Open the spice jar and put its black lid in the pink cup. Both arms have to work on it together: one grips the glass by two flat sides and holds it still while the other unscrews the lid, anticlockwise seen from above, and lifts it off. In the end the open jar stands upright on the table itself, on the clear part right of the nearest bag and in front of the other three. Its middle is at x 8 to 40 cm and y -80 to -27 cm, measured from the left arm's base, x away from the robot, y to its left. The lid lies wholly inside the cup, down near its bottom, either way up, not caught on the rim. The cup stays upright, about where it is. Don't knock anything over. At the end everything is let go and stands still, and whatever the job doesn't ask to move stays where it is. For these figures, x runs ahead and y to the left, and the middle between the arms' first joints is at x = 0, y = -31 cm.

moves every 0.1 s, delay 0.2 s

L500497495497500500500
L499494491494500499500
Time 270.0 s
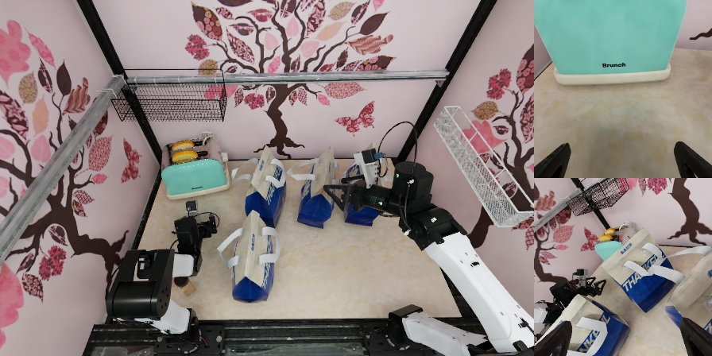C550 R540634355426530561567539563091 L429703374487539591599503513091

L499485480487500498500
L499477472481500497500
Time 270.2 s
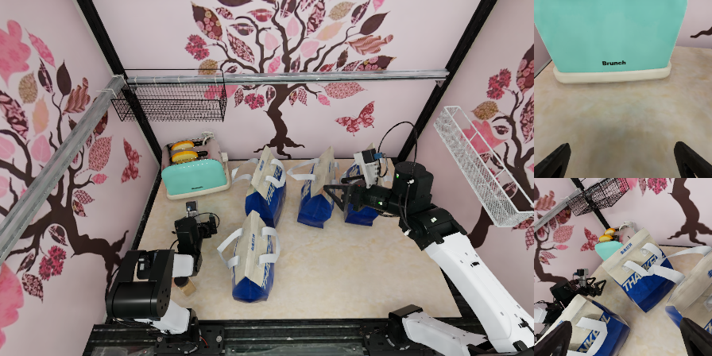C550 R540634355426530561567539563091 L429703373487541590599503513091

L498475464474500496500
L498482457468500495500
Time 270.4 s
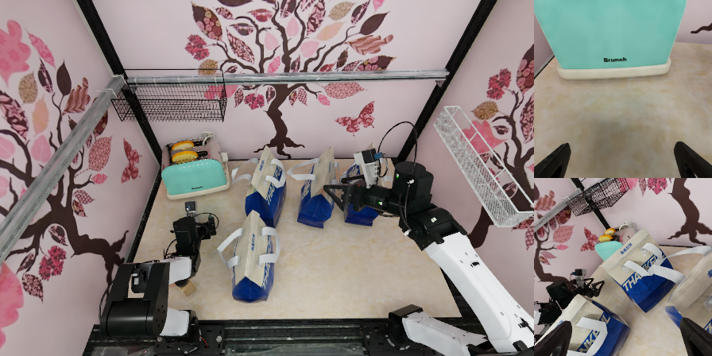C550 R540634355426530561567539563091 L429699370487544589599503513091

L499496447461501494495
L500503440458501493495
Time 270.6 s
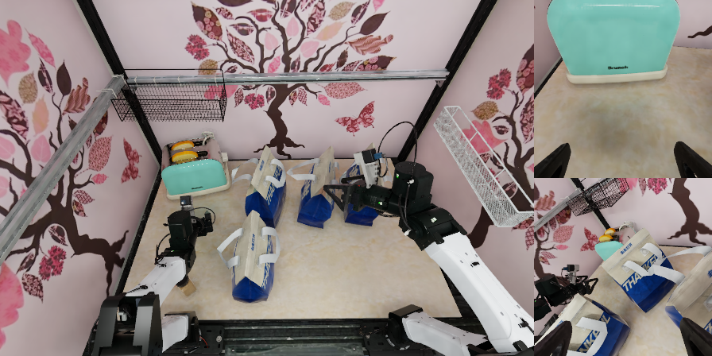C550 R540634355426530561567539563091 L428690368487549586599503513091

L501505434458501493500
L501504430459502493500
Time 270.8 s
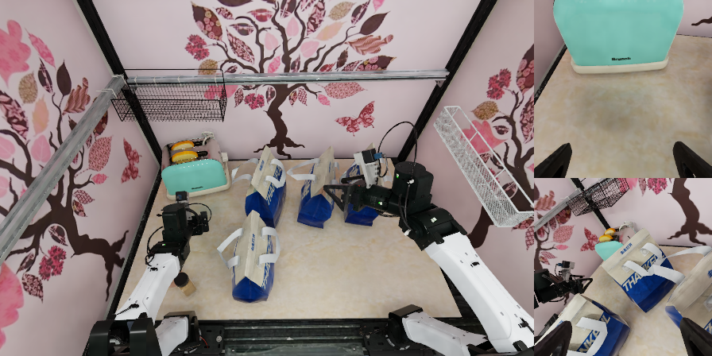C550 R540634355426530561567539563091 L427686363488561578599503513088

L501504427461502494500
L500503425462502494500
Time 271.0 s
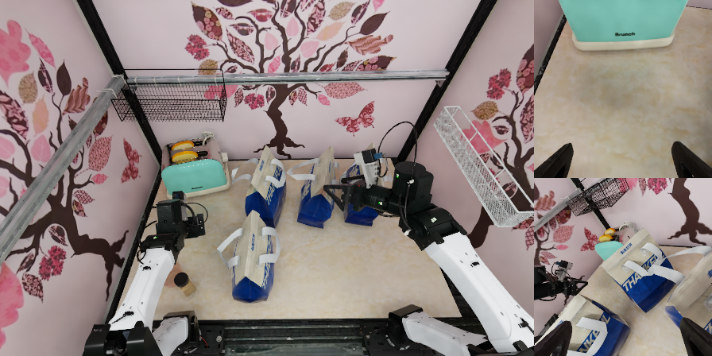C550 R540634355426530561567539563091 L426686356489575565599502513087

L501502425463503494500
L501500426464503493500
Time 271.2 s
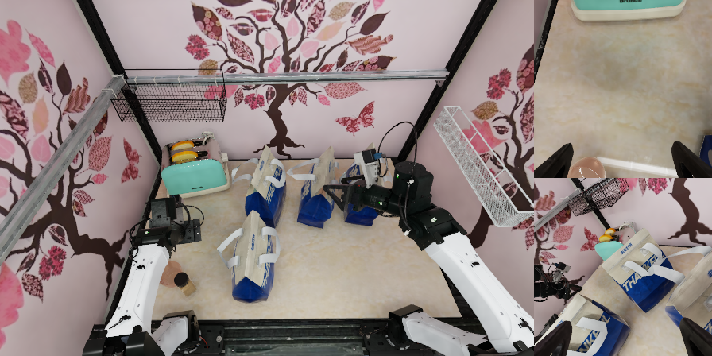C550 R540634355426530561567539563091 L425685347491585552599502514087

L501499428465503493495
L502498430466503493495
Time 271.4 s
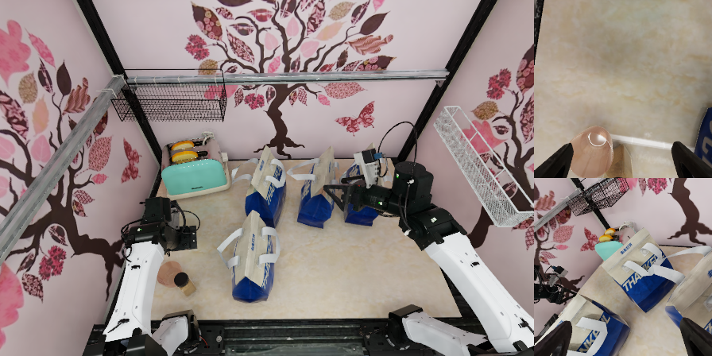C550 R540634355426530561567539563091 L424685337493592537599502514087

L503497442472503494500
L504496454478503495500
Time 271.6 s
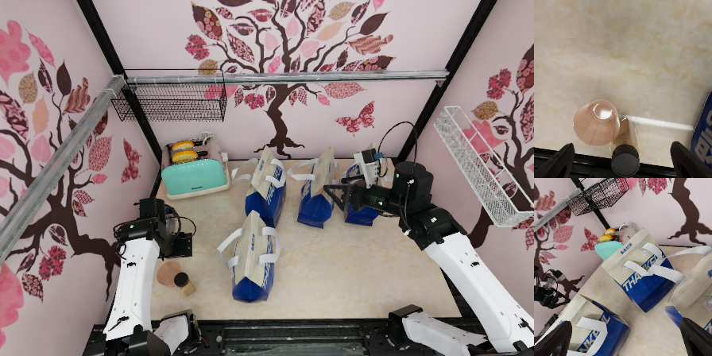C550 R540634355426530561567539563091 L423685328495597522599502513084

L504495470485503497500
L503495481491503498500
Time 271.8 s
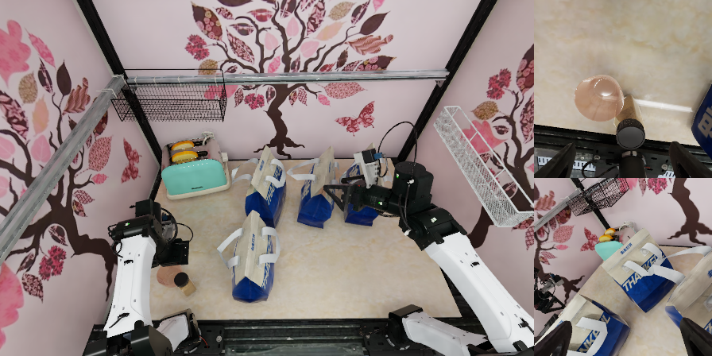C550 R540634355426530561567539563091 L423685321498600510599501513082

L502495488495502499500
L502495491496501499500
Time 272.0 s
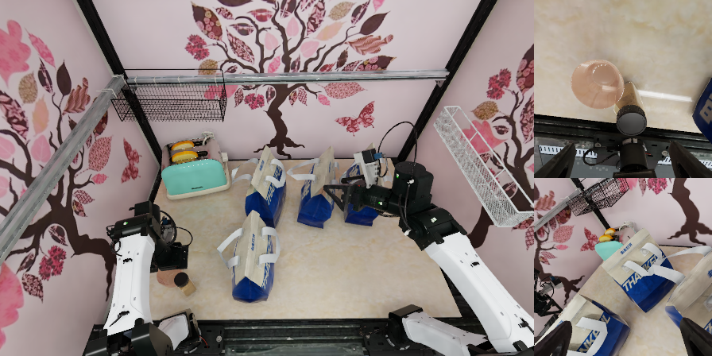C550 R540634355426530561567539563091 L423685318500600504599500512082

L501495493497501499500
L501495494
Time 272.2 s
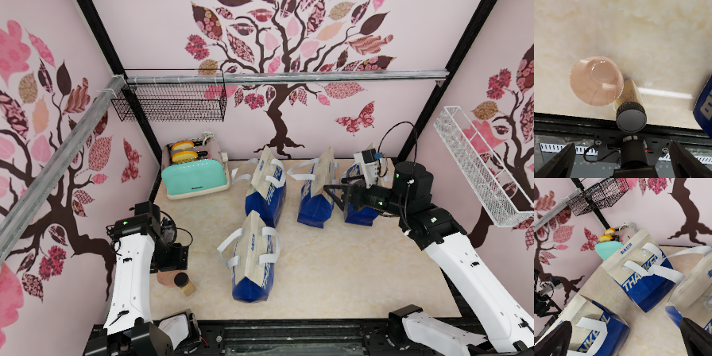C550 R540634355426530561567539563091 L423685317500600502599500511082

L500495494
L500495494
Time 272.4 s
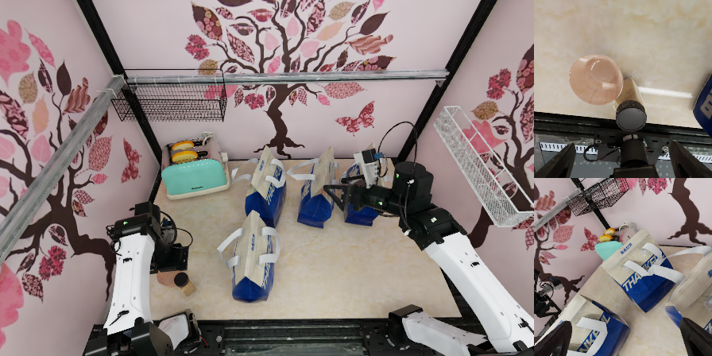C550 R540634355426530561567539563091 L423685316500600502599500511082

L500495495
L501495495
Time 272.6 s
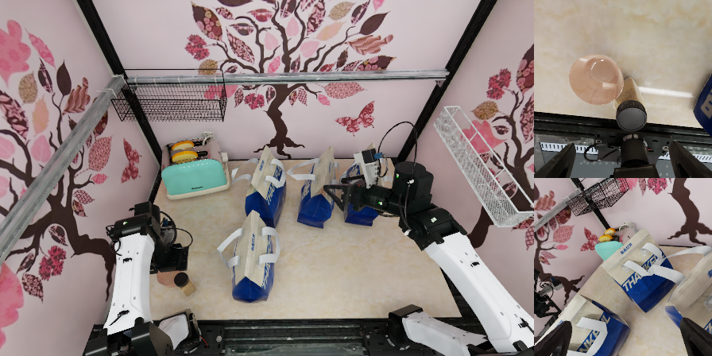C550 R540634355426530561567539563091 L423685316500600502599500510082

L501495495
L501495495
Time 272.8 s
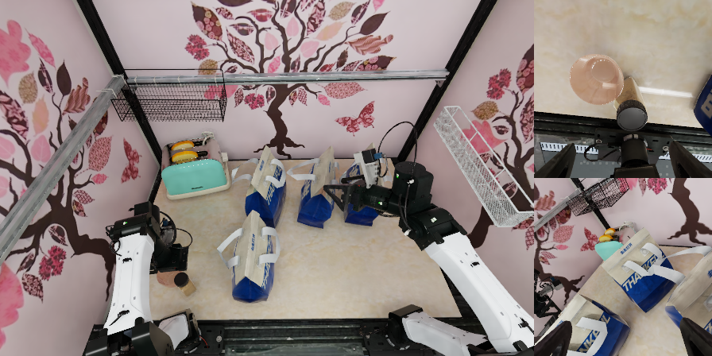C550 R540634355426530561567539563091 L423685316500600502599500510082

L501495495
L501495495
L501496495
L500498496
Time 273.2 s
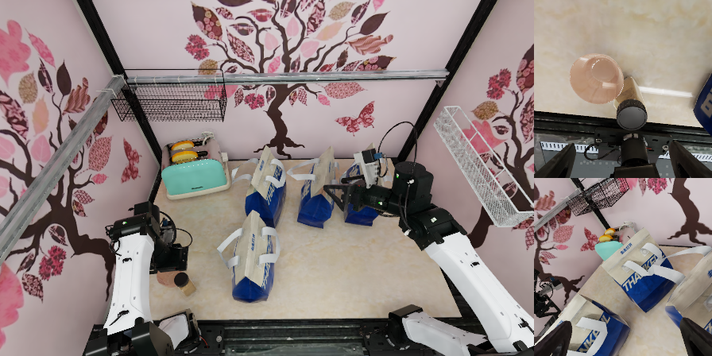C550 R540634355426530561567539563091 L423685316500600502599500510082

L500499497
hold
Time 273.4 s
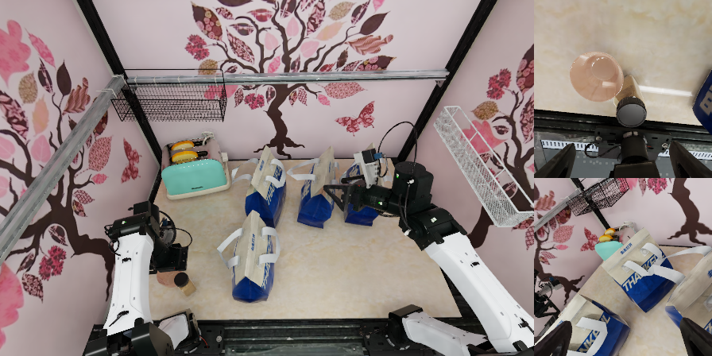C550 R540634355426530561567539563091 L423684316500600501599499510082

hold
hold
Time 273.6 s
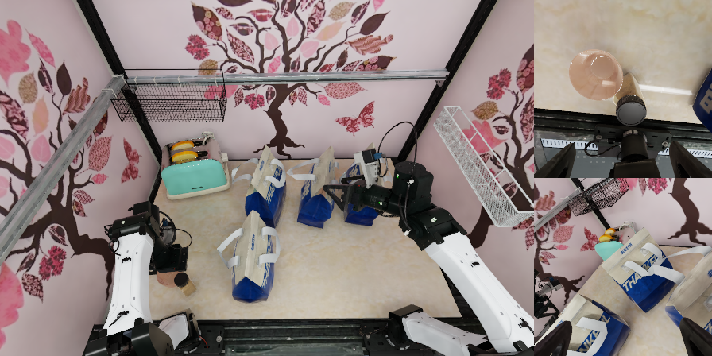C550 R540634355426530561567539563091 L424684315501600500600499510082

hold
L502506499500495500500
L504512499500491500500
L507527498500483500486
L510539497500476501486
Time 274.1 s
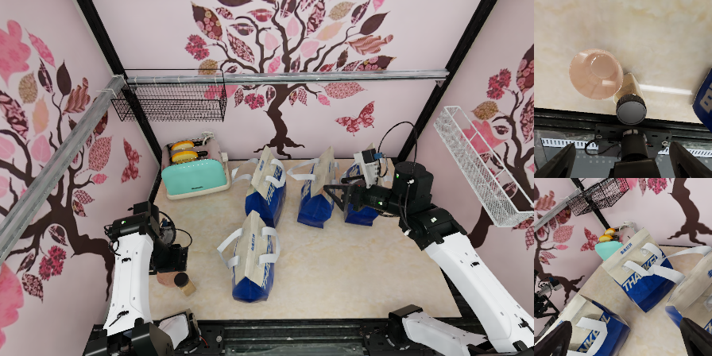C550 R540634355426530561567539563091 L424684315501600500599499511082

L509541499501478501489
L506537503503481501500
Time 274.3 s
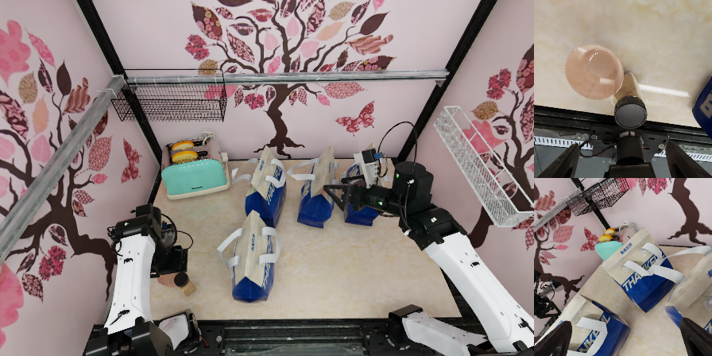C550 R540634355426530561567539563091 L425688314501600498598499518072

L501527507505487502500
L501520507505492502500
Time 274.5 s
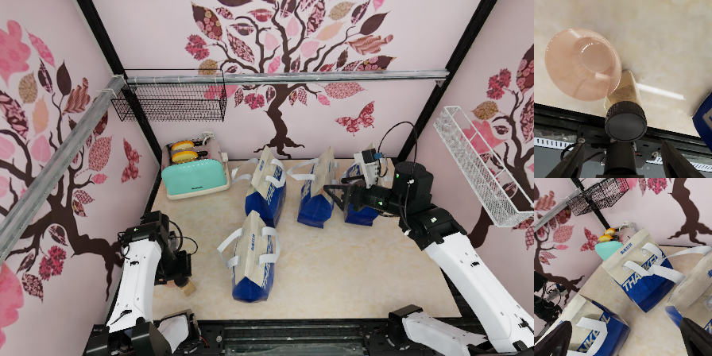C550 R540634355426530561567539563091 L426695312502600496596499527066

L500511507505495501491
L500507505503497501491
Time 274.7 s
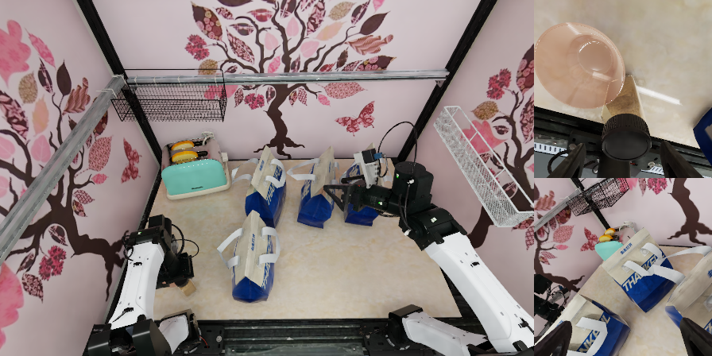C550 R540634355426530561567539563091 L427699313501600497595500533065

L501504502502497501495
L501504500
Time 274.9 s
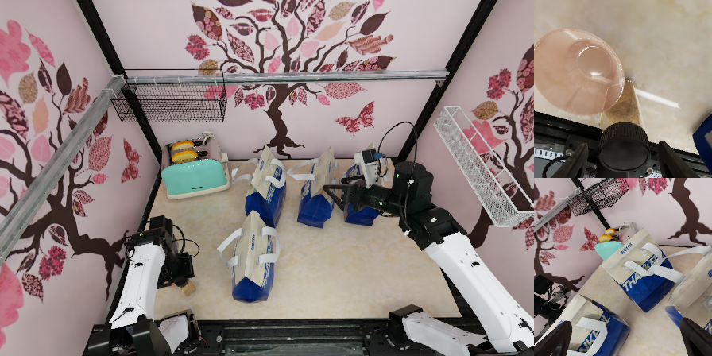C550 R540634355426530561567539563091 L426700314501600498594500534059

L501504499
L501504499
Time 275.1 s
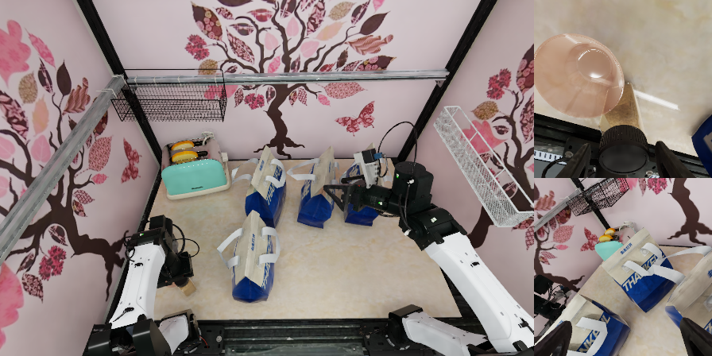C550 R540634355426530561567539563091 L426700314501600499594500534057

L501504499501499500460
L501504499501499500460
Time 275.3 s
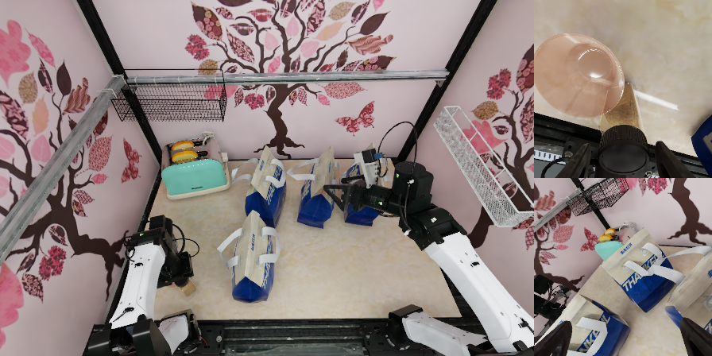C550 R540634355426530561567539563091 L426700314501600499594500535057

L501504499501499500460
L501504499500499500460
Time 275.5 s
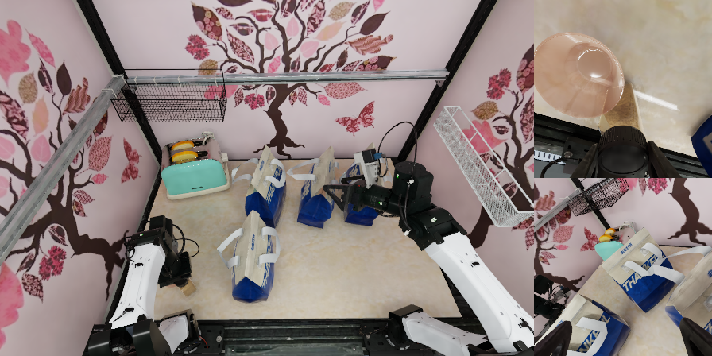C550 R540634355426530561567539563091 L426700314501600499594500535041

L502504498500499500460
L502504498
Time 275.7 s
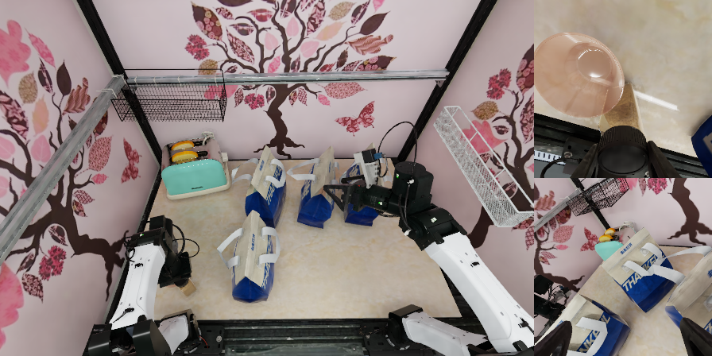C550 R540634355426530561567539563091 L426700314501600500594499535041

L502504498
L502504498
L502504498
L501504498
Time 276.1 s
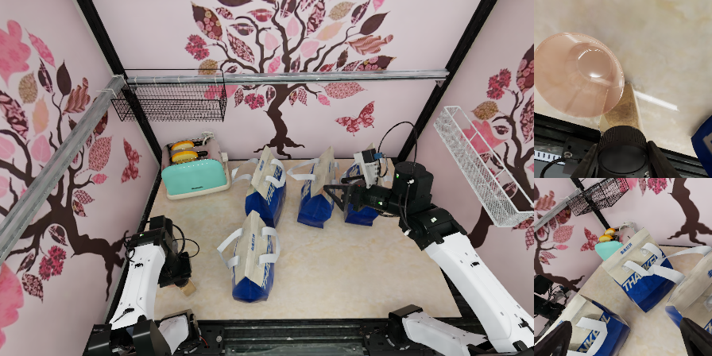C550 R540634355426530561567539563091 L426700314501600500594500535041

L501504499
L501504499
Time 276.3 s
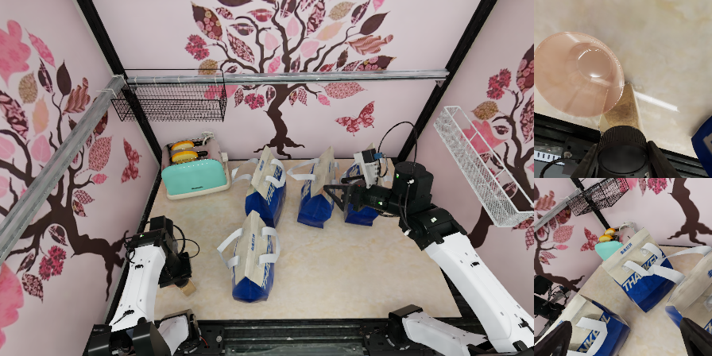C550 R540634355426530561567539563091 L426700314500600500594500535041

L501504499
R500502498502501499500 L502499499
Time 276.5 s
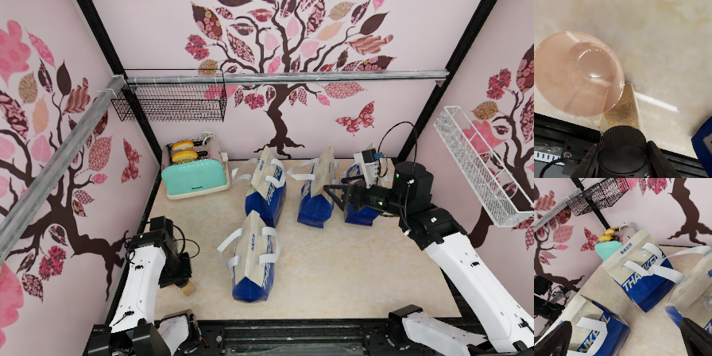C550 R540634355426530561567539563091 L426700314500600501593500536041

R499504497504502498500 L502494498
R499508493509504495500 L503475497
R498506489515505493500 L504456498
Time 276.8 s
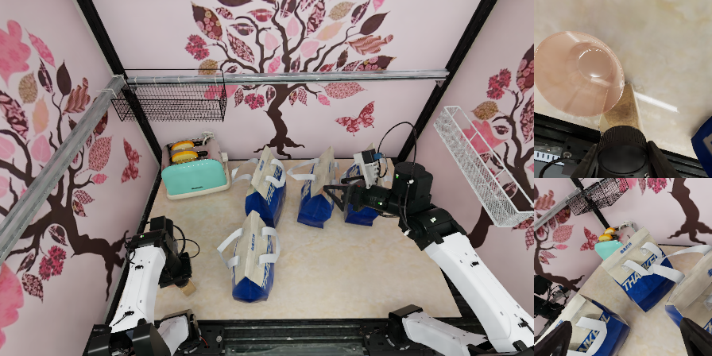C550 R540636355426530561568540562091 L426700314500600501593500536041

R498504487520507491500 L506432501504502501490
R500502489523508490500 L507420502507504502490
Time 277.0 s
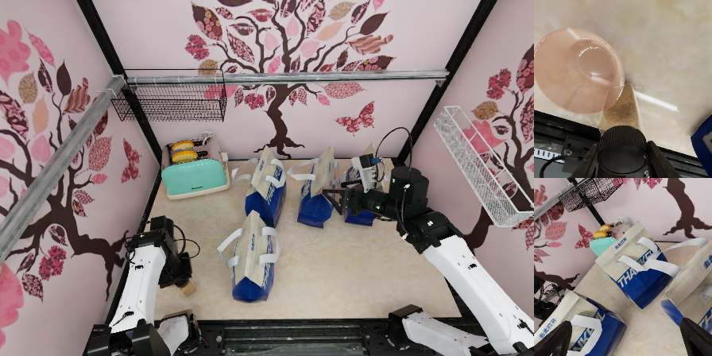C550 R539640354429532562570537561091 L427698314500600500593500536041

R502502492524510490500 L510418503514510503490
R503502493525511490500 L511419504520515505490
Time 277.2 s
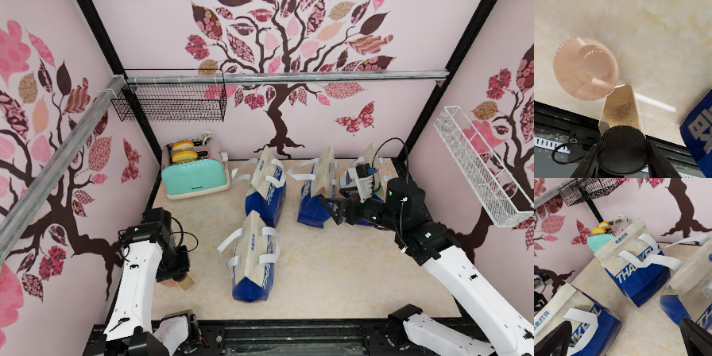C550 R538643350430531565572529563091 L428687316499600504594499534041

R504501494525512490500 L512421507526520507490
R504500494525512490500 L512421512530523509490
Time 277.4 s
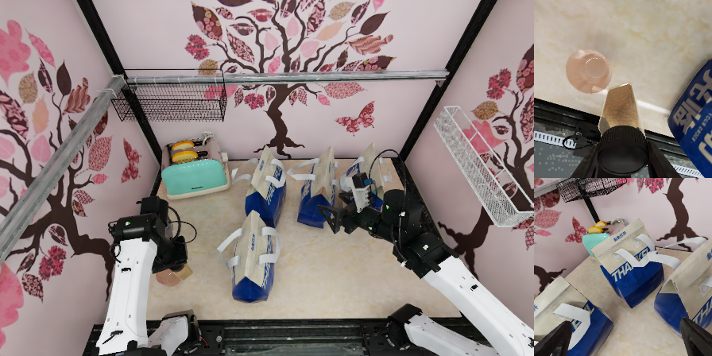C550 R537646348434529569575519564091 L429674318498599513595498530041

R505498495525513490495 L512421518532525510490
R506498495525513490495 L513421522534526511490
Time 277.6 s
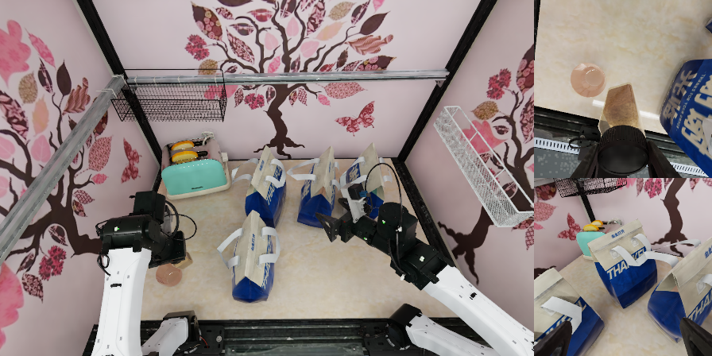C550 R536649345437527573577508563091 L432662319498596528598497520041

R507498495525514491500 L524423523532530510490
R507498494525514492500 L534424524532535510490
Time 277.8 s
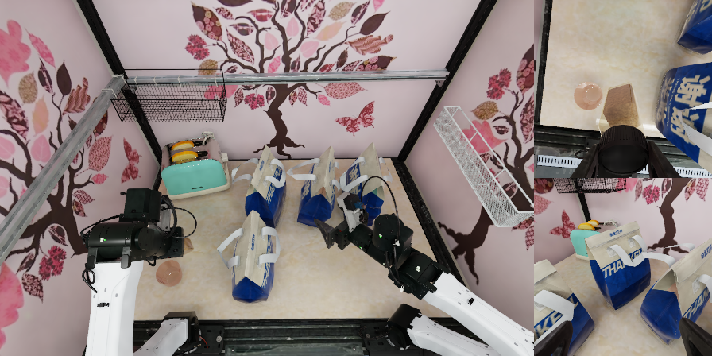C550 R536652343441523577579497561089 L435650321499590543600498507041

R507497493525514492500 L548425525530539509490
R507495493525514493500 L555427527528541508490
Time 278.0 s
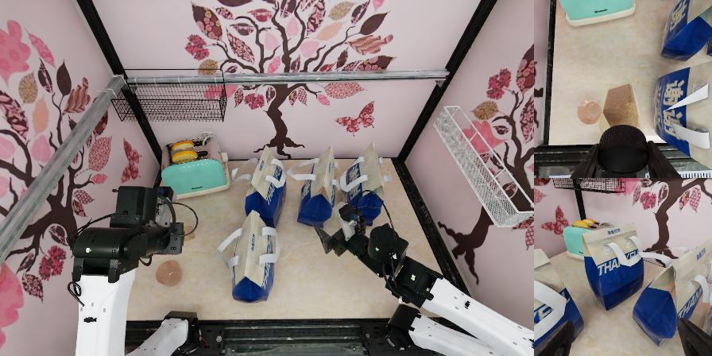C550 R535655341445519581580486558087 L439640322504584555600501491041

R508493493525514494500 L564436530525541508490
R508493492525514494500 L569443530523540507490
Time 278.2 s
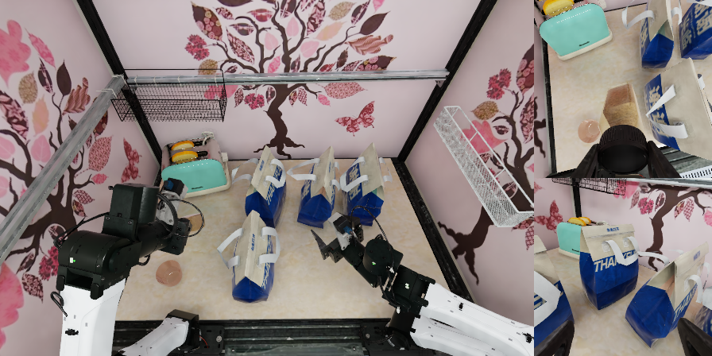C550 R534659339449515585581474553087 L447630323514577563595507470041

R508493492524514495495 L578458528520539507490
R507493492523513495495 L583466527519538507490
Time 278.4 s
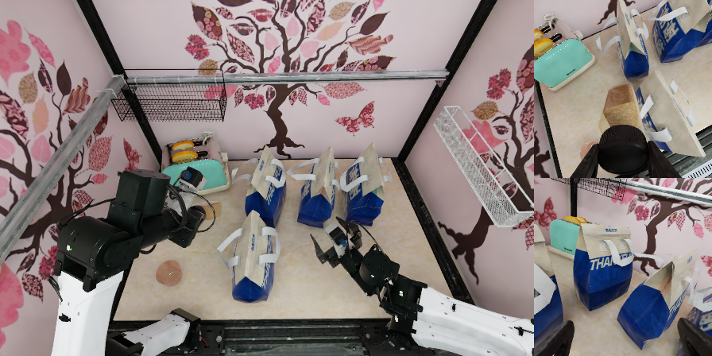C550 R534661337453508588581464547087 L457622326527573563585513449041

R508489494519512498500 L586477526516536507490
R509483496516510501500 L586482526516534506490
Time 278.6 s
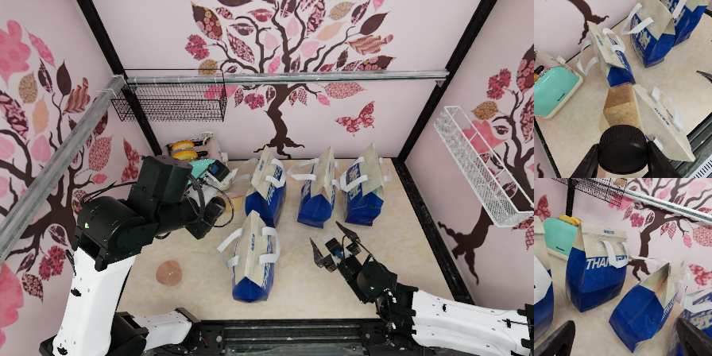C550 R534664335456502590580455540084 L470619329537572559571519433041

R509479498512507505500 L580495525513530505490
R509479499508505506500 L575508523511526504490
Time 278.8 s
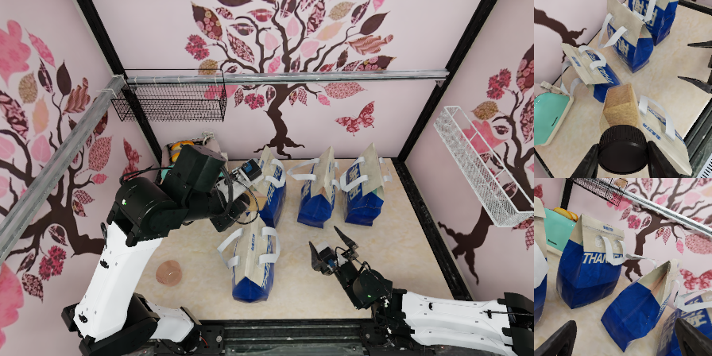C550 R534667334460498591578446533083 L484620332543574552556524421041

R506484499505503505500 L570522520508523505490
R503489498503502504500 L568529519507521505490
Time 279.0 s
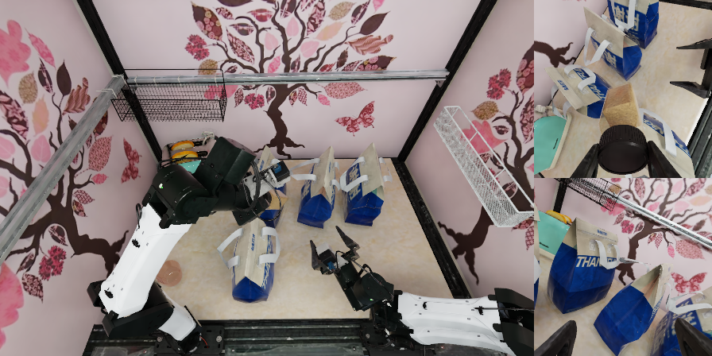C550 R535665334463492592579445527083 L496623335545576547542528414041

R502492498502501503500 L567533520506519504490
R501494498 L566535521505518504490
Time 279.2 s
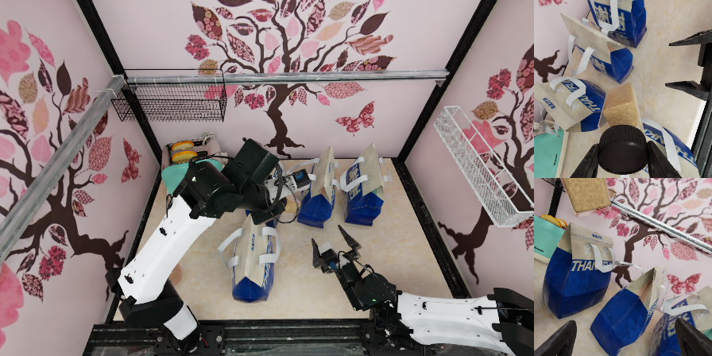C550 R536663334464490593580446525083 L505630337545579541530530410041

R500496499 L555523519505515501490
R500496499 L545512516506512498490
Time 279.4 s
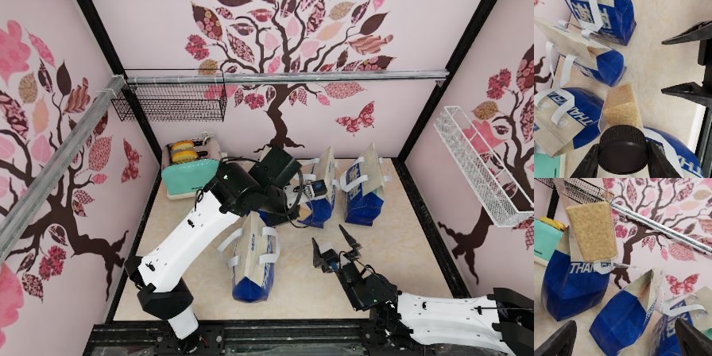C550 R536662334465489593581447524083 L513639338542583536520530407041

R500496499 L530495512507508495490
R500496499 L520481509508506491490
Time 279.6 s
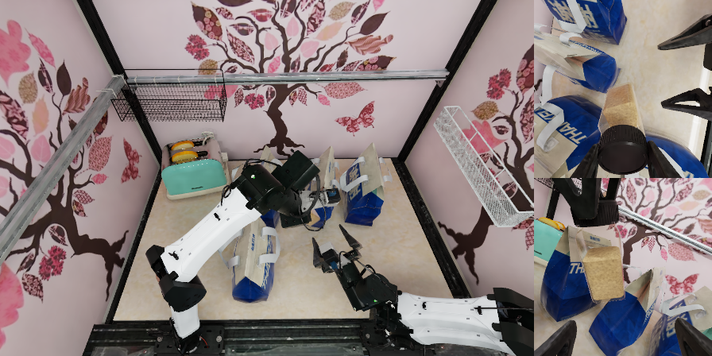C550 R536662334465489593581447524083 L520647340539586531512529405041

R500496499 L515476508508504491490
R500496499 L514477508507504491490
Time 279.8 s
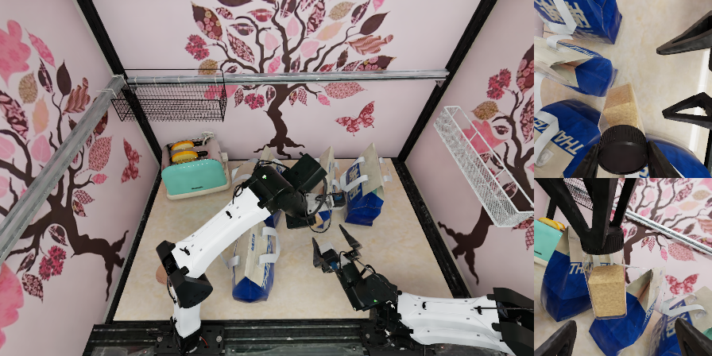C550 R536662334465489593581447524083 L523650341539587530509529405041

R500496499 L513478508507503491490
R500496499 L513479507506503492490
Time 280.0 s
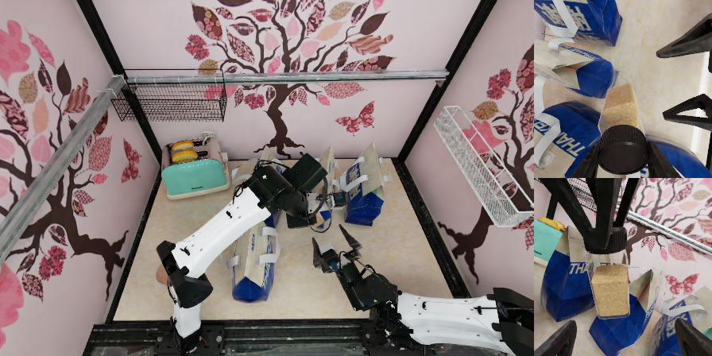C550 R536662334465489593581447524083 L523650341539587530508530405041

R500497499 L512481507506503492490
R500497499 L512481507506503492490
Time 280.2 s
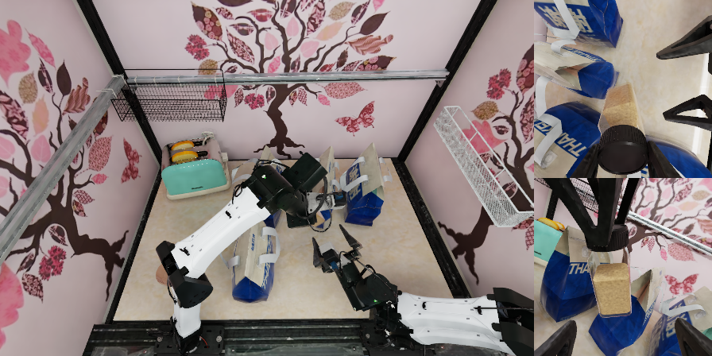C550 R536662334465488593581447524083 L524649341540586531508530405041

R500498499 L512482507506503493490
L512482507505503493490
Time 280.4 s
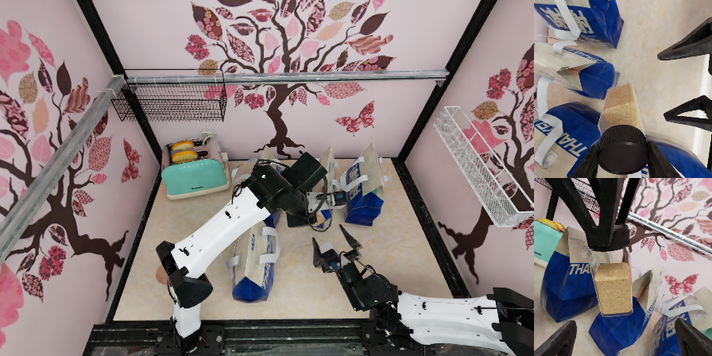C550 R536662334465488593581447524083 L524649341540586531509530405041

L512482507505503493490
L511483506505503493490
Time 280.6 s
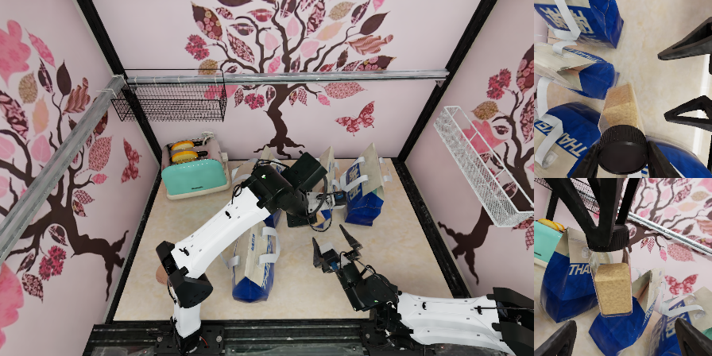C550 R536661334465488593582447524083 L524649341540586531508530405041

L510486506505503493490
L510486506505503494490
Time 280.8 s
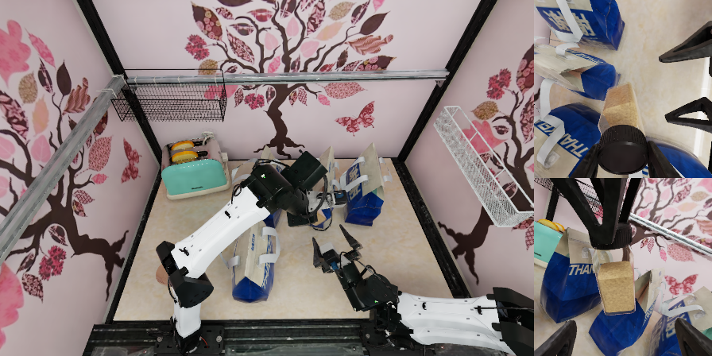C550 R536661333465488593582447524083 L524648341541586532509531405041

L510487506505503494490
L510485506505503493490
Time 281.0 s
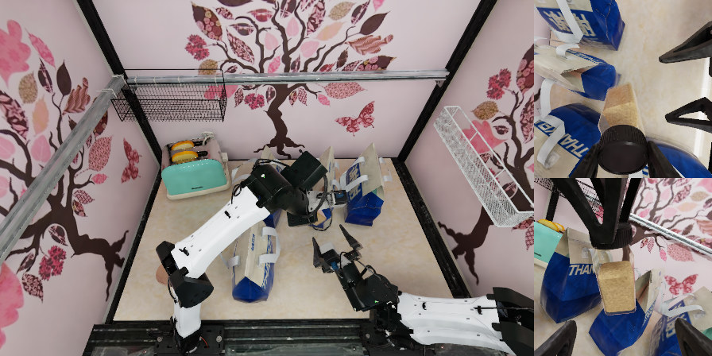C550 R536661333465488593582447524083 L524648341541586532509531405041

L510485506505503493490
L510485506505503493490
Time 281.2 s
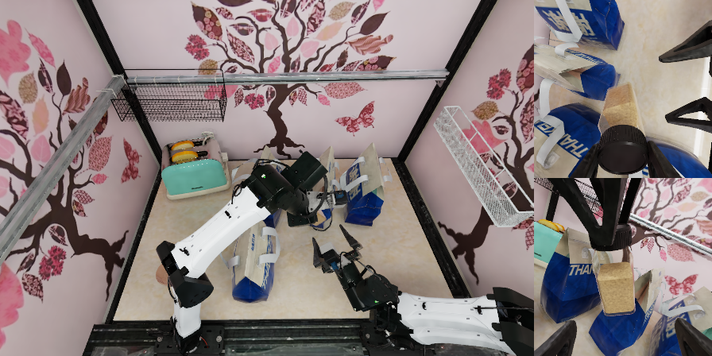C550 R536661333465488593582447524083 L524648341541586531508531405041

L510485506505502493490
L510485506505502493490
L509486505504502494490
L508487505504502495490
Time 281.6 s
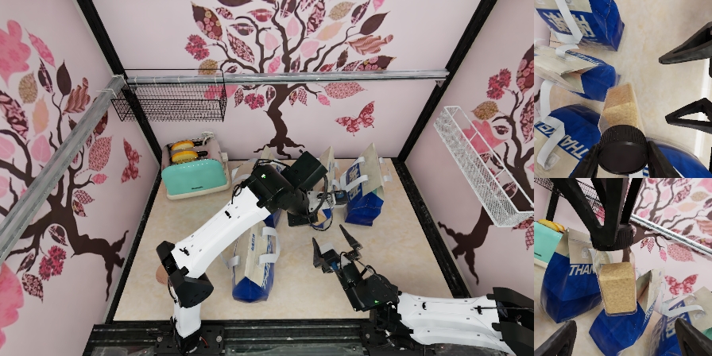C550 R536661333465488593582447524083 L525648341542585532508531405041

L507487504504502495490
L507487505504502495490
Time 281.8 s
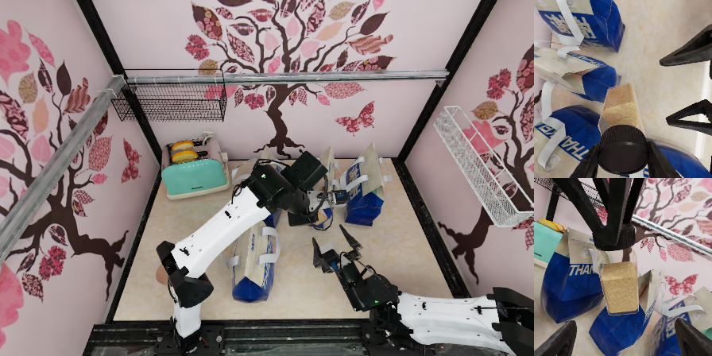C550 R536661333465488593582447524083 L525648342542585532508531405041

L507487504504502495490
R498497504 L507487504504502495490
R496494508501499499500 L507487505504502495490
R492490518501499498494 L507487505504501495490
R487486526502499497494 L507487504504501495490
R482488530501498497492 L507487505504501495490
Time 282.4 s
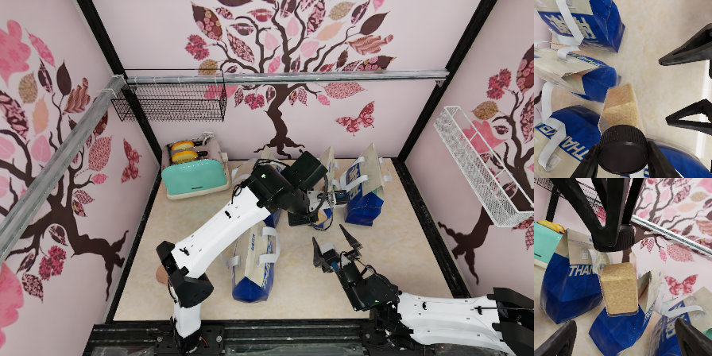C550 R536660334465487593582448523082 L525648342542585532508531405041

R479493529501496497495 L507487505504501495490
R482495523500496498500 L507487505504501495490
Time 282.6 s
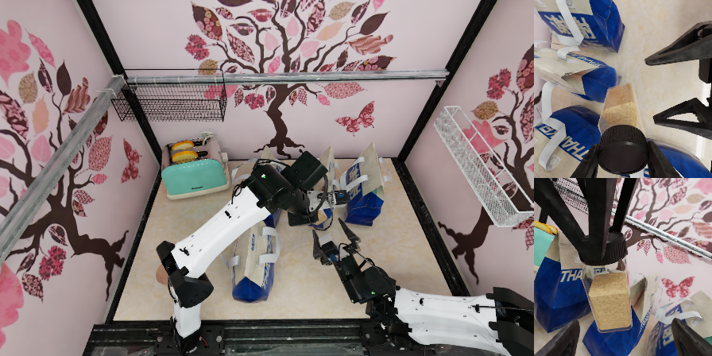C550 R535658339467486594582447521077 L525648342542585532508531405041

R486496517500496499500 L507487505504501495490
R490495509500496501488 L507487505504501495490
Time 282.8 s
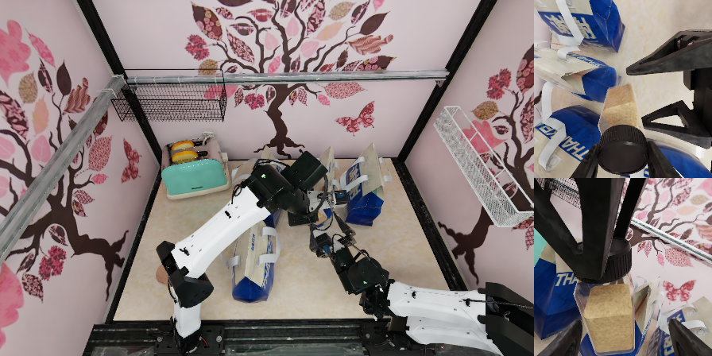C550 R533658343467487594581445521073 L525648342542585532508531405041

R494497506500497502488 L507487504504501495490
R495499504499498501493 L506490504503501496490
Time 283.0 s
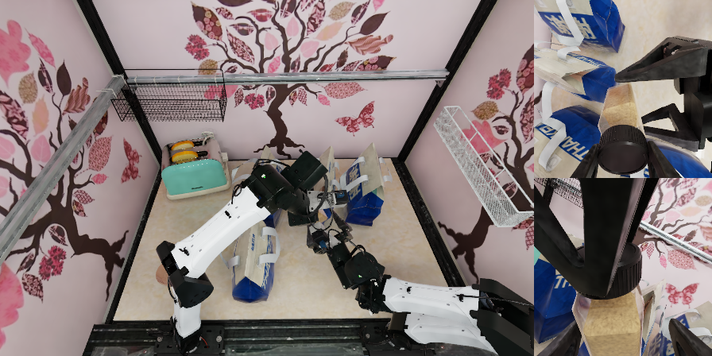C550 R531657346466487593580444522071 L525647342543585532508532406041

R497499504 L504494502502501497490
R497498504 L502497501
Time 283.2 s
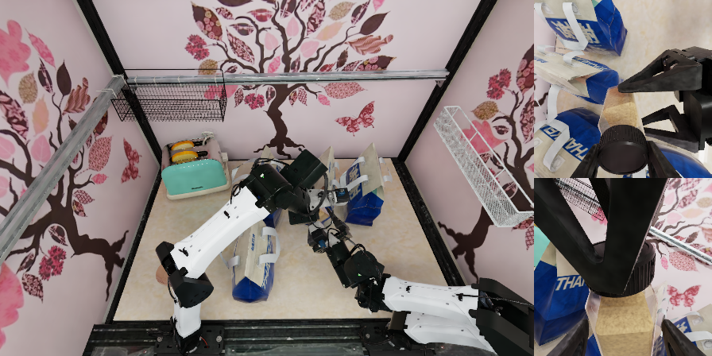C550 R531657346465487593579444523062 L526645342545583533508533406041

R497498504 L502498501
R498498504499499502460 L502498500
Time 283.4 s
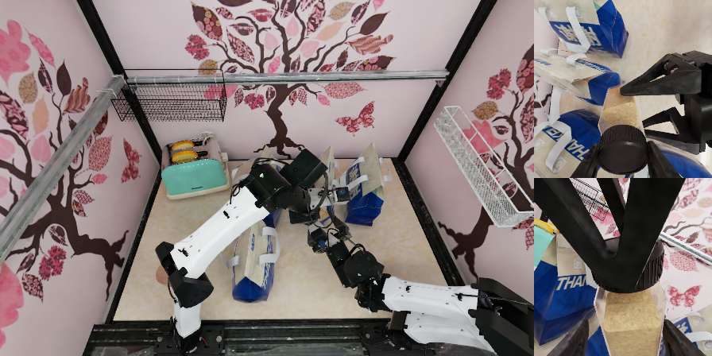C550 R530657346464487593579444523062 L526645342545582534509534406041

R498499504499499502460
R496501503499498501460 L503497501
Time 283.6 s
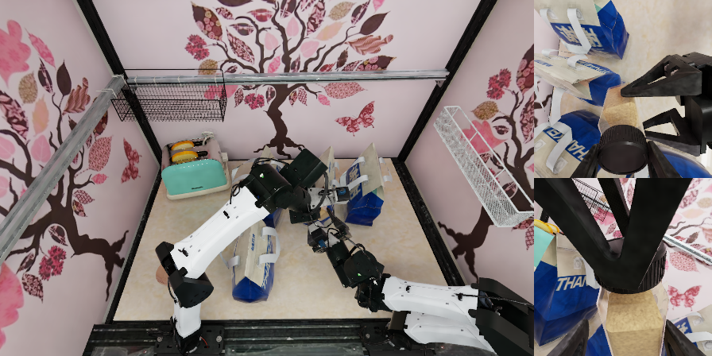C550 R531656346465487593580444522053 L526645343545583534508534406041

R495502503499498500460 L504496501
R495502502499498500460 L504497501
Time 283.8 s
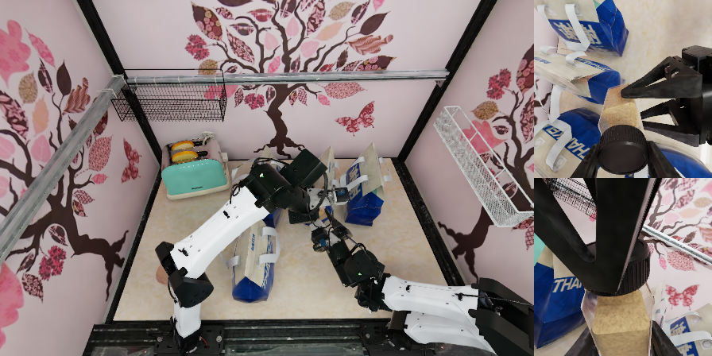C550 R531656346466486593580445522042 L526645342544583534508534406041

R495501502499498500460 L504496501
R495502502 L504496501495491493490
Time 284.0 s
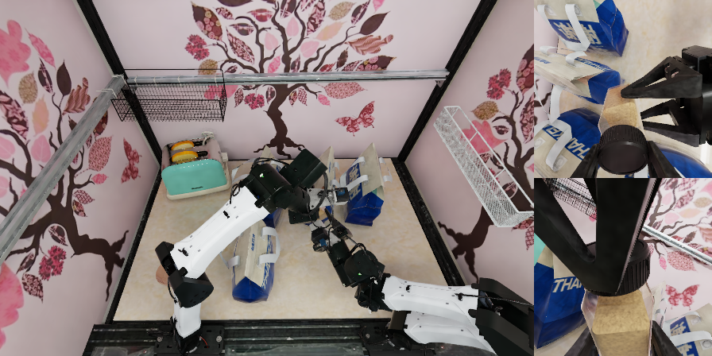C550 R531656346466486593580445522042 L526645342544583534508534406041

R495502503 L504496501490482489490
R495501503 L504496502479463481490
R495501503 L503496502470448475490
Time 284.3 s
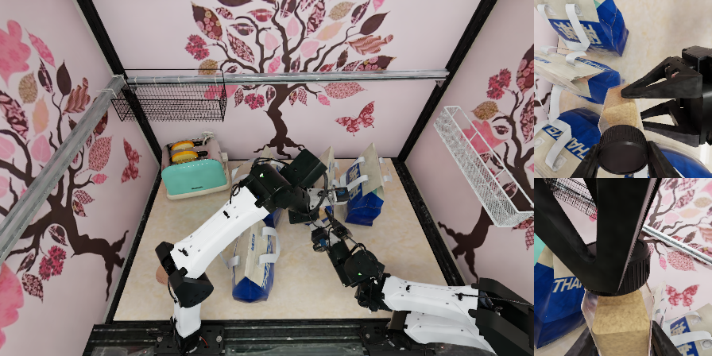C550 R531656346466486593580445522042 L526645343544583534510533406041

R496501502 L503496502464437470490
R496501503 L503496502461432468490
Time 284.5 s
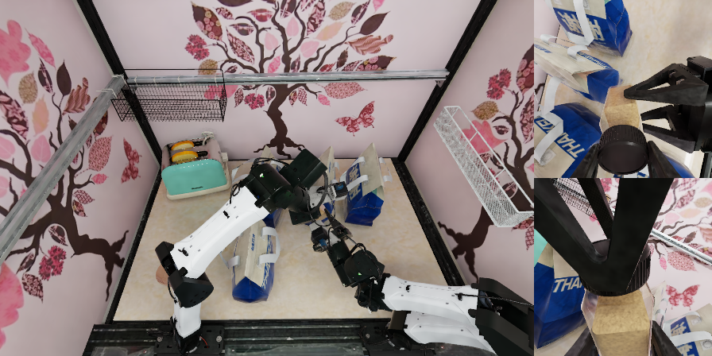C550 R531656346465486593580445522042 L525645343544583534527524407041

R496502503 L503497502460430467490
R496502503 L503497502459429467490
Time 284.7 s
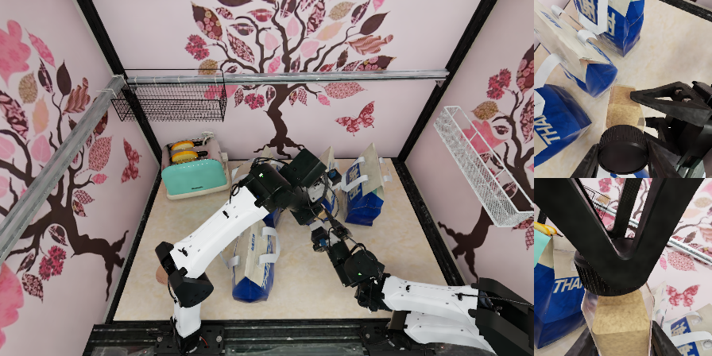C550 R531656346465486593581445522042 L525645343544583534555505417041

R495502502 L502497501459429467490
R495502502 L502498501459429467490
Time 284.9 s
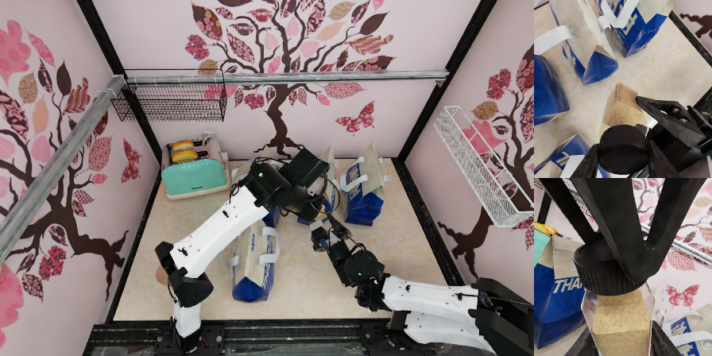C550 R531656346466486593581445522042 L525645343545583534579482441041

R495502502 L501499501459429467490
R495502502 L501499501459428467490
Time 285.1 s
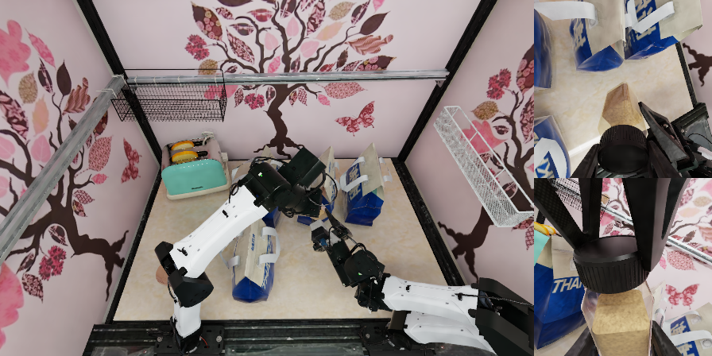C550 R531656346466486593581445521042 L525645344545583534589462475041

R494500502500497500490 L500498499470447475490
R493499501500496500490 L500497498481467484490
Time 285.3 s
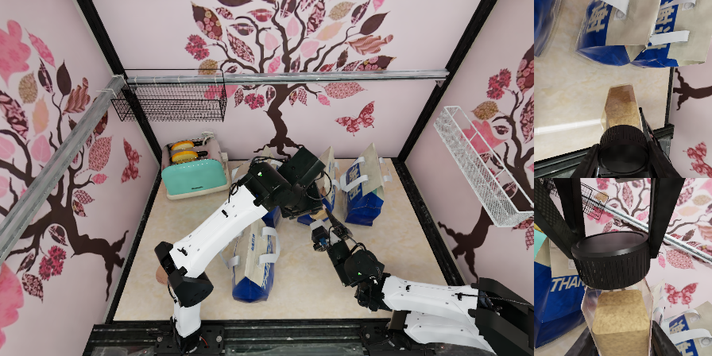C550 R532657347467487594581445521042 L525644344545582534585448513041

R493499501500496500490 L497492496490483491490
R492499501500496500490 L494487494495491494490
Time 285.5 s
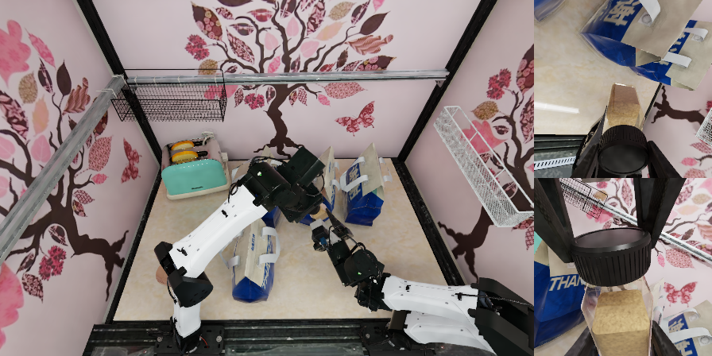C550 R532657347468487594581445520042 L525644344545582534571444542041

R492499500500496500490 L490480491497495496490
R492499500500496500490 L488476489498497497490
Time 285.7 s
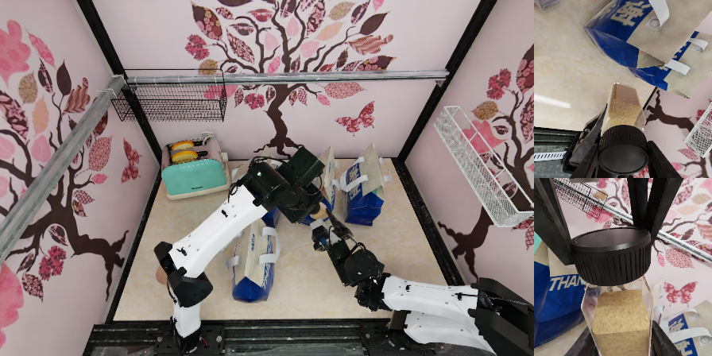C550 R532657347468487594581445520042 L525644344545582535566443550041

R492500500500496500490 L487476489498498498490
R494498501500497501490 L483488487496498503490
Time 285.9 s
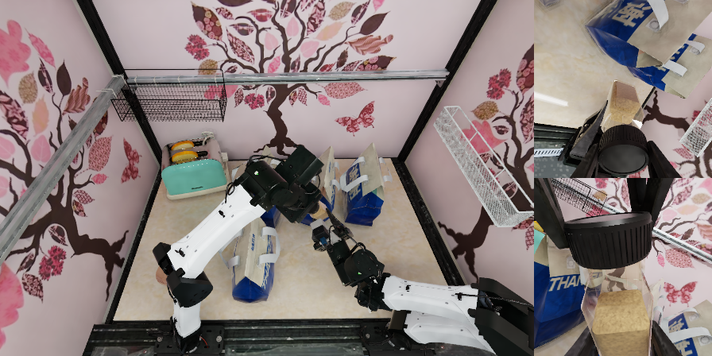C550 R532657347467487594581445521042 L524640343547581535563441551041

R495496501501497502490 L484506489494498507490
R496495501501497502490 L488519492492498509490
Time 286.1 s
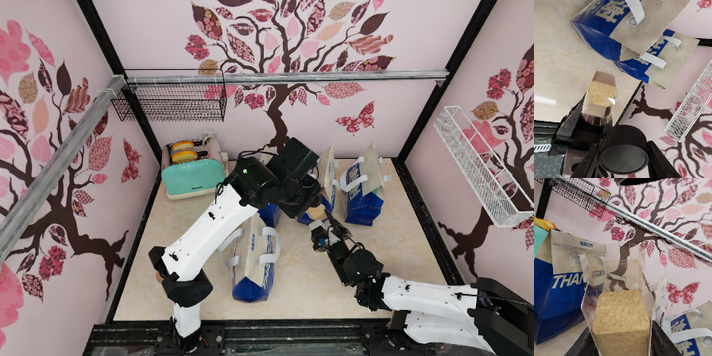C550 R531658347466489593580444522042 L524632342553576538559435548041

R496494501501498502490 L491526495492499510490
R497494501501498502490 L493524496493499509490
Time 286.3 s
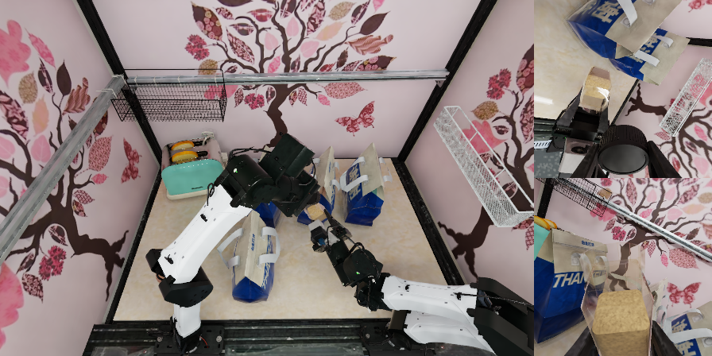C550 R531658347466489593579444523042 L522629341554575539558434548041

R497494501501498503490 L494523497493499508490
R498493501501499503490 L494523497493498508490
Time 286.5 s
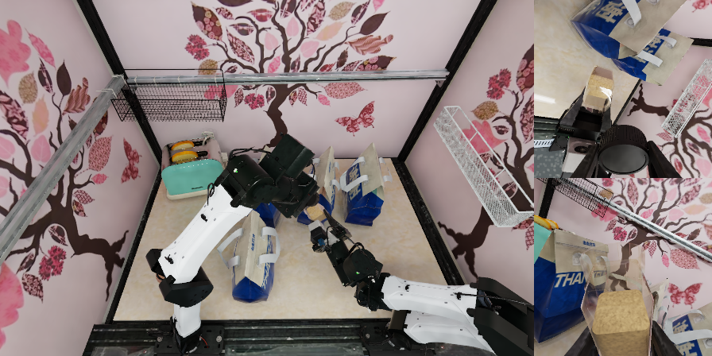C550 R531658347465489593579443523042 L522629341553576538558435549041

R498493501501499503490 L494522497494498508490
R498492501501499503490 L493522497494498508490
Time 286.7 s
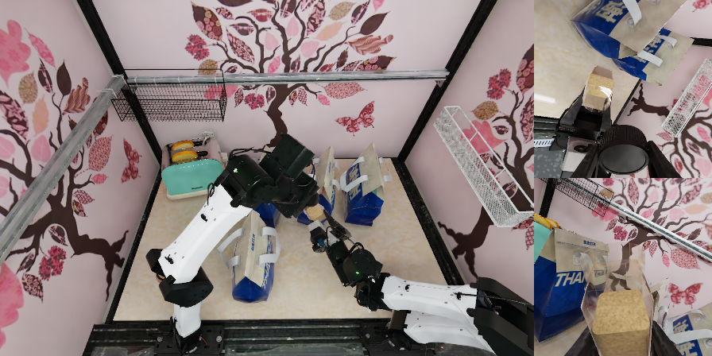C550 R531658347465490593579443523042 L522629341553576538558435549041

R498492501502499503490 L493522497494498508490
R498492501502499503490 L493521497494498508490
R498491501502499504490 L493519497495498507490
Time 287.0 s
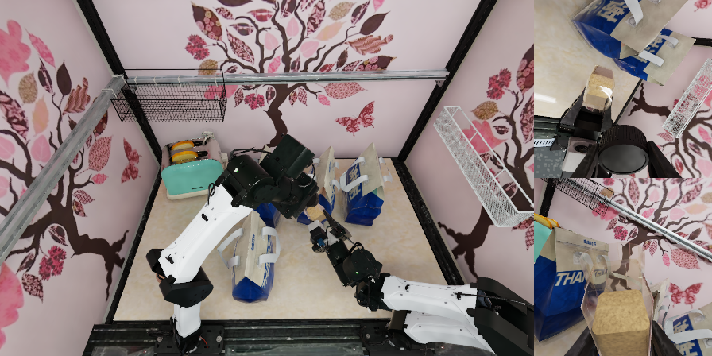C550 R531659347465490593579443523042 L522630341553576537559436549041

R498491501502499504490 L493518497495498507490
R498491501502499504490 L493518497495499507490
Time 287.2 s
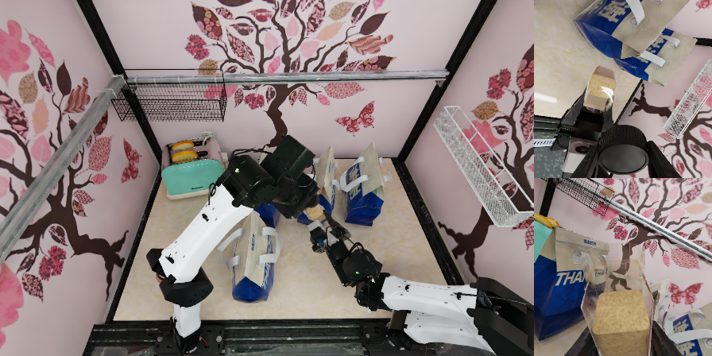C550 R531659347465490593579443523042 L522630341552577537559436549041

R498491501502499504490 L493515498495499506490
R498491501502499504490 L493515497495498506490
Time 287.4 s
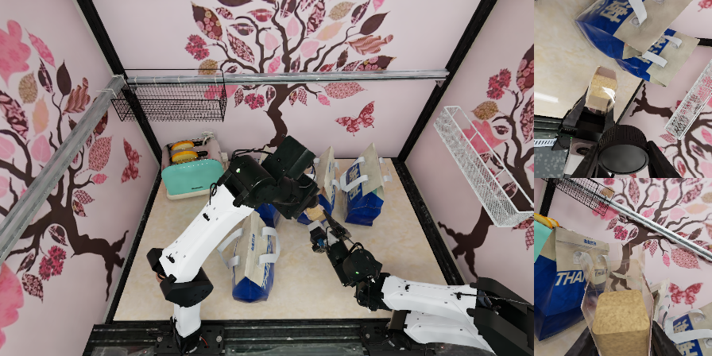C550 R531659347465490593579443523042 L522631341552577537559437550041

R498491501502499504490 L493515497495498506490
R499491501502499504490 L493515497495498507490
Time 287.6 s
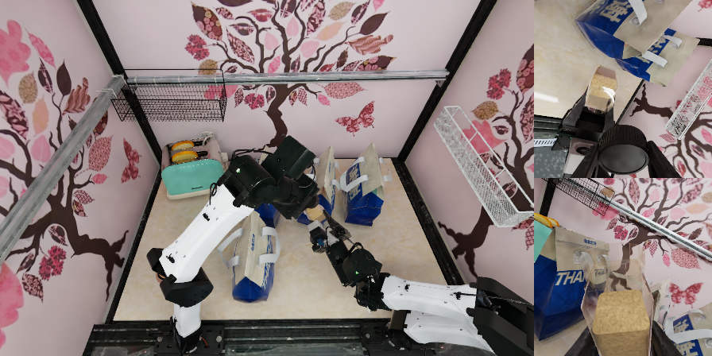C550 R531659347465490593579443524042 L522631341552577536559437550041

R499491500501499503490 L493515498495498507490
R499492500 L493515498495498507490
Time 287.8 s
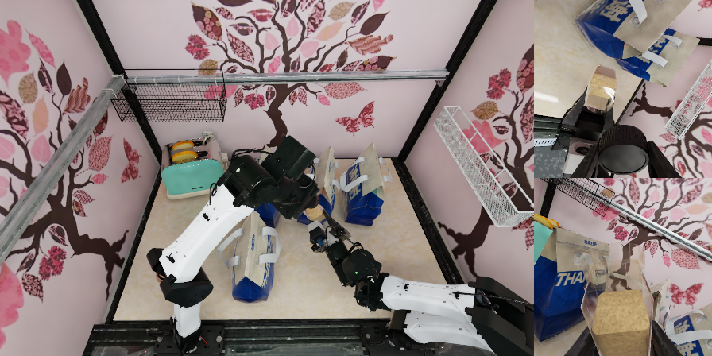C550 R530659347465489593579443524042 L522631340552577536559437550041

R499493500 L493518498495498507490
R500493501 L493520498495498507490
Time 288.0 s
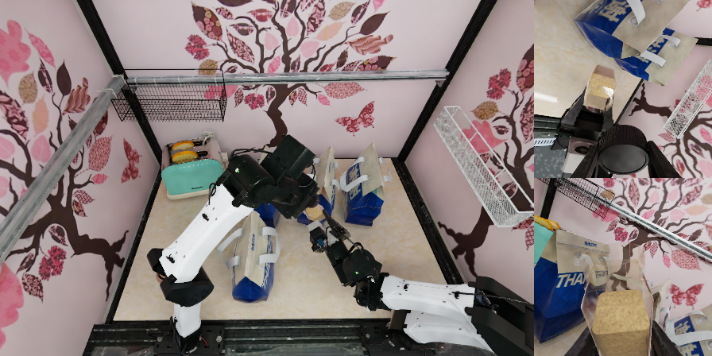C550 R530658347464489593579443524042 L522630340552577537559436549041

R500493501 L494520498495498507490
R500493500 L494517498495498507490
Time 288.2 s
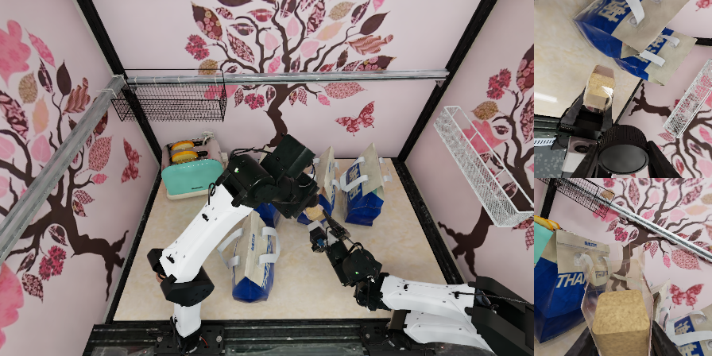C550 R530658347464489593579443524042 L522630340552577537559436550041

R500493500 L493512498496498505490
R500493500 L493512498497498505490
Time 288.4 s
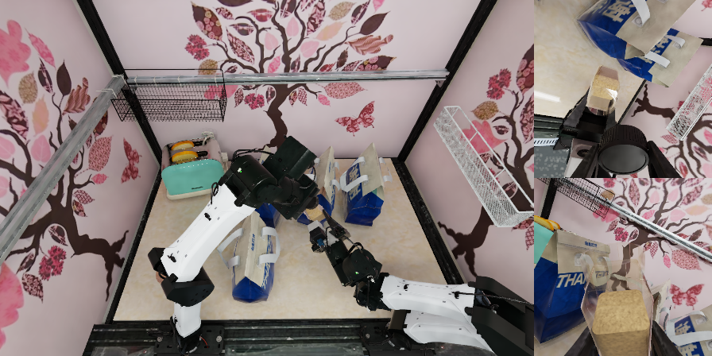C550 R530658347464489593579443524042 L522632340551578536560438550041

R500493501 L493514498496498506490
R500493501 L493514498496498506490
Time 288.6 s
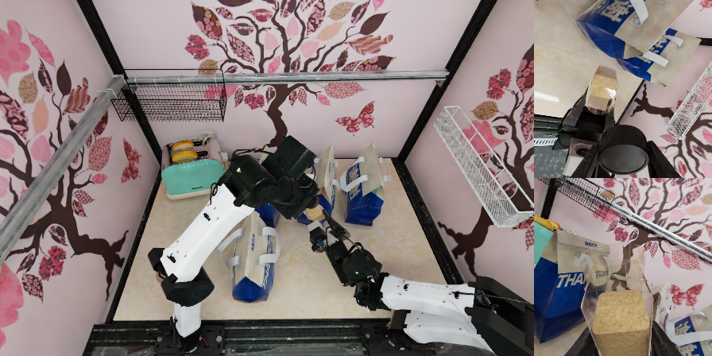C550 R530658347464489593579443524042 L522631340551578536560437550041

R500493501 L493513498496498506490
R499493500 L493513498496498506490
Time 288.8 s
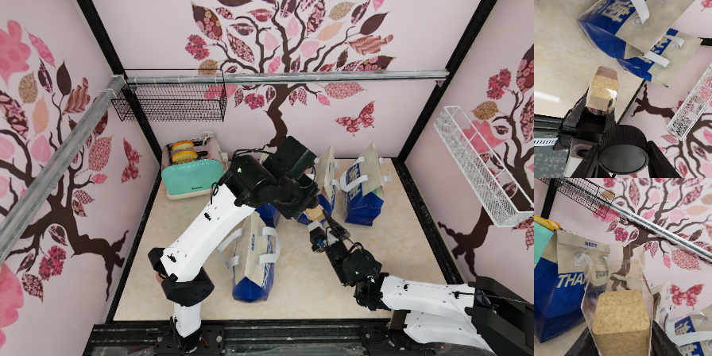C550 R530658347464489593579443524042 L522632340551578536560438550041

R500496499499497503490 L484514496497500508490
R500499499498495503490 L475516495498501510490
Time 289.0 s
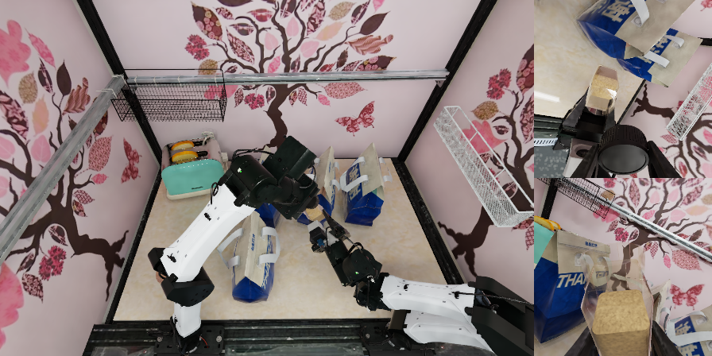C550 R530658347464489593579443524042 L522632340551578536560437550041

R501507497494489503490 L451519492500504515490
R503515496491484503490 L431516489503507518490
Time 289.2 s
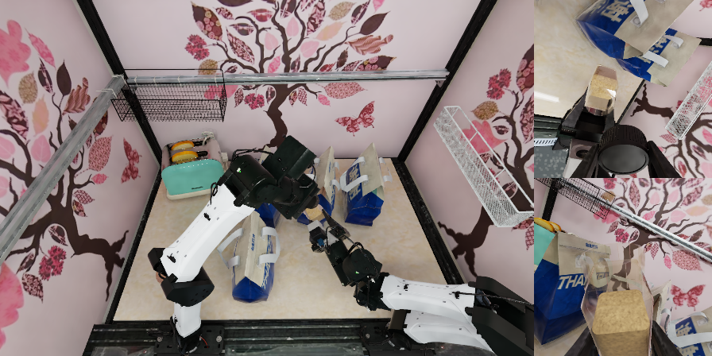C550 R530658347463489592579444525042 L522632340551578536561438550041

R502525494487479502490 L414510488507507519490
R500535491484475501490 L408508486508508520490
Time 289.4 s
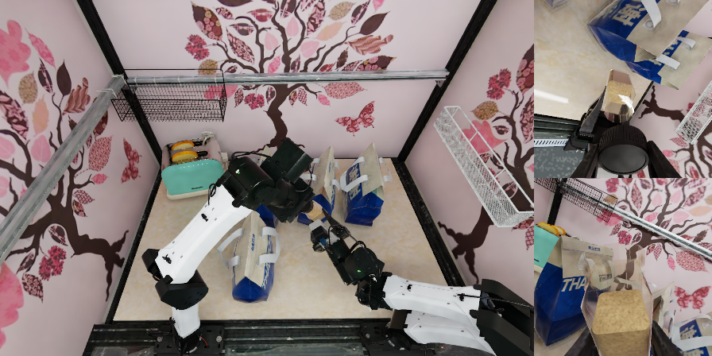C550 R530657347459489591580447529042 L516635339547582534565442549041

R495542489482472500490 L405512486508506522490
R493544487481471500490 L403516489507504523490
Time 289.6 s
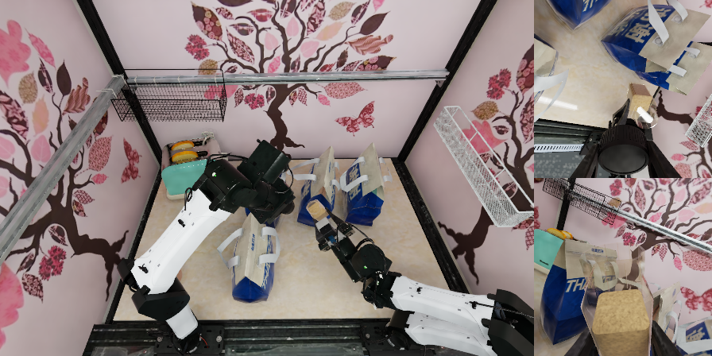C550 R532658347453490588579451537042 L503634338543582537569443545041

R493542484481470501490 L404522489505502524490
R493538482482469502490 L405524488503501524490
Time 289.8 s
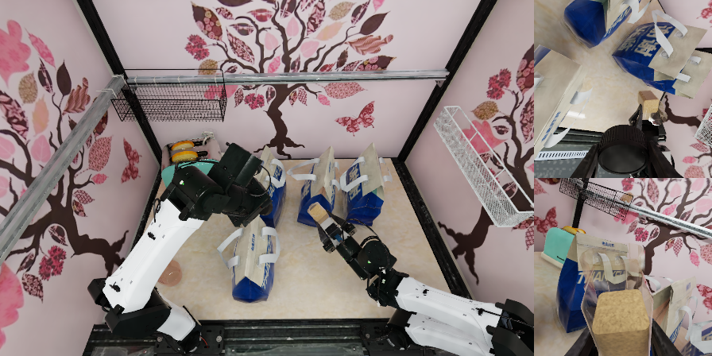C550 R533662347444496583574454549042 L489634337539582542573445541041

R494535481483469503490 L411536483496502523490
R493534480483469503490 L417547480489503522490
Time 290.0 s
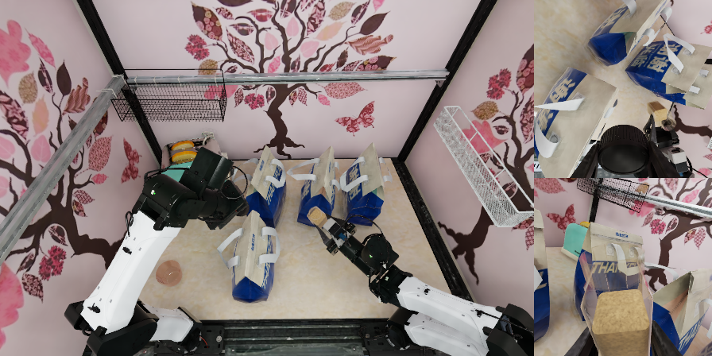C550 R533667347434502575568459561042 L474635337531582548576448540041

R493534479483469503490 L426561475480504520490
R494529477484469504490 L434567473474505517490
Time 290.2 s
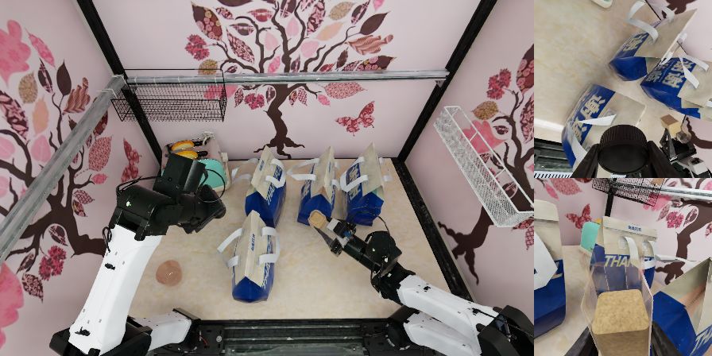C550 R534672346426507566561466572042 L459638337521583551578454542041

R496525477485469505490 L438570471471506515490
R497522478486469506490 L439568469471506513490
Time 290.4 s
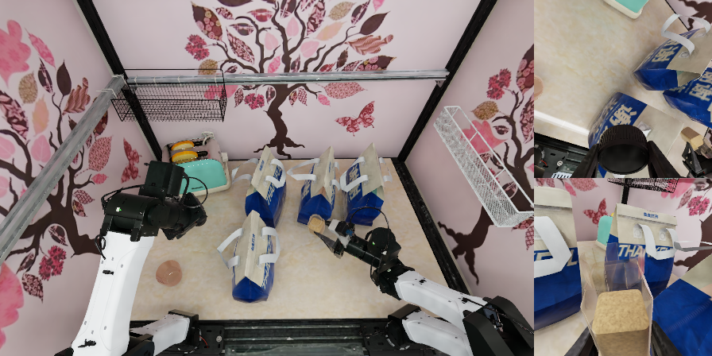C550 R534678345418512556552474582042 L446646335511588545580465548041

R497519479488470506490 L446567470473506510490
R497516481489471506490 L453567473475505507490
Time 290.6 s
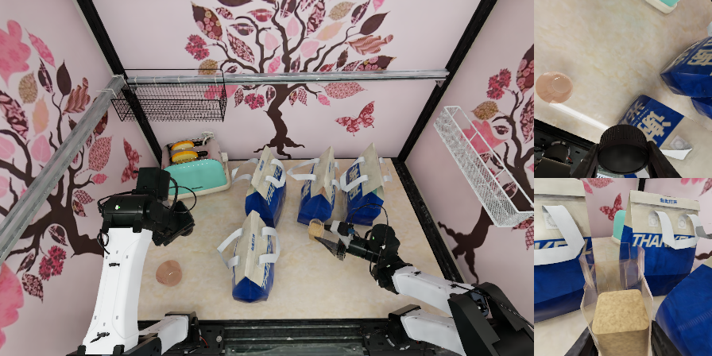C550 R534683344411515544541483589042 L435656333504594534582477553041

R498516482493474506490 L464567478479504504490
R499521483495477505490 L470566480483503502490
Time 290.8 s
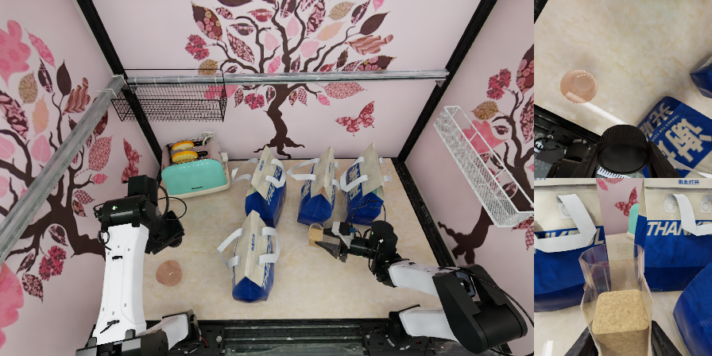C550 R534687342406516531530492595042 L426666329501597523582486556041

R500528484498481503490 L475564482485502500490
R500531485500484502490 L477561483487501499490
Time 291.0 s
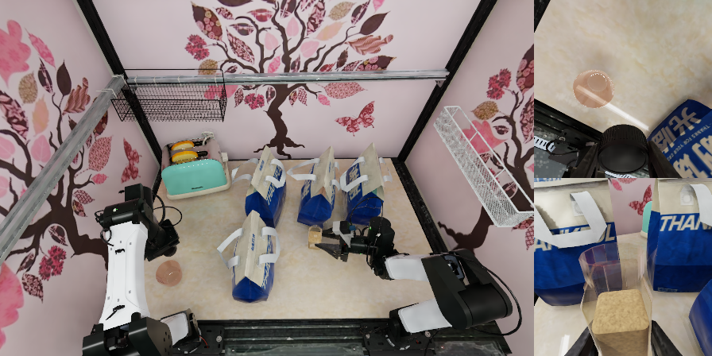C550 R533690341403514520520498598042 L421676327500599515582492557041

R501530488502486502490 L482549486489501499490
R502531488502488502490 L487538487490501499490
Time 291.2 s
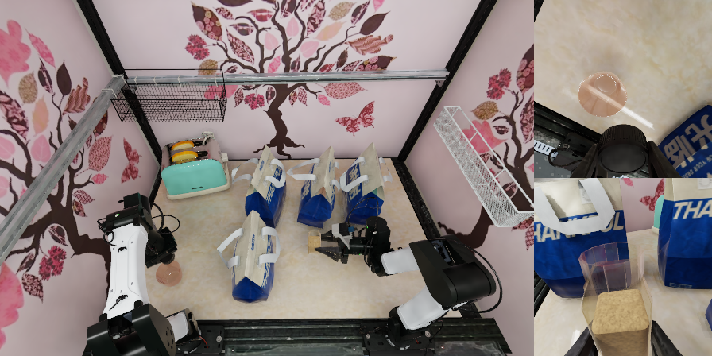C550 R533695340402513512512501599042 L417685326500600509582495557041

R502524490502490502490 L494522488492502500490
R502519489502492502490 L498515487492501500490
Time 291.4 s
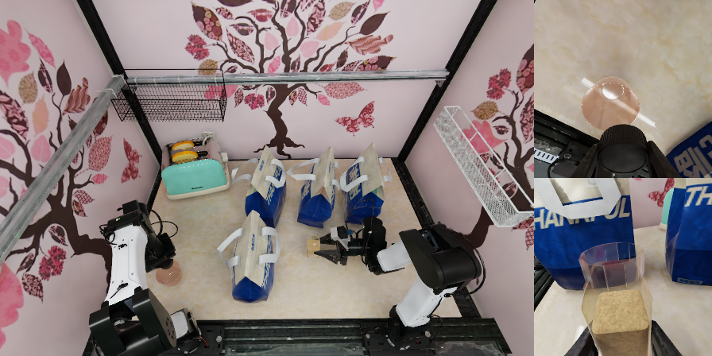C550 R533700339401513506506501600042 L413692325501600506581496558041

R502510490501494502490 L502511483492501499490
R503506490500495501490 L503510481491501498490
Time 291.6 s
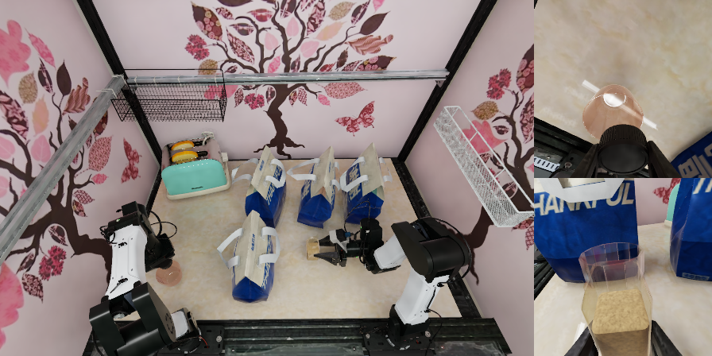C550 R533704339401513503503499600042 L412694326500600507582496558041

R503504490498496501490 L505510480490500498490
R503504491496496501490 L505510480490500498490
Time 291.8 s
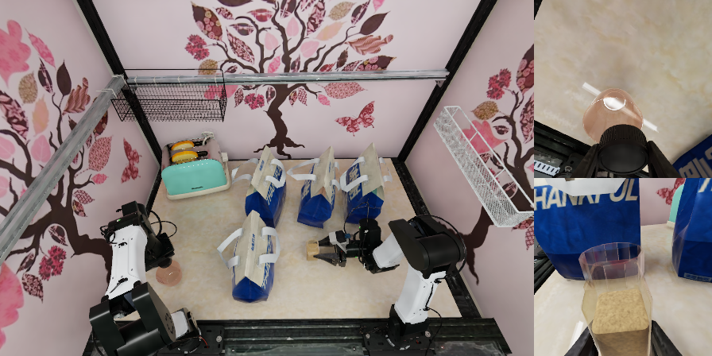C550 R533705339401512502501496600042 L411695327499600508582496557041

R503504490495497501490 L505510480490500498490
R503504490494497501490 L505510479490500497490
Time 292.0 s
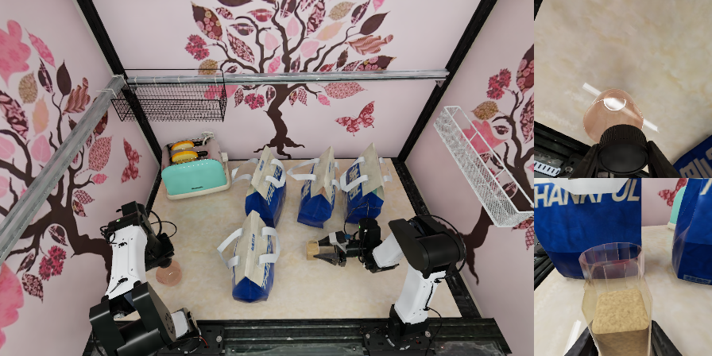C550 R533705339401512501500494600042 L411695327499600508582496557041

R503504490494497501490 L505510479490500497490
R503504490494497501490 L506510479490500497490
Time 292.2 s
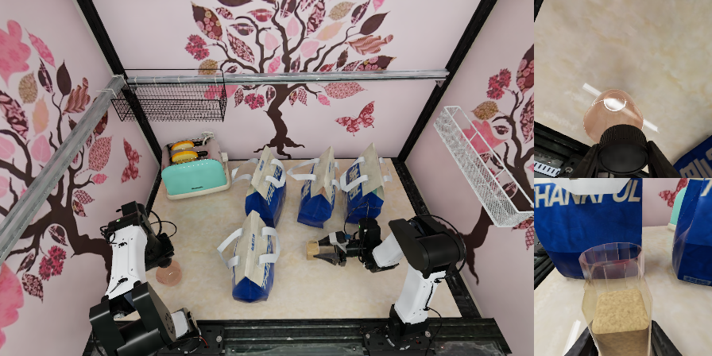C550 R533705339401512501500494600042 L411695327499600509582496557041

R503504490494498501490 L506510479490500497490
R503504490494498500490 L506510479490499497490
R503505490494498500490 L506510479490499497490
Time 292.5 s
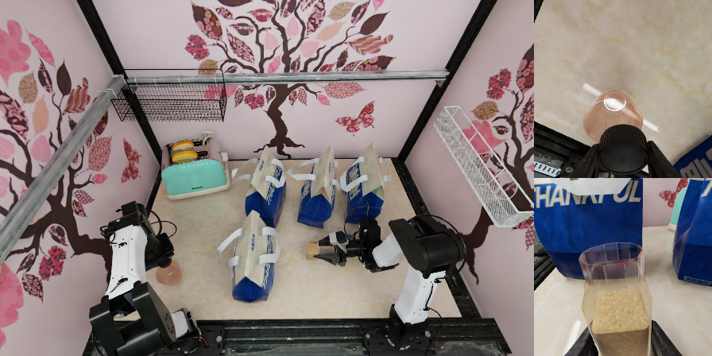C550 R533705339401512501500494600042 L411695327499600509582496557041

R503505490493498500490 L506510479490499497490
R503505490494498500490 L506510479490499497490
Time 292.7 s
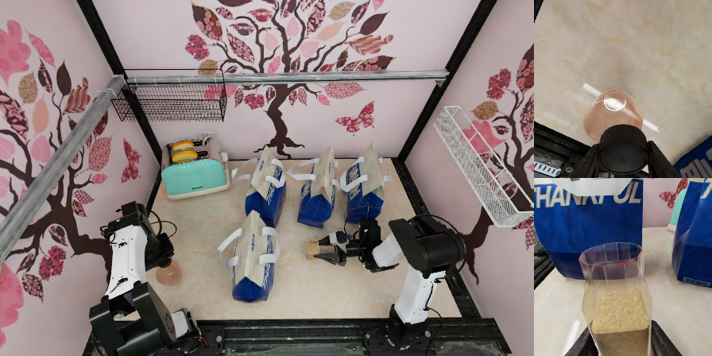C550 R532705339401512501500493600042 L411695327499600509582496557041

R503505490494498500490 L506510479490499497490
R503505490494498500490 L505508481491499498490
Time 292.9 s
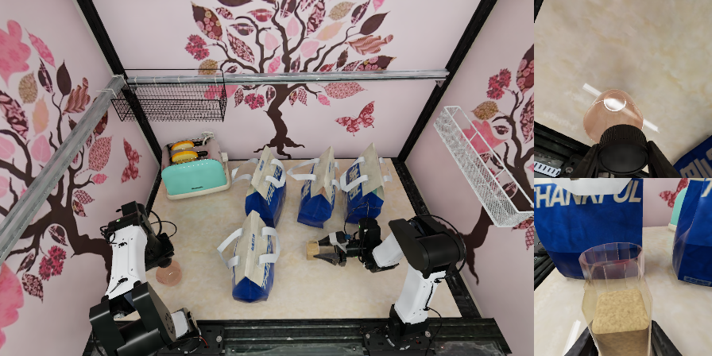C550 R533705339401512501500494600042 L411695327499600508582496557041

R503504490494498500490 L503505486493500498490
R503504490494498500490 L502502491495500499490
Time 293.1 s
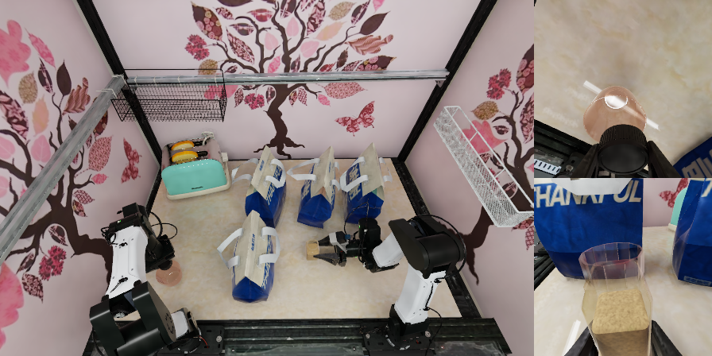C550 R533705339401512501500493600042 L412696325500600506582497557041

R503504491494498501490 L501501494497500499490
R503504491494498501490 L501501495
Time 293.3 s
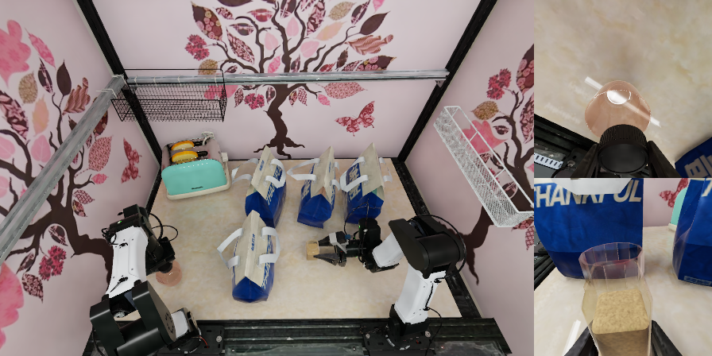C550 R533705339401512500500494600042 L412697324500600503582498557041

R503504491494498501490 L501501496
R503505490493498500490 L501501496
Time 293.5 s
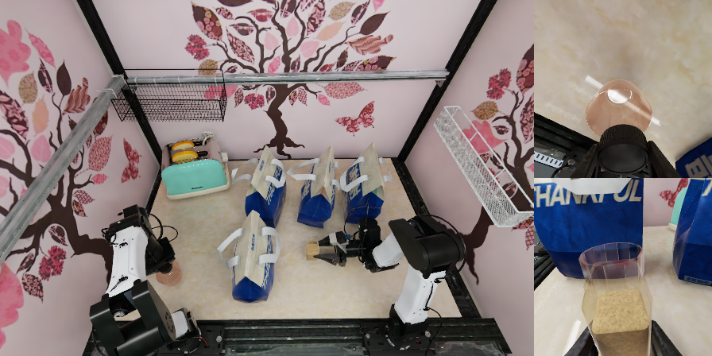C550 R533705339401512501500493600042 L412697323500600502582498557041

R503506490492498500490 L501501496
R503506490492498500490 L501501496
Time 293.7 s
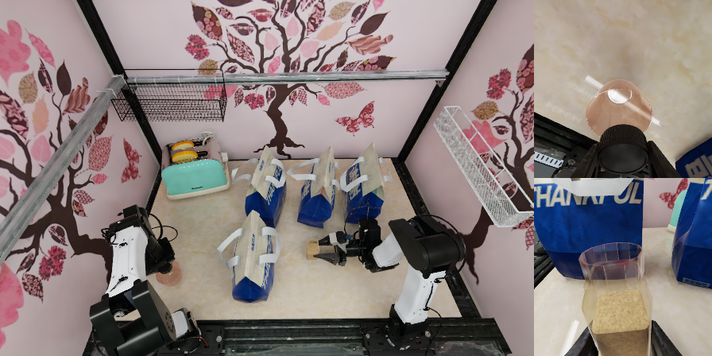C550 R532704339401512501500492600042 L412697323500600502582498557041

R503505490493498500490 L501501496
R503505490493498500490 L502501496
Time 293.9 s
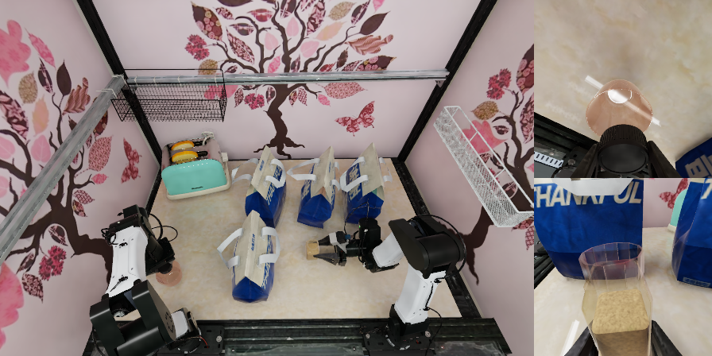C550 R532705339401512501500492600042 L412697323500600502582498557041

R503507490493498500490 L501504496
R503508490493498500490 L500507497
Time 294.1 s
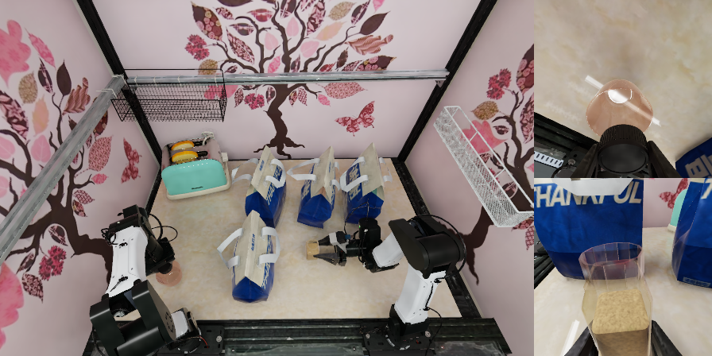C550 R532705339401512501500492600042 L412697323500600502582498557041

R503512490493498500490 L498515498
R503516490493498500490 L497522501
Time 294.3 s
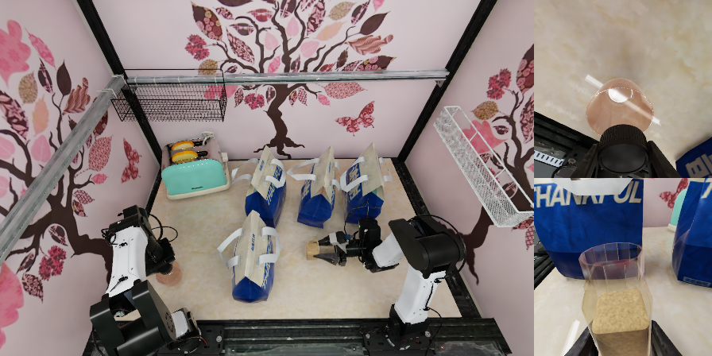C550 R532705339401512501500493600042 L412697323501600501582499557041

R503519490493498500490 L496526503
R503519490494498501490 L495526506
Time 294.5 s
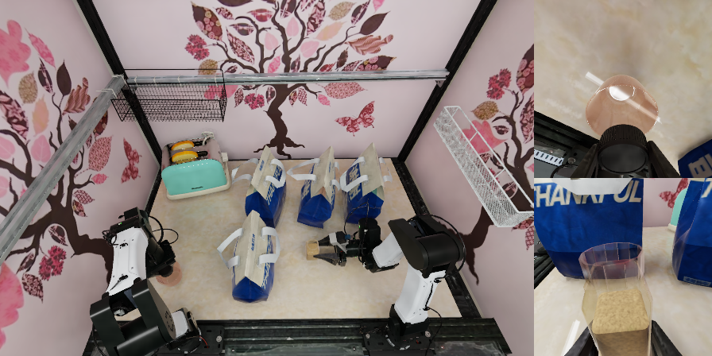C550 R533705339401512501500493600042 L412700321502600499582499557041

R503517491495498501490 L495524507503500502490
R503516491496498501490 L495523508503500502490
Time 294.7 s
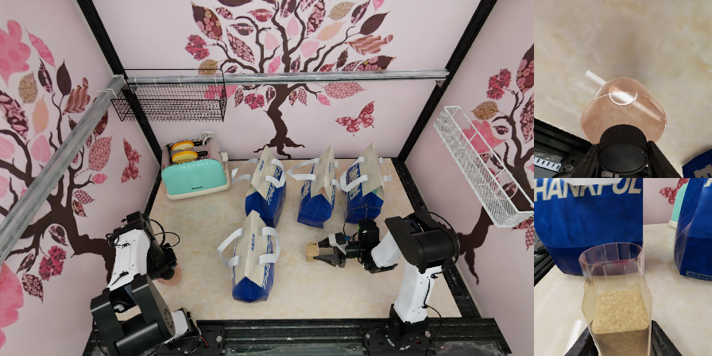C550 R533708339401512500500495600042 L413704321503600498582499557041

R503512491495498501490 L495518508503501502490
R503510491495498501490 L495513508503500502490
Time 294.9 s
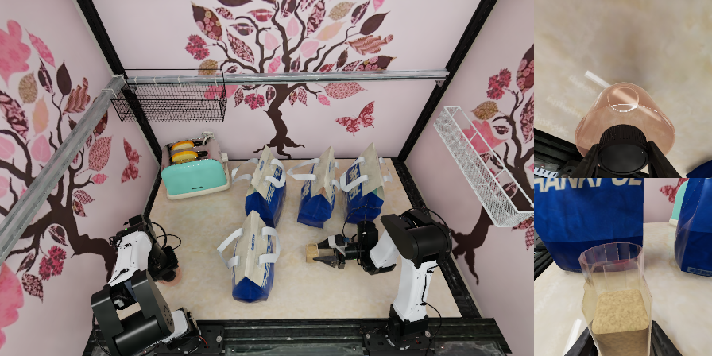C550 R533710338401512500500495600042 L412708321503600498582499557041

R503508491495498501490 L495507507503500502490
R503506491494498500490 L496503505502500502490
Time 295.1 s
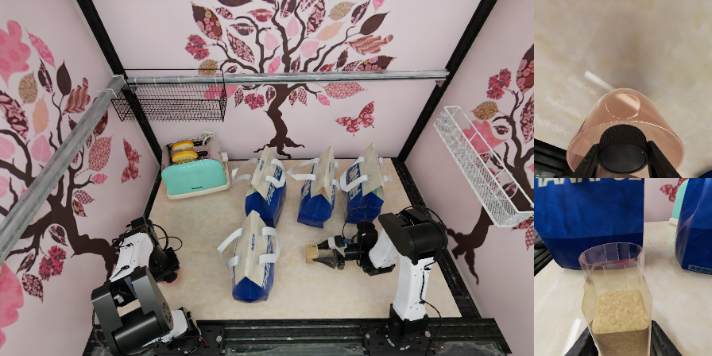C550 R533712338401512500500494600042 L412711321503600498582499557041

R503505491494498500490 L497502504
R503505491493498500490 L498501503
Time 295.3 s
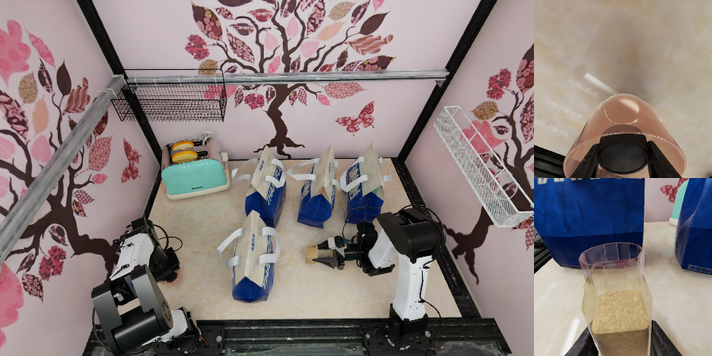C550 R533712339401512501500493600042 L412712322502600499582499557041

R503505490493498500490 L499501502
R503505490493498500490 L499501502
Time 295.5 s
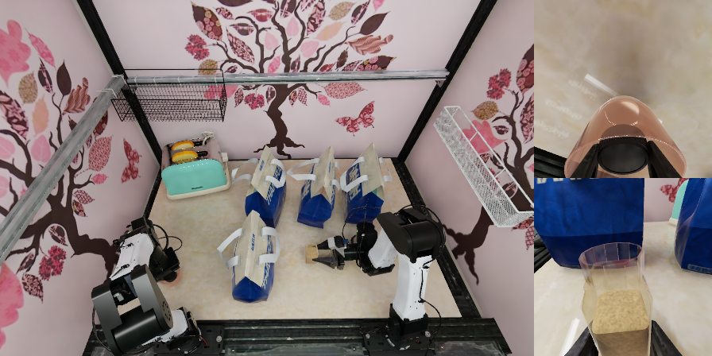C550 R533712339401512501500493600042 L411712322501600499582499557041

R503505490493498500490 L499501502
R503505490494498500490 L499501502
R503505490494498500490
R503504490494498500490
R503504490493498500490
R503504490493498500490
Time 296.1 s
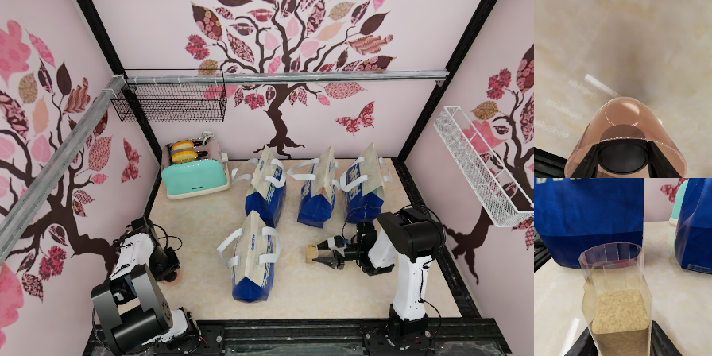C550 R533712339401512501500493600042 L411713322501600499582499557041

R503504490494498501490
R503504490494498501490
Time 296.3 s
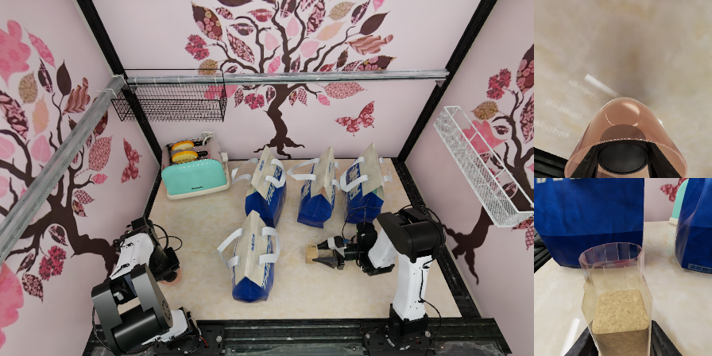C550 R533712339401512500500494600042 L411713322501600499582500557041

R503504490494498501490
R503505489493498500490
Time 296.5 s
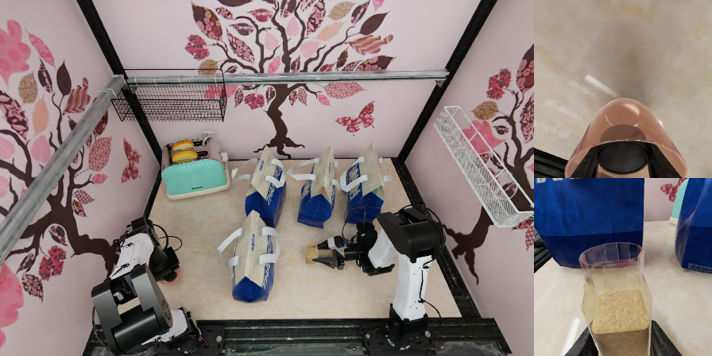C550 R533712339401512501500493600042 L411713322501600500582500557041

R503506489492498500490
R503507489492498500490
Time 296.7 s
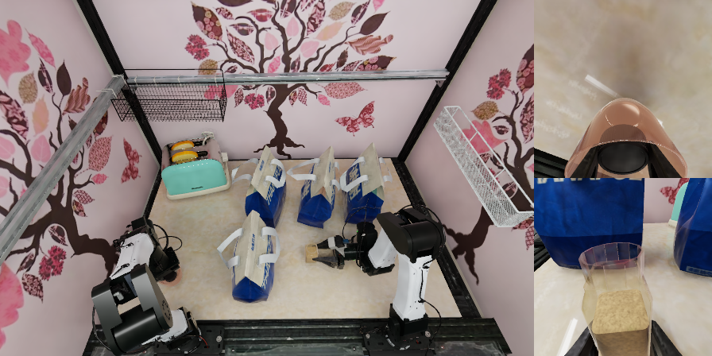C550 R532712339401512501500491600042 L411713322501600500582500557041

R503506489492498500490
R503506489492498500490
R503506489492498500490
R503506489492498500490
R503506489492498500490
R503506489492498500490
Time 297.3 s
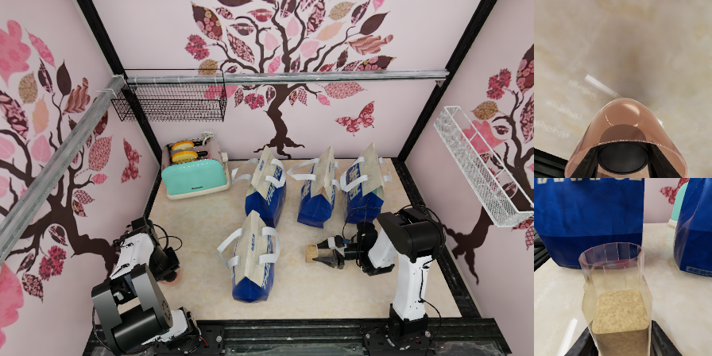C550 R532712339401512501500492600041 L411713322501600500582500557041

R503505490494498500490
R502504493495499500490
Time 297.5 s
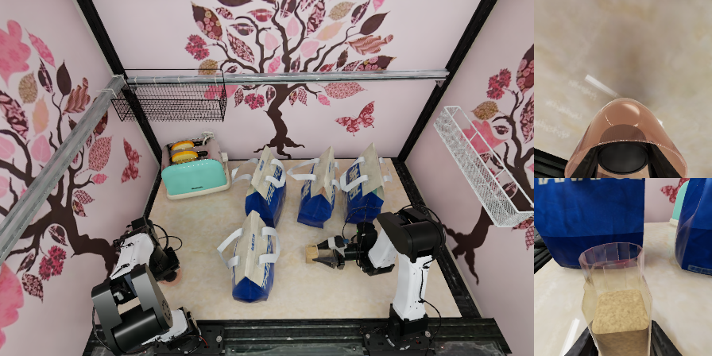C550 R533712338401512500499494600041 L411713322501600500582500557041

R501503495497499500490
R501503495
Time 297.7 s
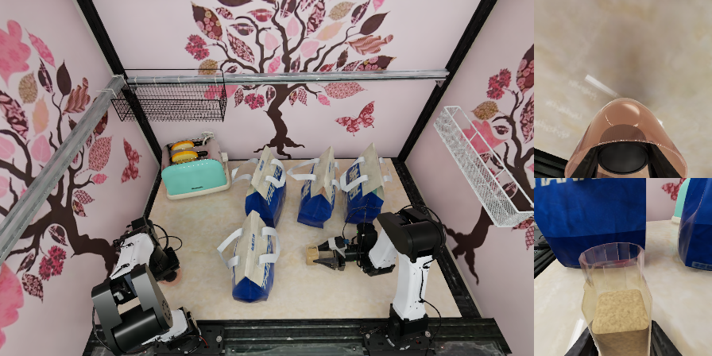C550 R533713337401512499499497600041 L411713322501600500582500557041

R501503496
R501505496
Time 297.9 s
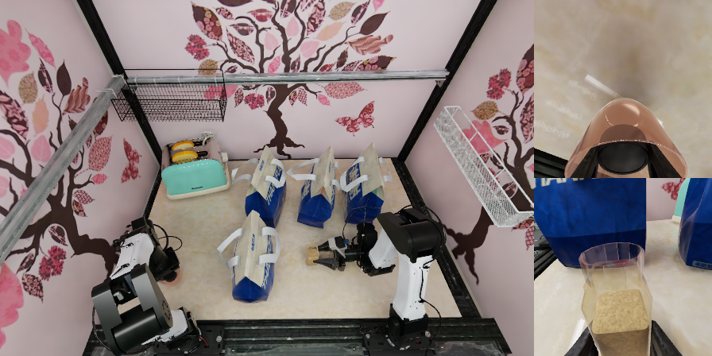C550 R533713337401512499498497600041 L411713322501600500582500557041

R501507496
R501510496
R501512497
R501514498
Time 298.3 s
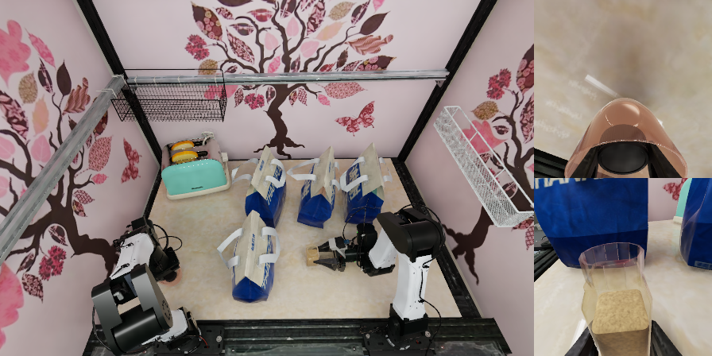C550 R533713337401511498497497600041 L411713322501600500582500557041

R500500500500500500490
R500500500500500500490
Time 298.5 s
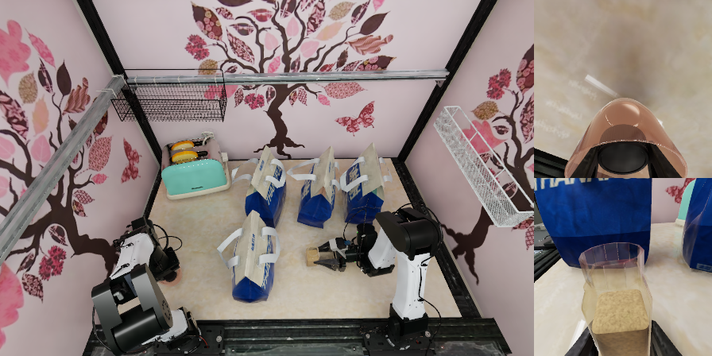C550 R533713336400509496496495600041 L411713322501600500582500557041

hold
hold
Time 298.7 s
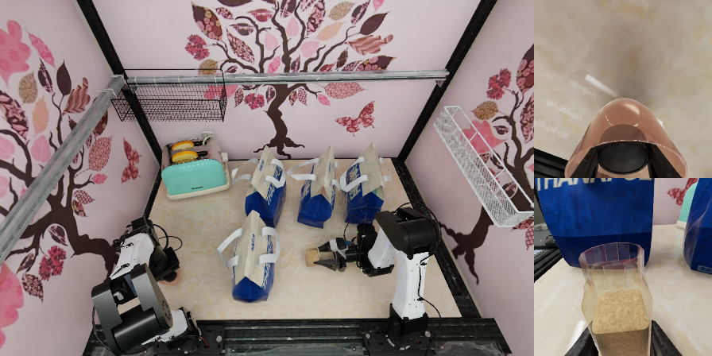C550 R533713336400509496495494600041 L411713322501600500582500557041

R500501500500501499533 L500500500500500500514
R500501500500501499533 L500500500500500500506
R500501500499501499530 L500500500500500500505
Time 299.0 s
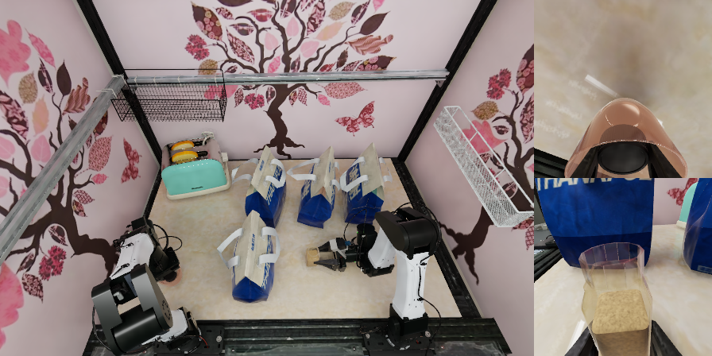C550 R533713336400509496495494600042 L411713322501600500582500557041

hold
hold
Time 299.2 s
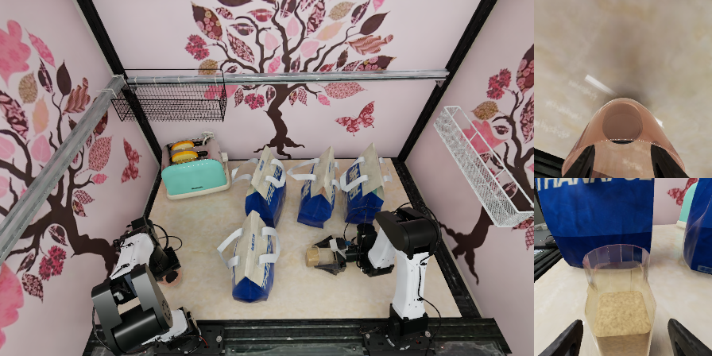C550 R533713336400509496495494600072 L411713322501600500582500557048

hold
hold
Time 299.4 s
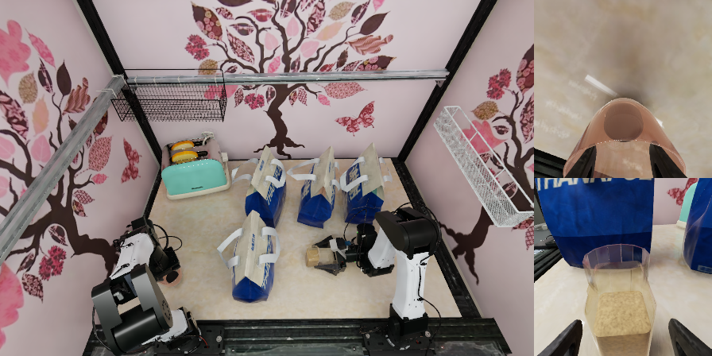C550 R533713336400509496495494600073 L411713322501600500582500557047

R503499501500502500509 L500496500
R506498501500503500509 L499491501
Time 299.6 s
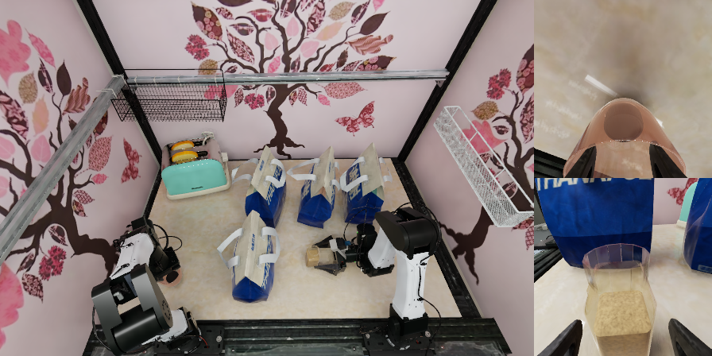C550 R533713336400509495495495600073 L411713322501600500582500557047

R514495502501507500505 L499477503
R521493503501510500500 L498462504
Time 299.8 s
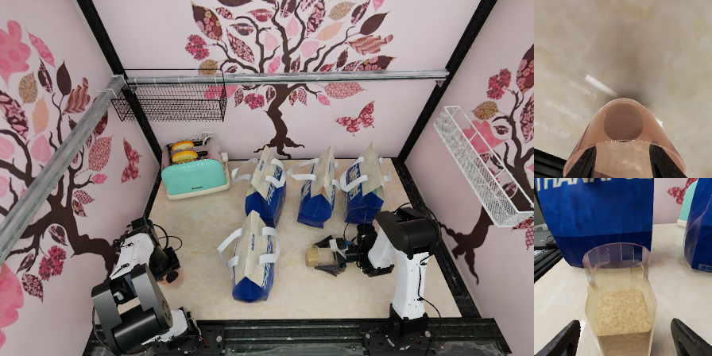C550 R533713336400509496495495600079 L411713322501600500582500557047

R525488503501512500500 L497447505
R526485504501513500500 L499439501
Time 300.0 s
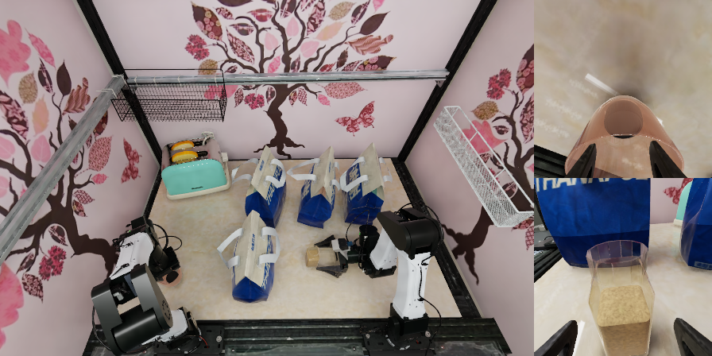C550 R536713336400509499499496600081 L411711323501600499582500557047

R526480503501514500500 L502447496
R526477503500514500500 L505458492
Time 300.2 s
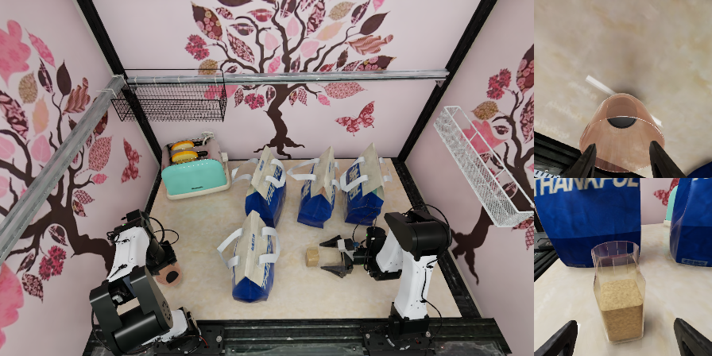C550 R540711336401509506506495600081 L410703325500600501582499557047

R520480503499512500500 L506476490497500499500
R514485503498509499500 L505486491
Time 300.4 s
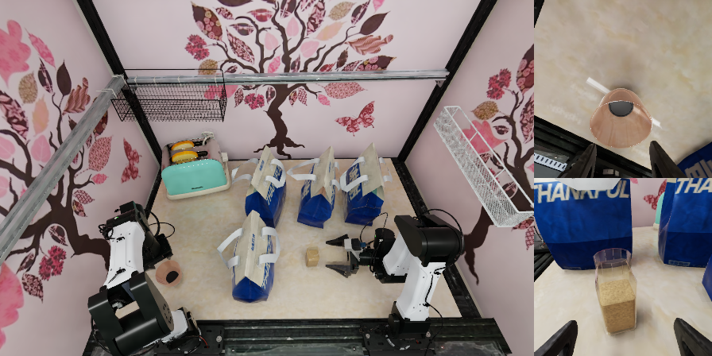C550 R545707337401508514513493599081 L409695326499600502582499557047

R507496501495505500500 L503490494
R504502500494504500500 L501490497
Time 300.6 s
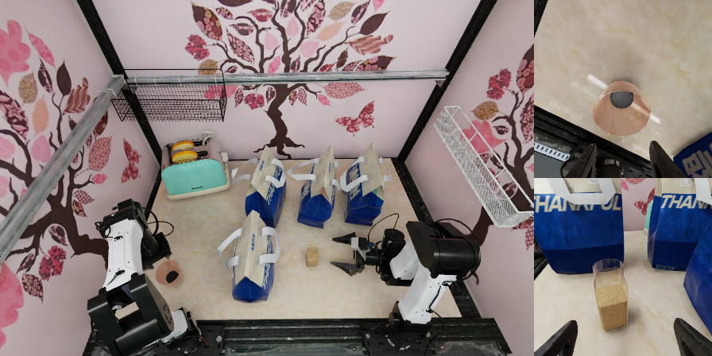C550 R548703337402508520519490598081 L410693325501600500582500557047

R502506500494503500500 L500490499
R501506500495502500500 L500490500
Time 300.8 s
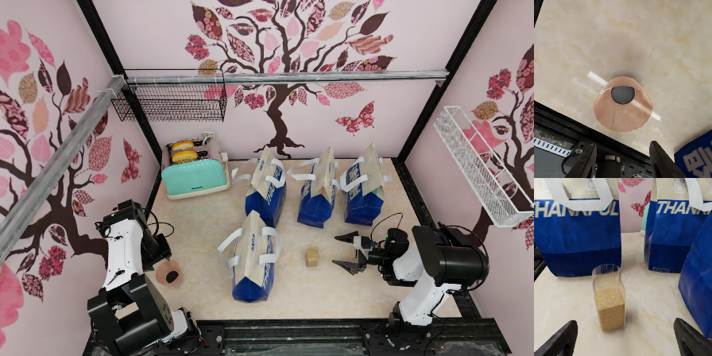C550 R549701338403507522521490597081 L410693323501600498582500557047

R501505502496502499500 L499490501
R501505502496502499500 L499491501
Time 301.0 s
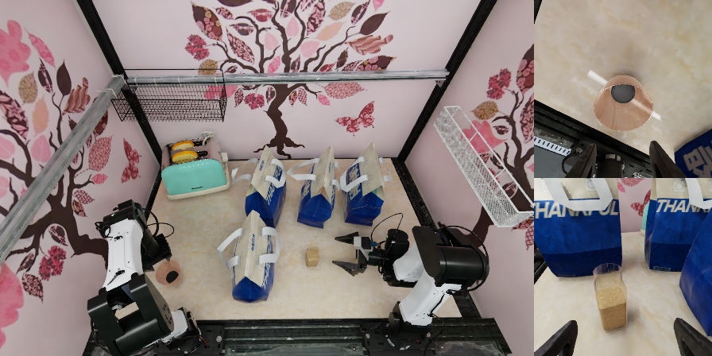C550 R549701337403508522521491597081 L410693323502600498582500557047

R501504502497502499500 L499490501
R501503503 L499490501
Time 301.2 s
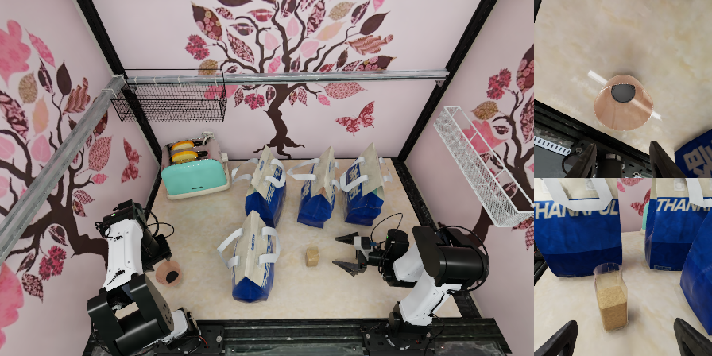C550 R549701337403508522521493598081 L410693323502600497582500557047

R501502504 L499490501
R501501504 L499491501
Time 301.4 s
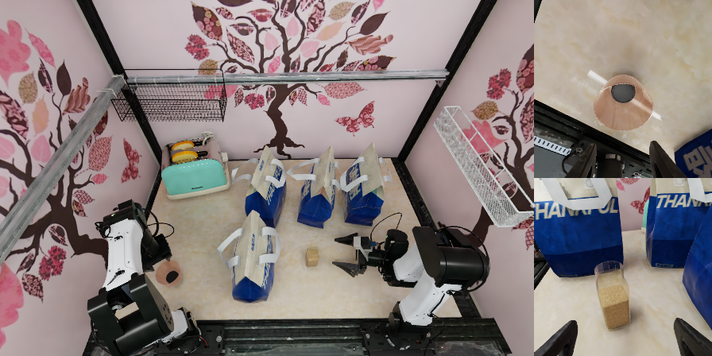C550 R549702336403508521521495598081 L410693323502600497582500557047

R501501504 L499490501
R501502504 L500491502
R501502504 L500493501
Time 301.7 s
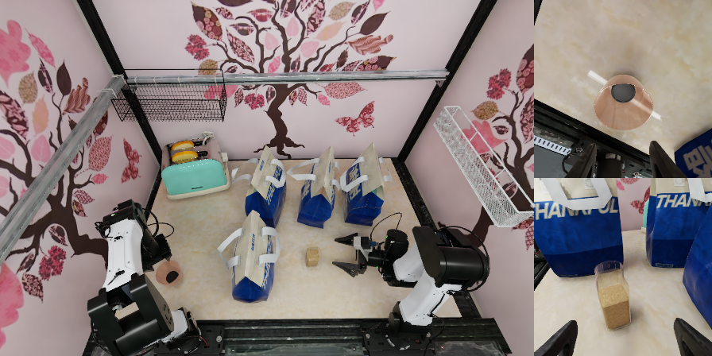C550 R549702336403508521521495598081 L410692323501600498582500557047

R501501504 L499493501
R501501504 L499494501
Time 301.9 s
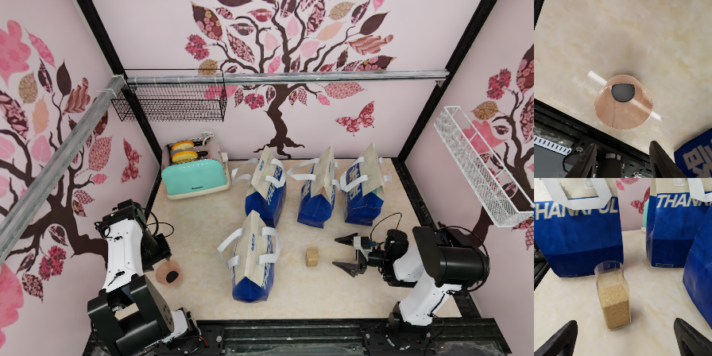C550 R549702336403508521521495598081 L410692323501600498582500557047

R501501504 L499494501
R501501504 L500494501
R501501504 L500494501
R501501504 L499493501
R501501504 L499494501
R501501503 L499494501
R501501502 L500494501
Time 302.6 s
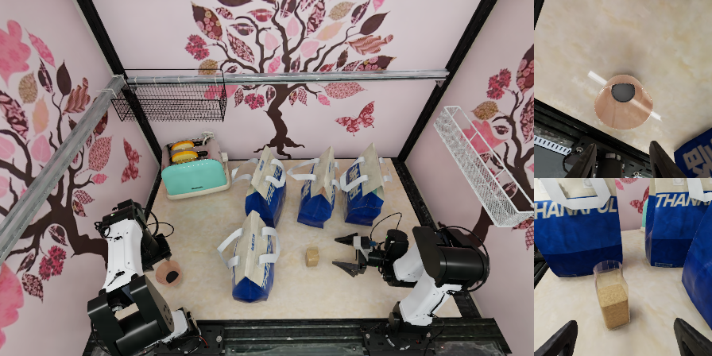C550 R549702337403509522522495597081 L410692323501600498582500557047

L500493501
L499494501
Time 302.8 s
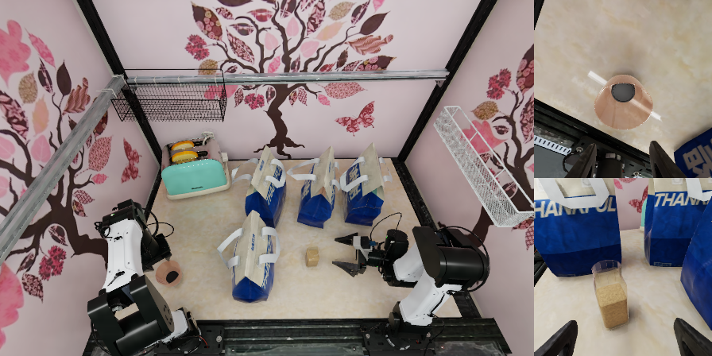C550 R549702337403509523522495597081 L410692323501600498582500557047

L499494501
L499494501
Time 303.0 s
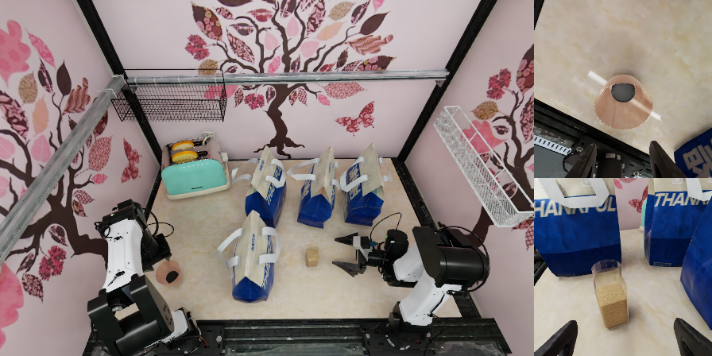C550 R549702337403509523522495597081 L410692323501600498582500557047

L500494501
L500494501
L499494501
L499495502
L499495502
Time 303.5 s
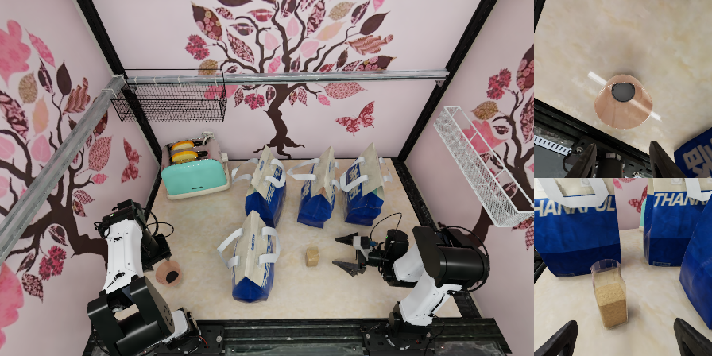C550 R549702337403509523523495597081 L410692323501600498582500557047

L500496501
L500496501
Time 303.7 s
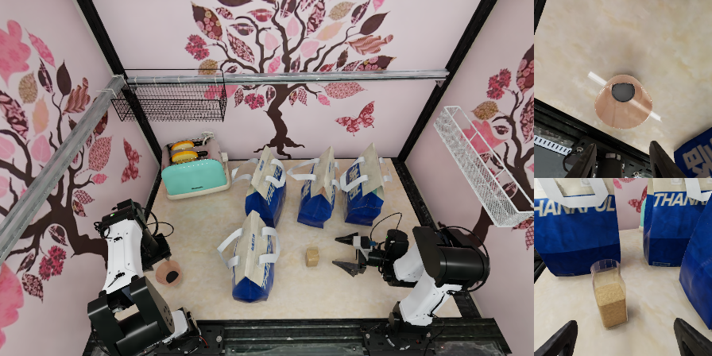C550 R549702337403509523523494597081 L410691323501600499582500557047

L500496501
L500496501
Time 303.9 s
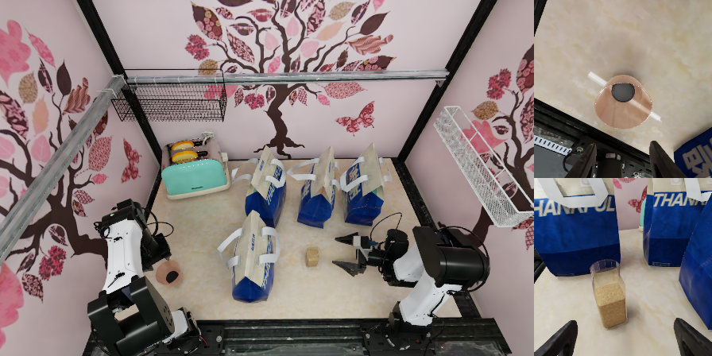C550 R549702337403509523523494597081 L410691323501600499582500557047

done
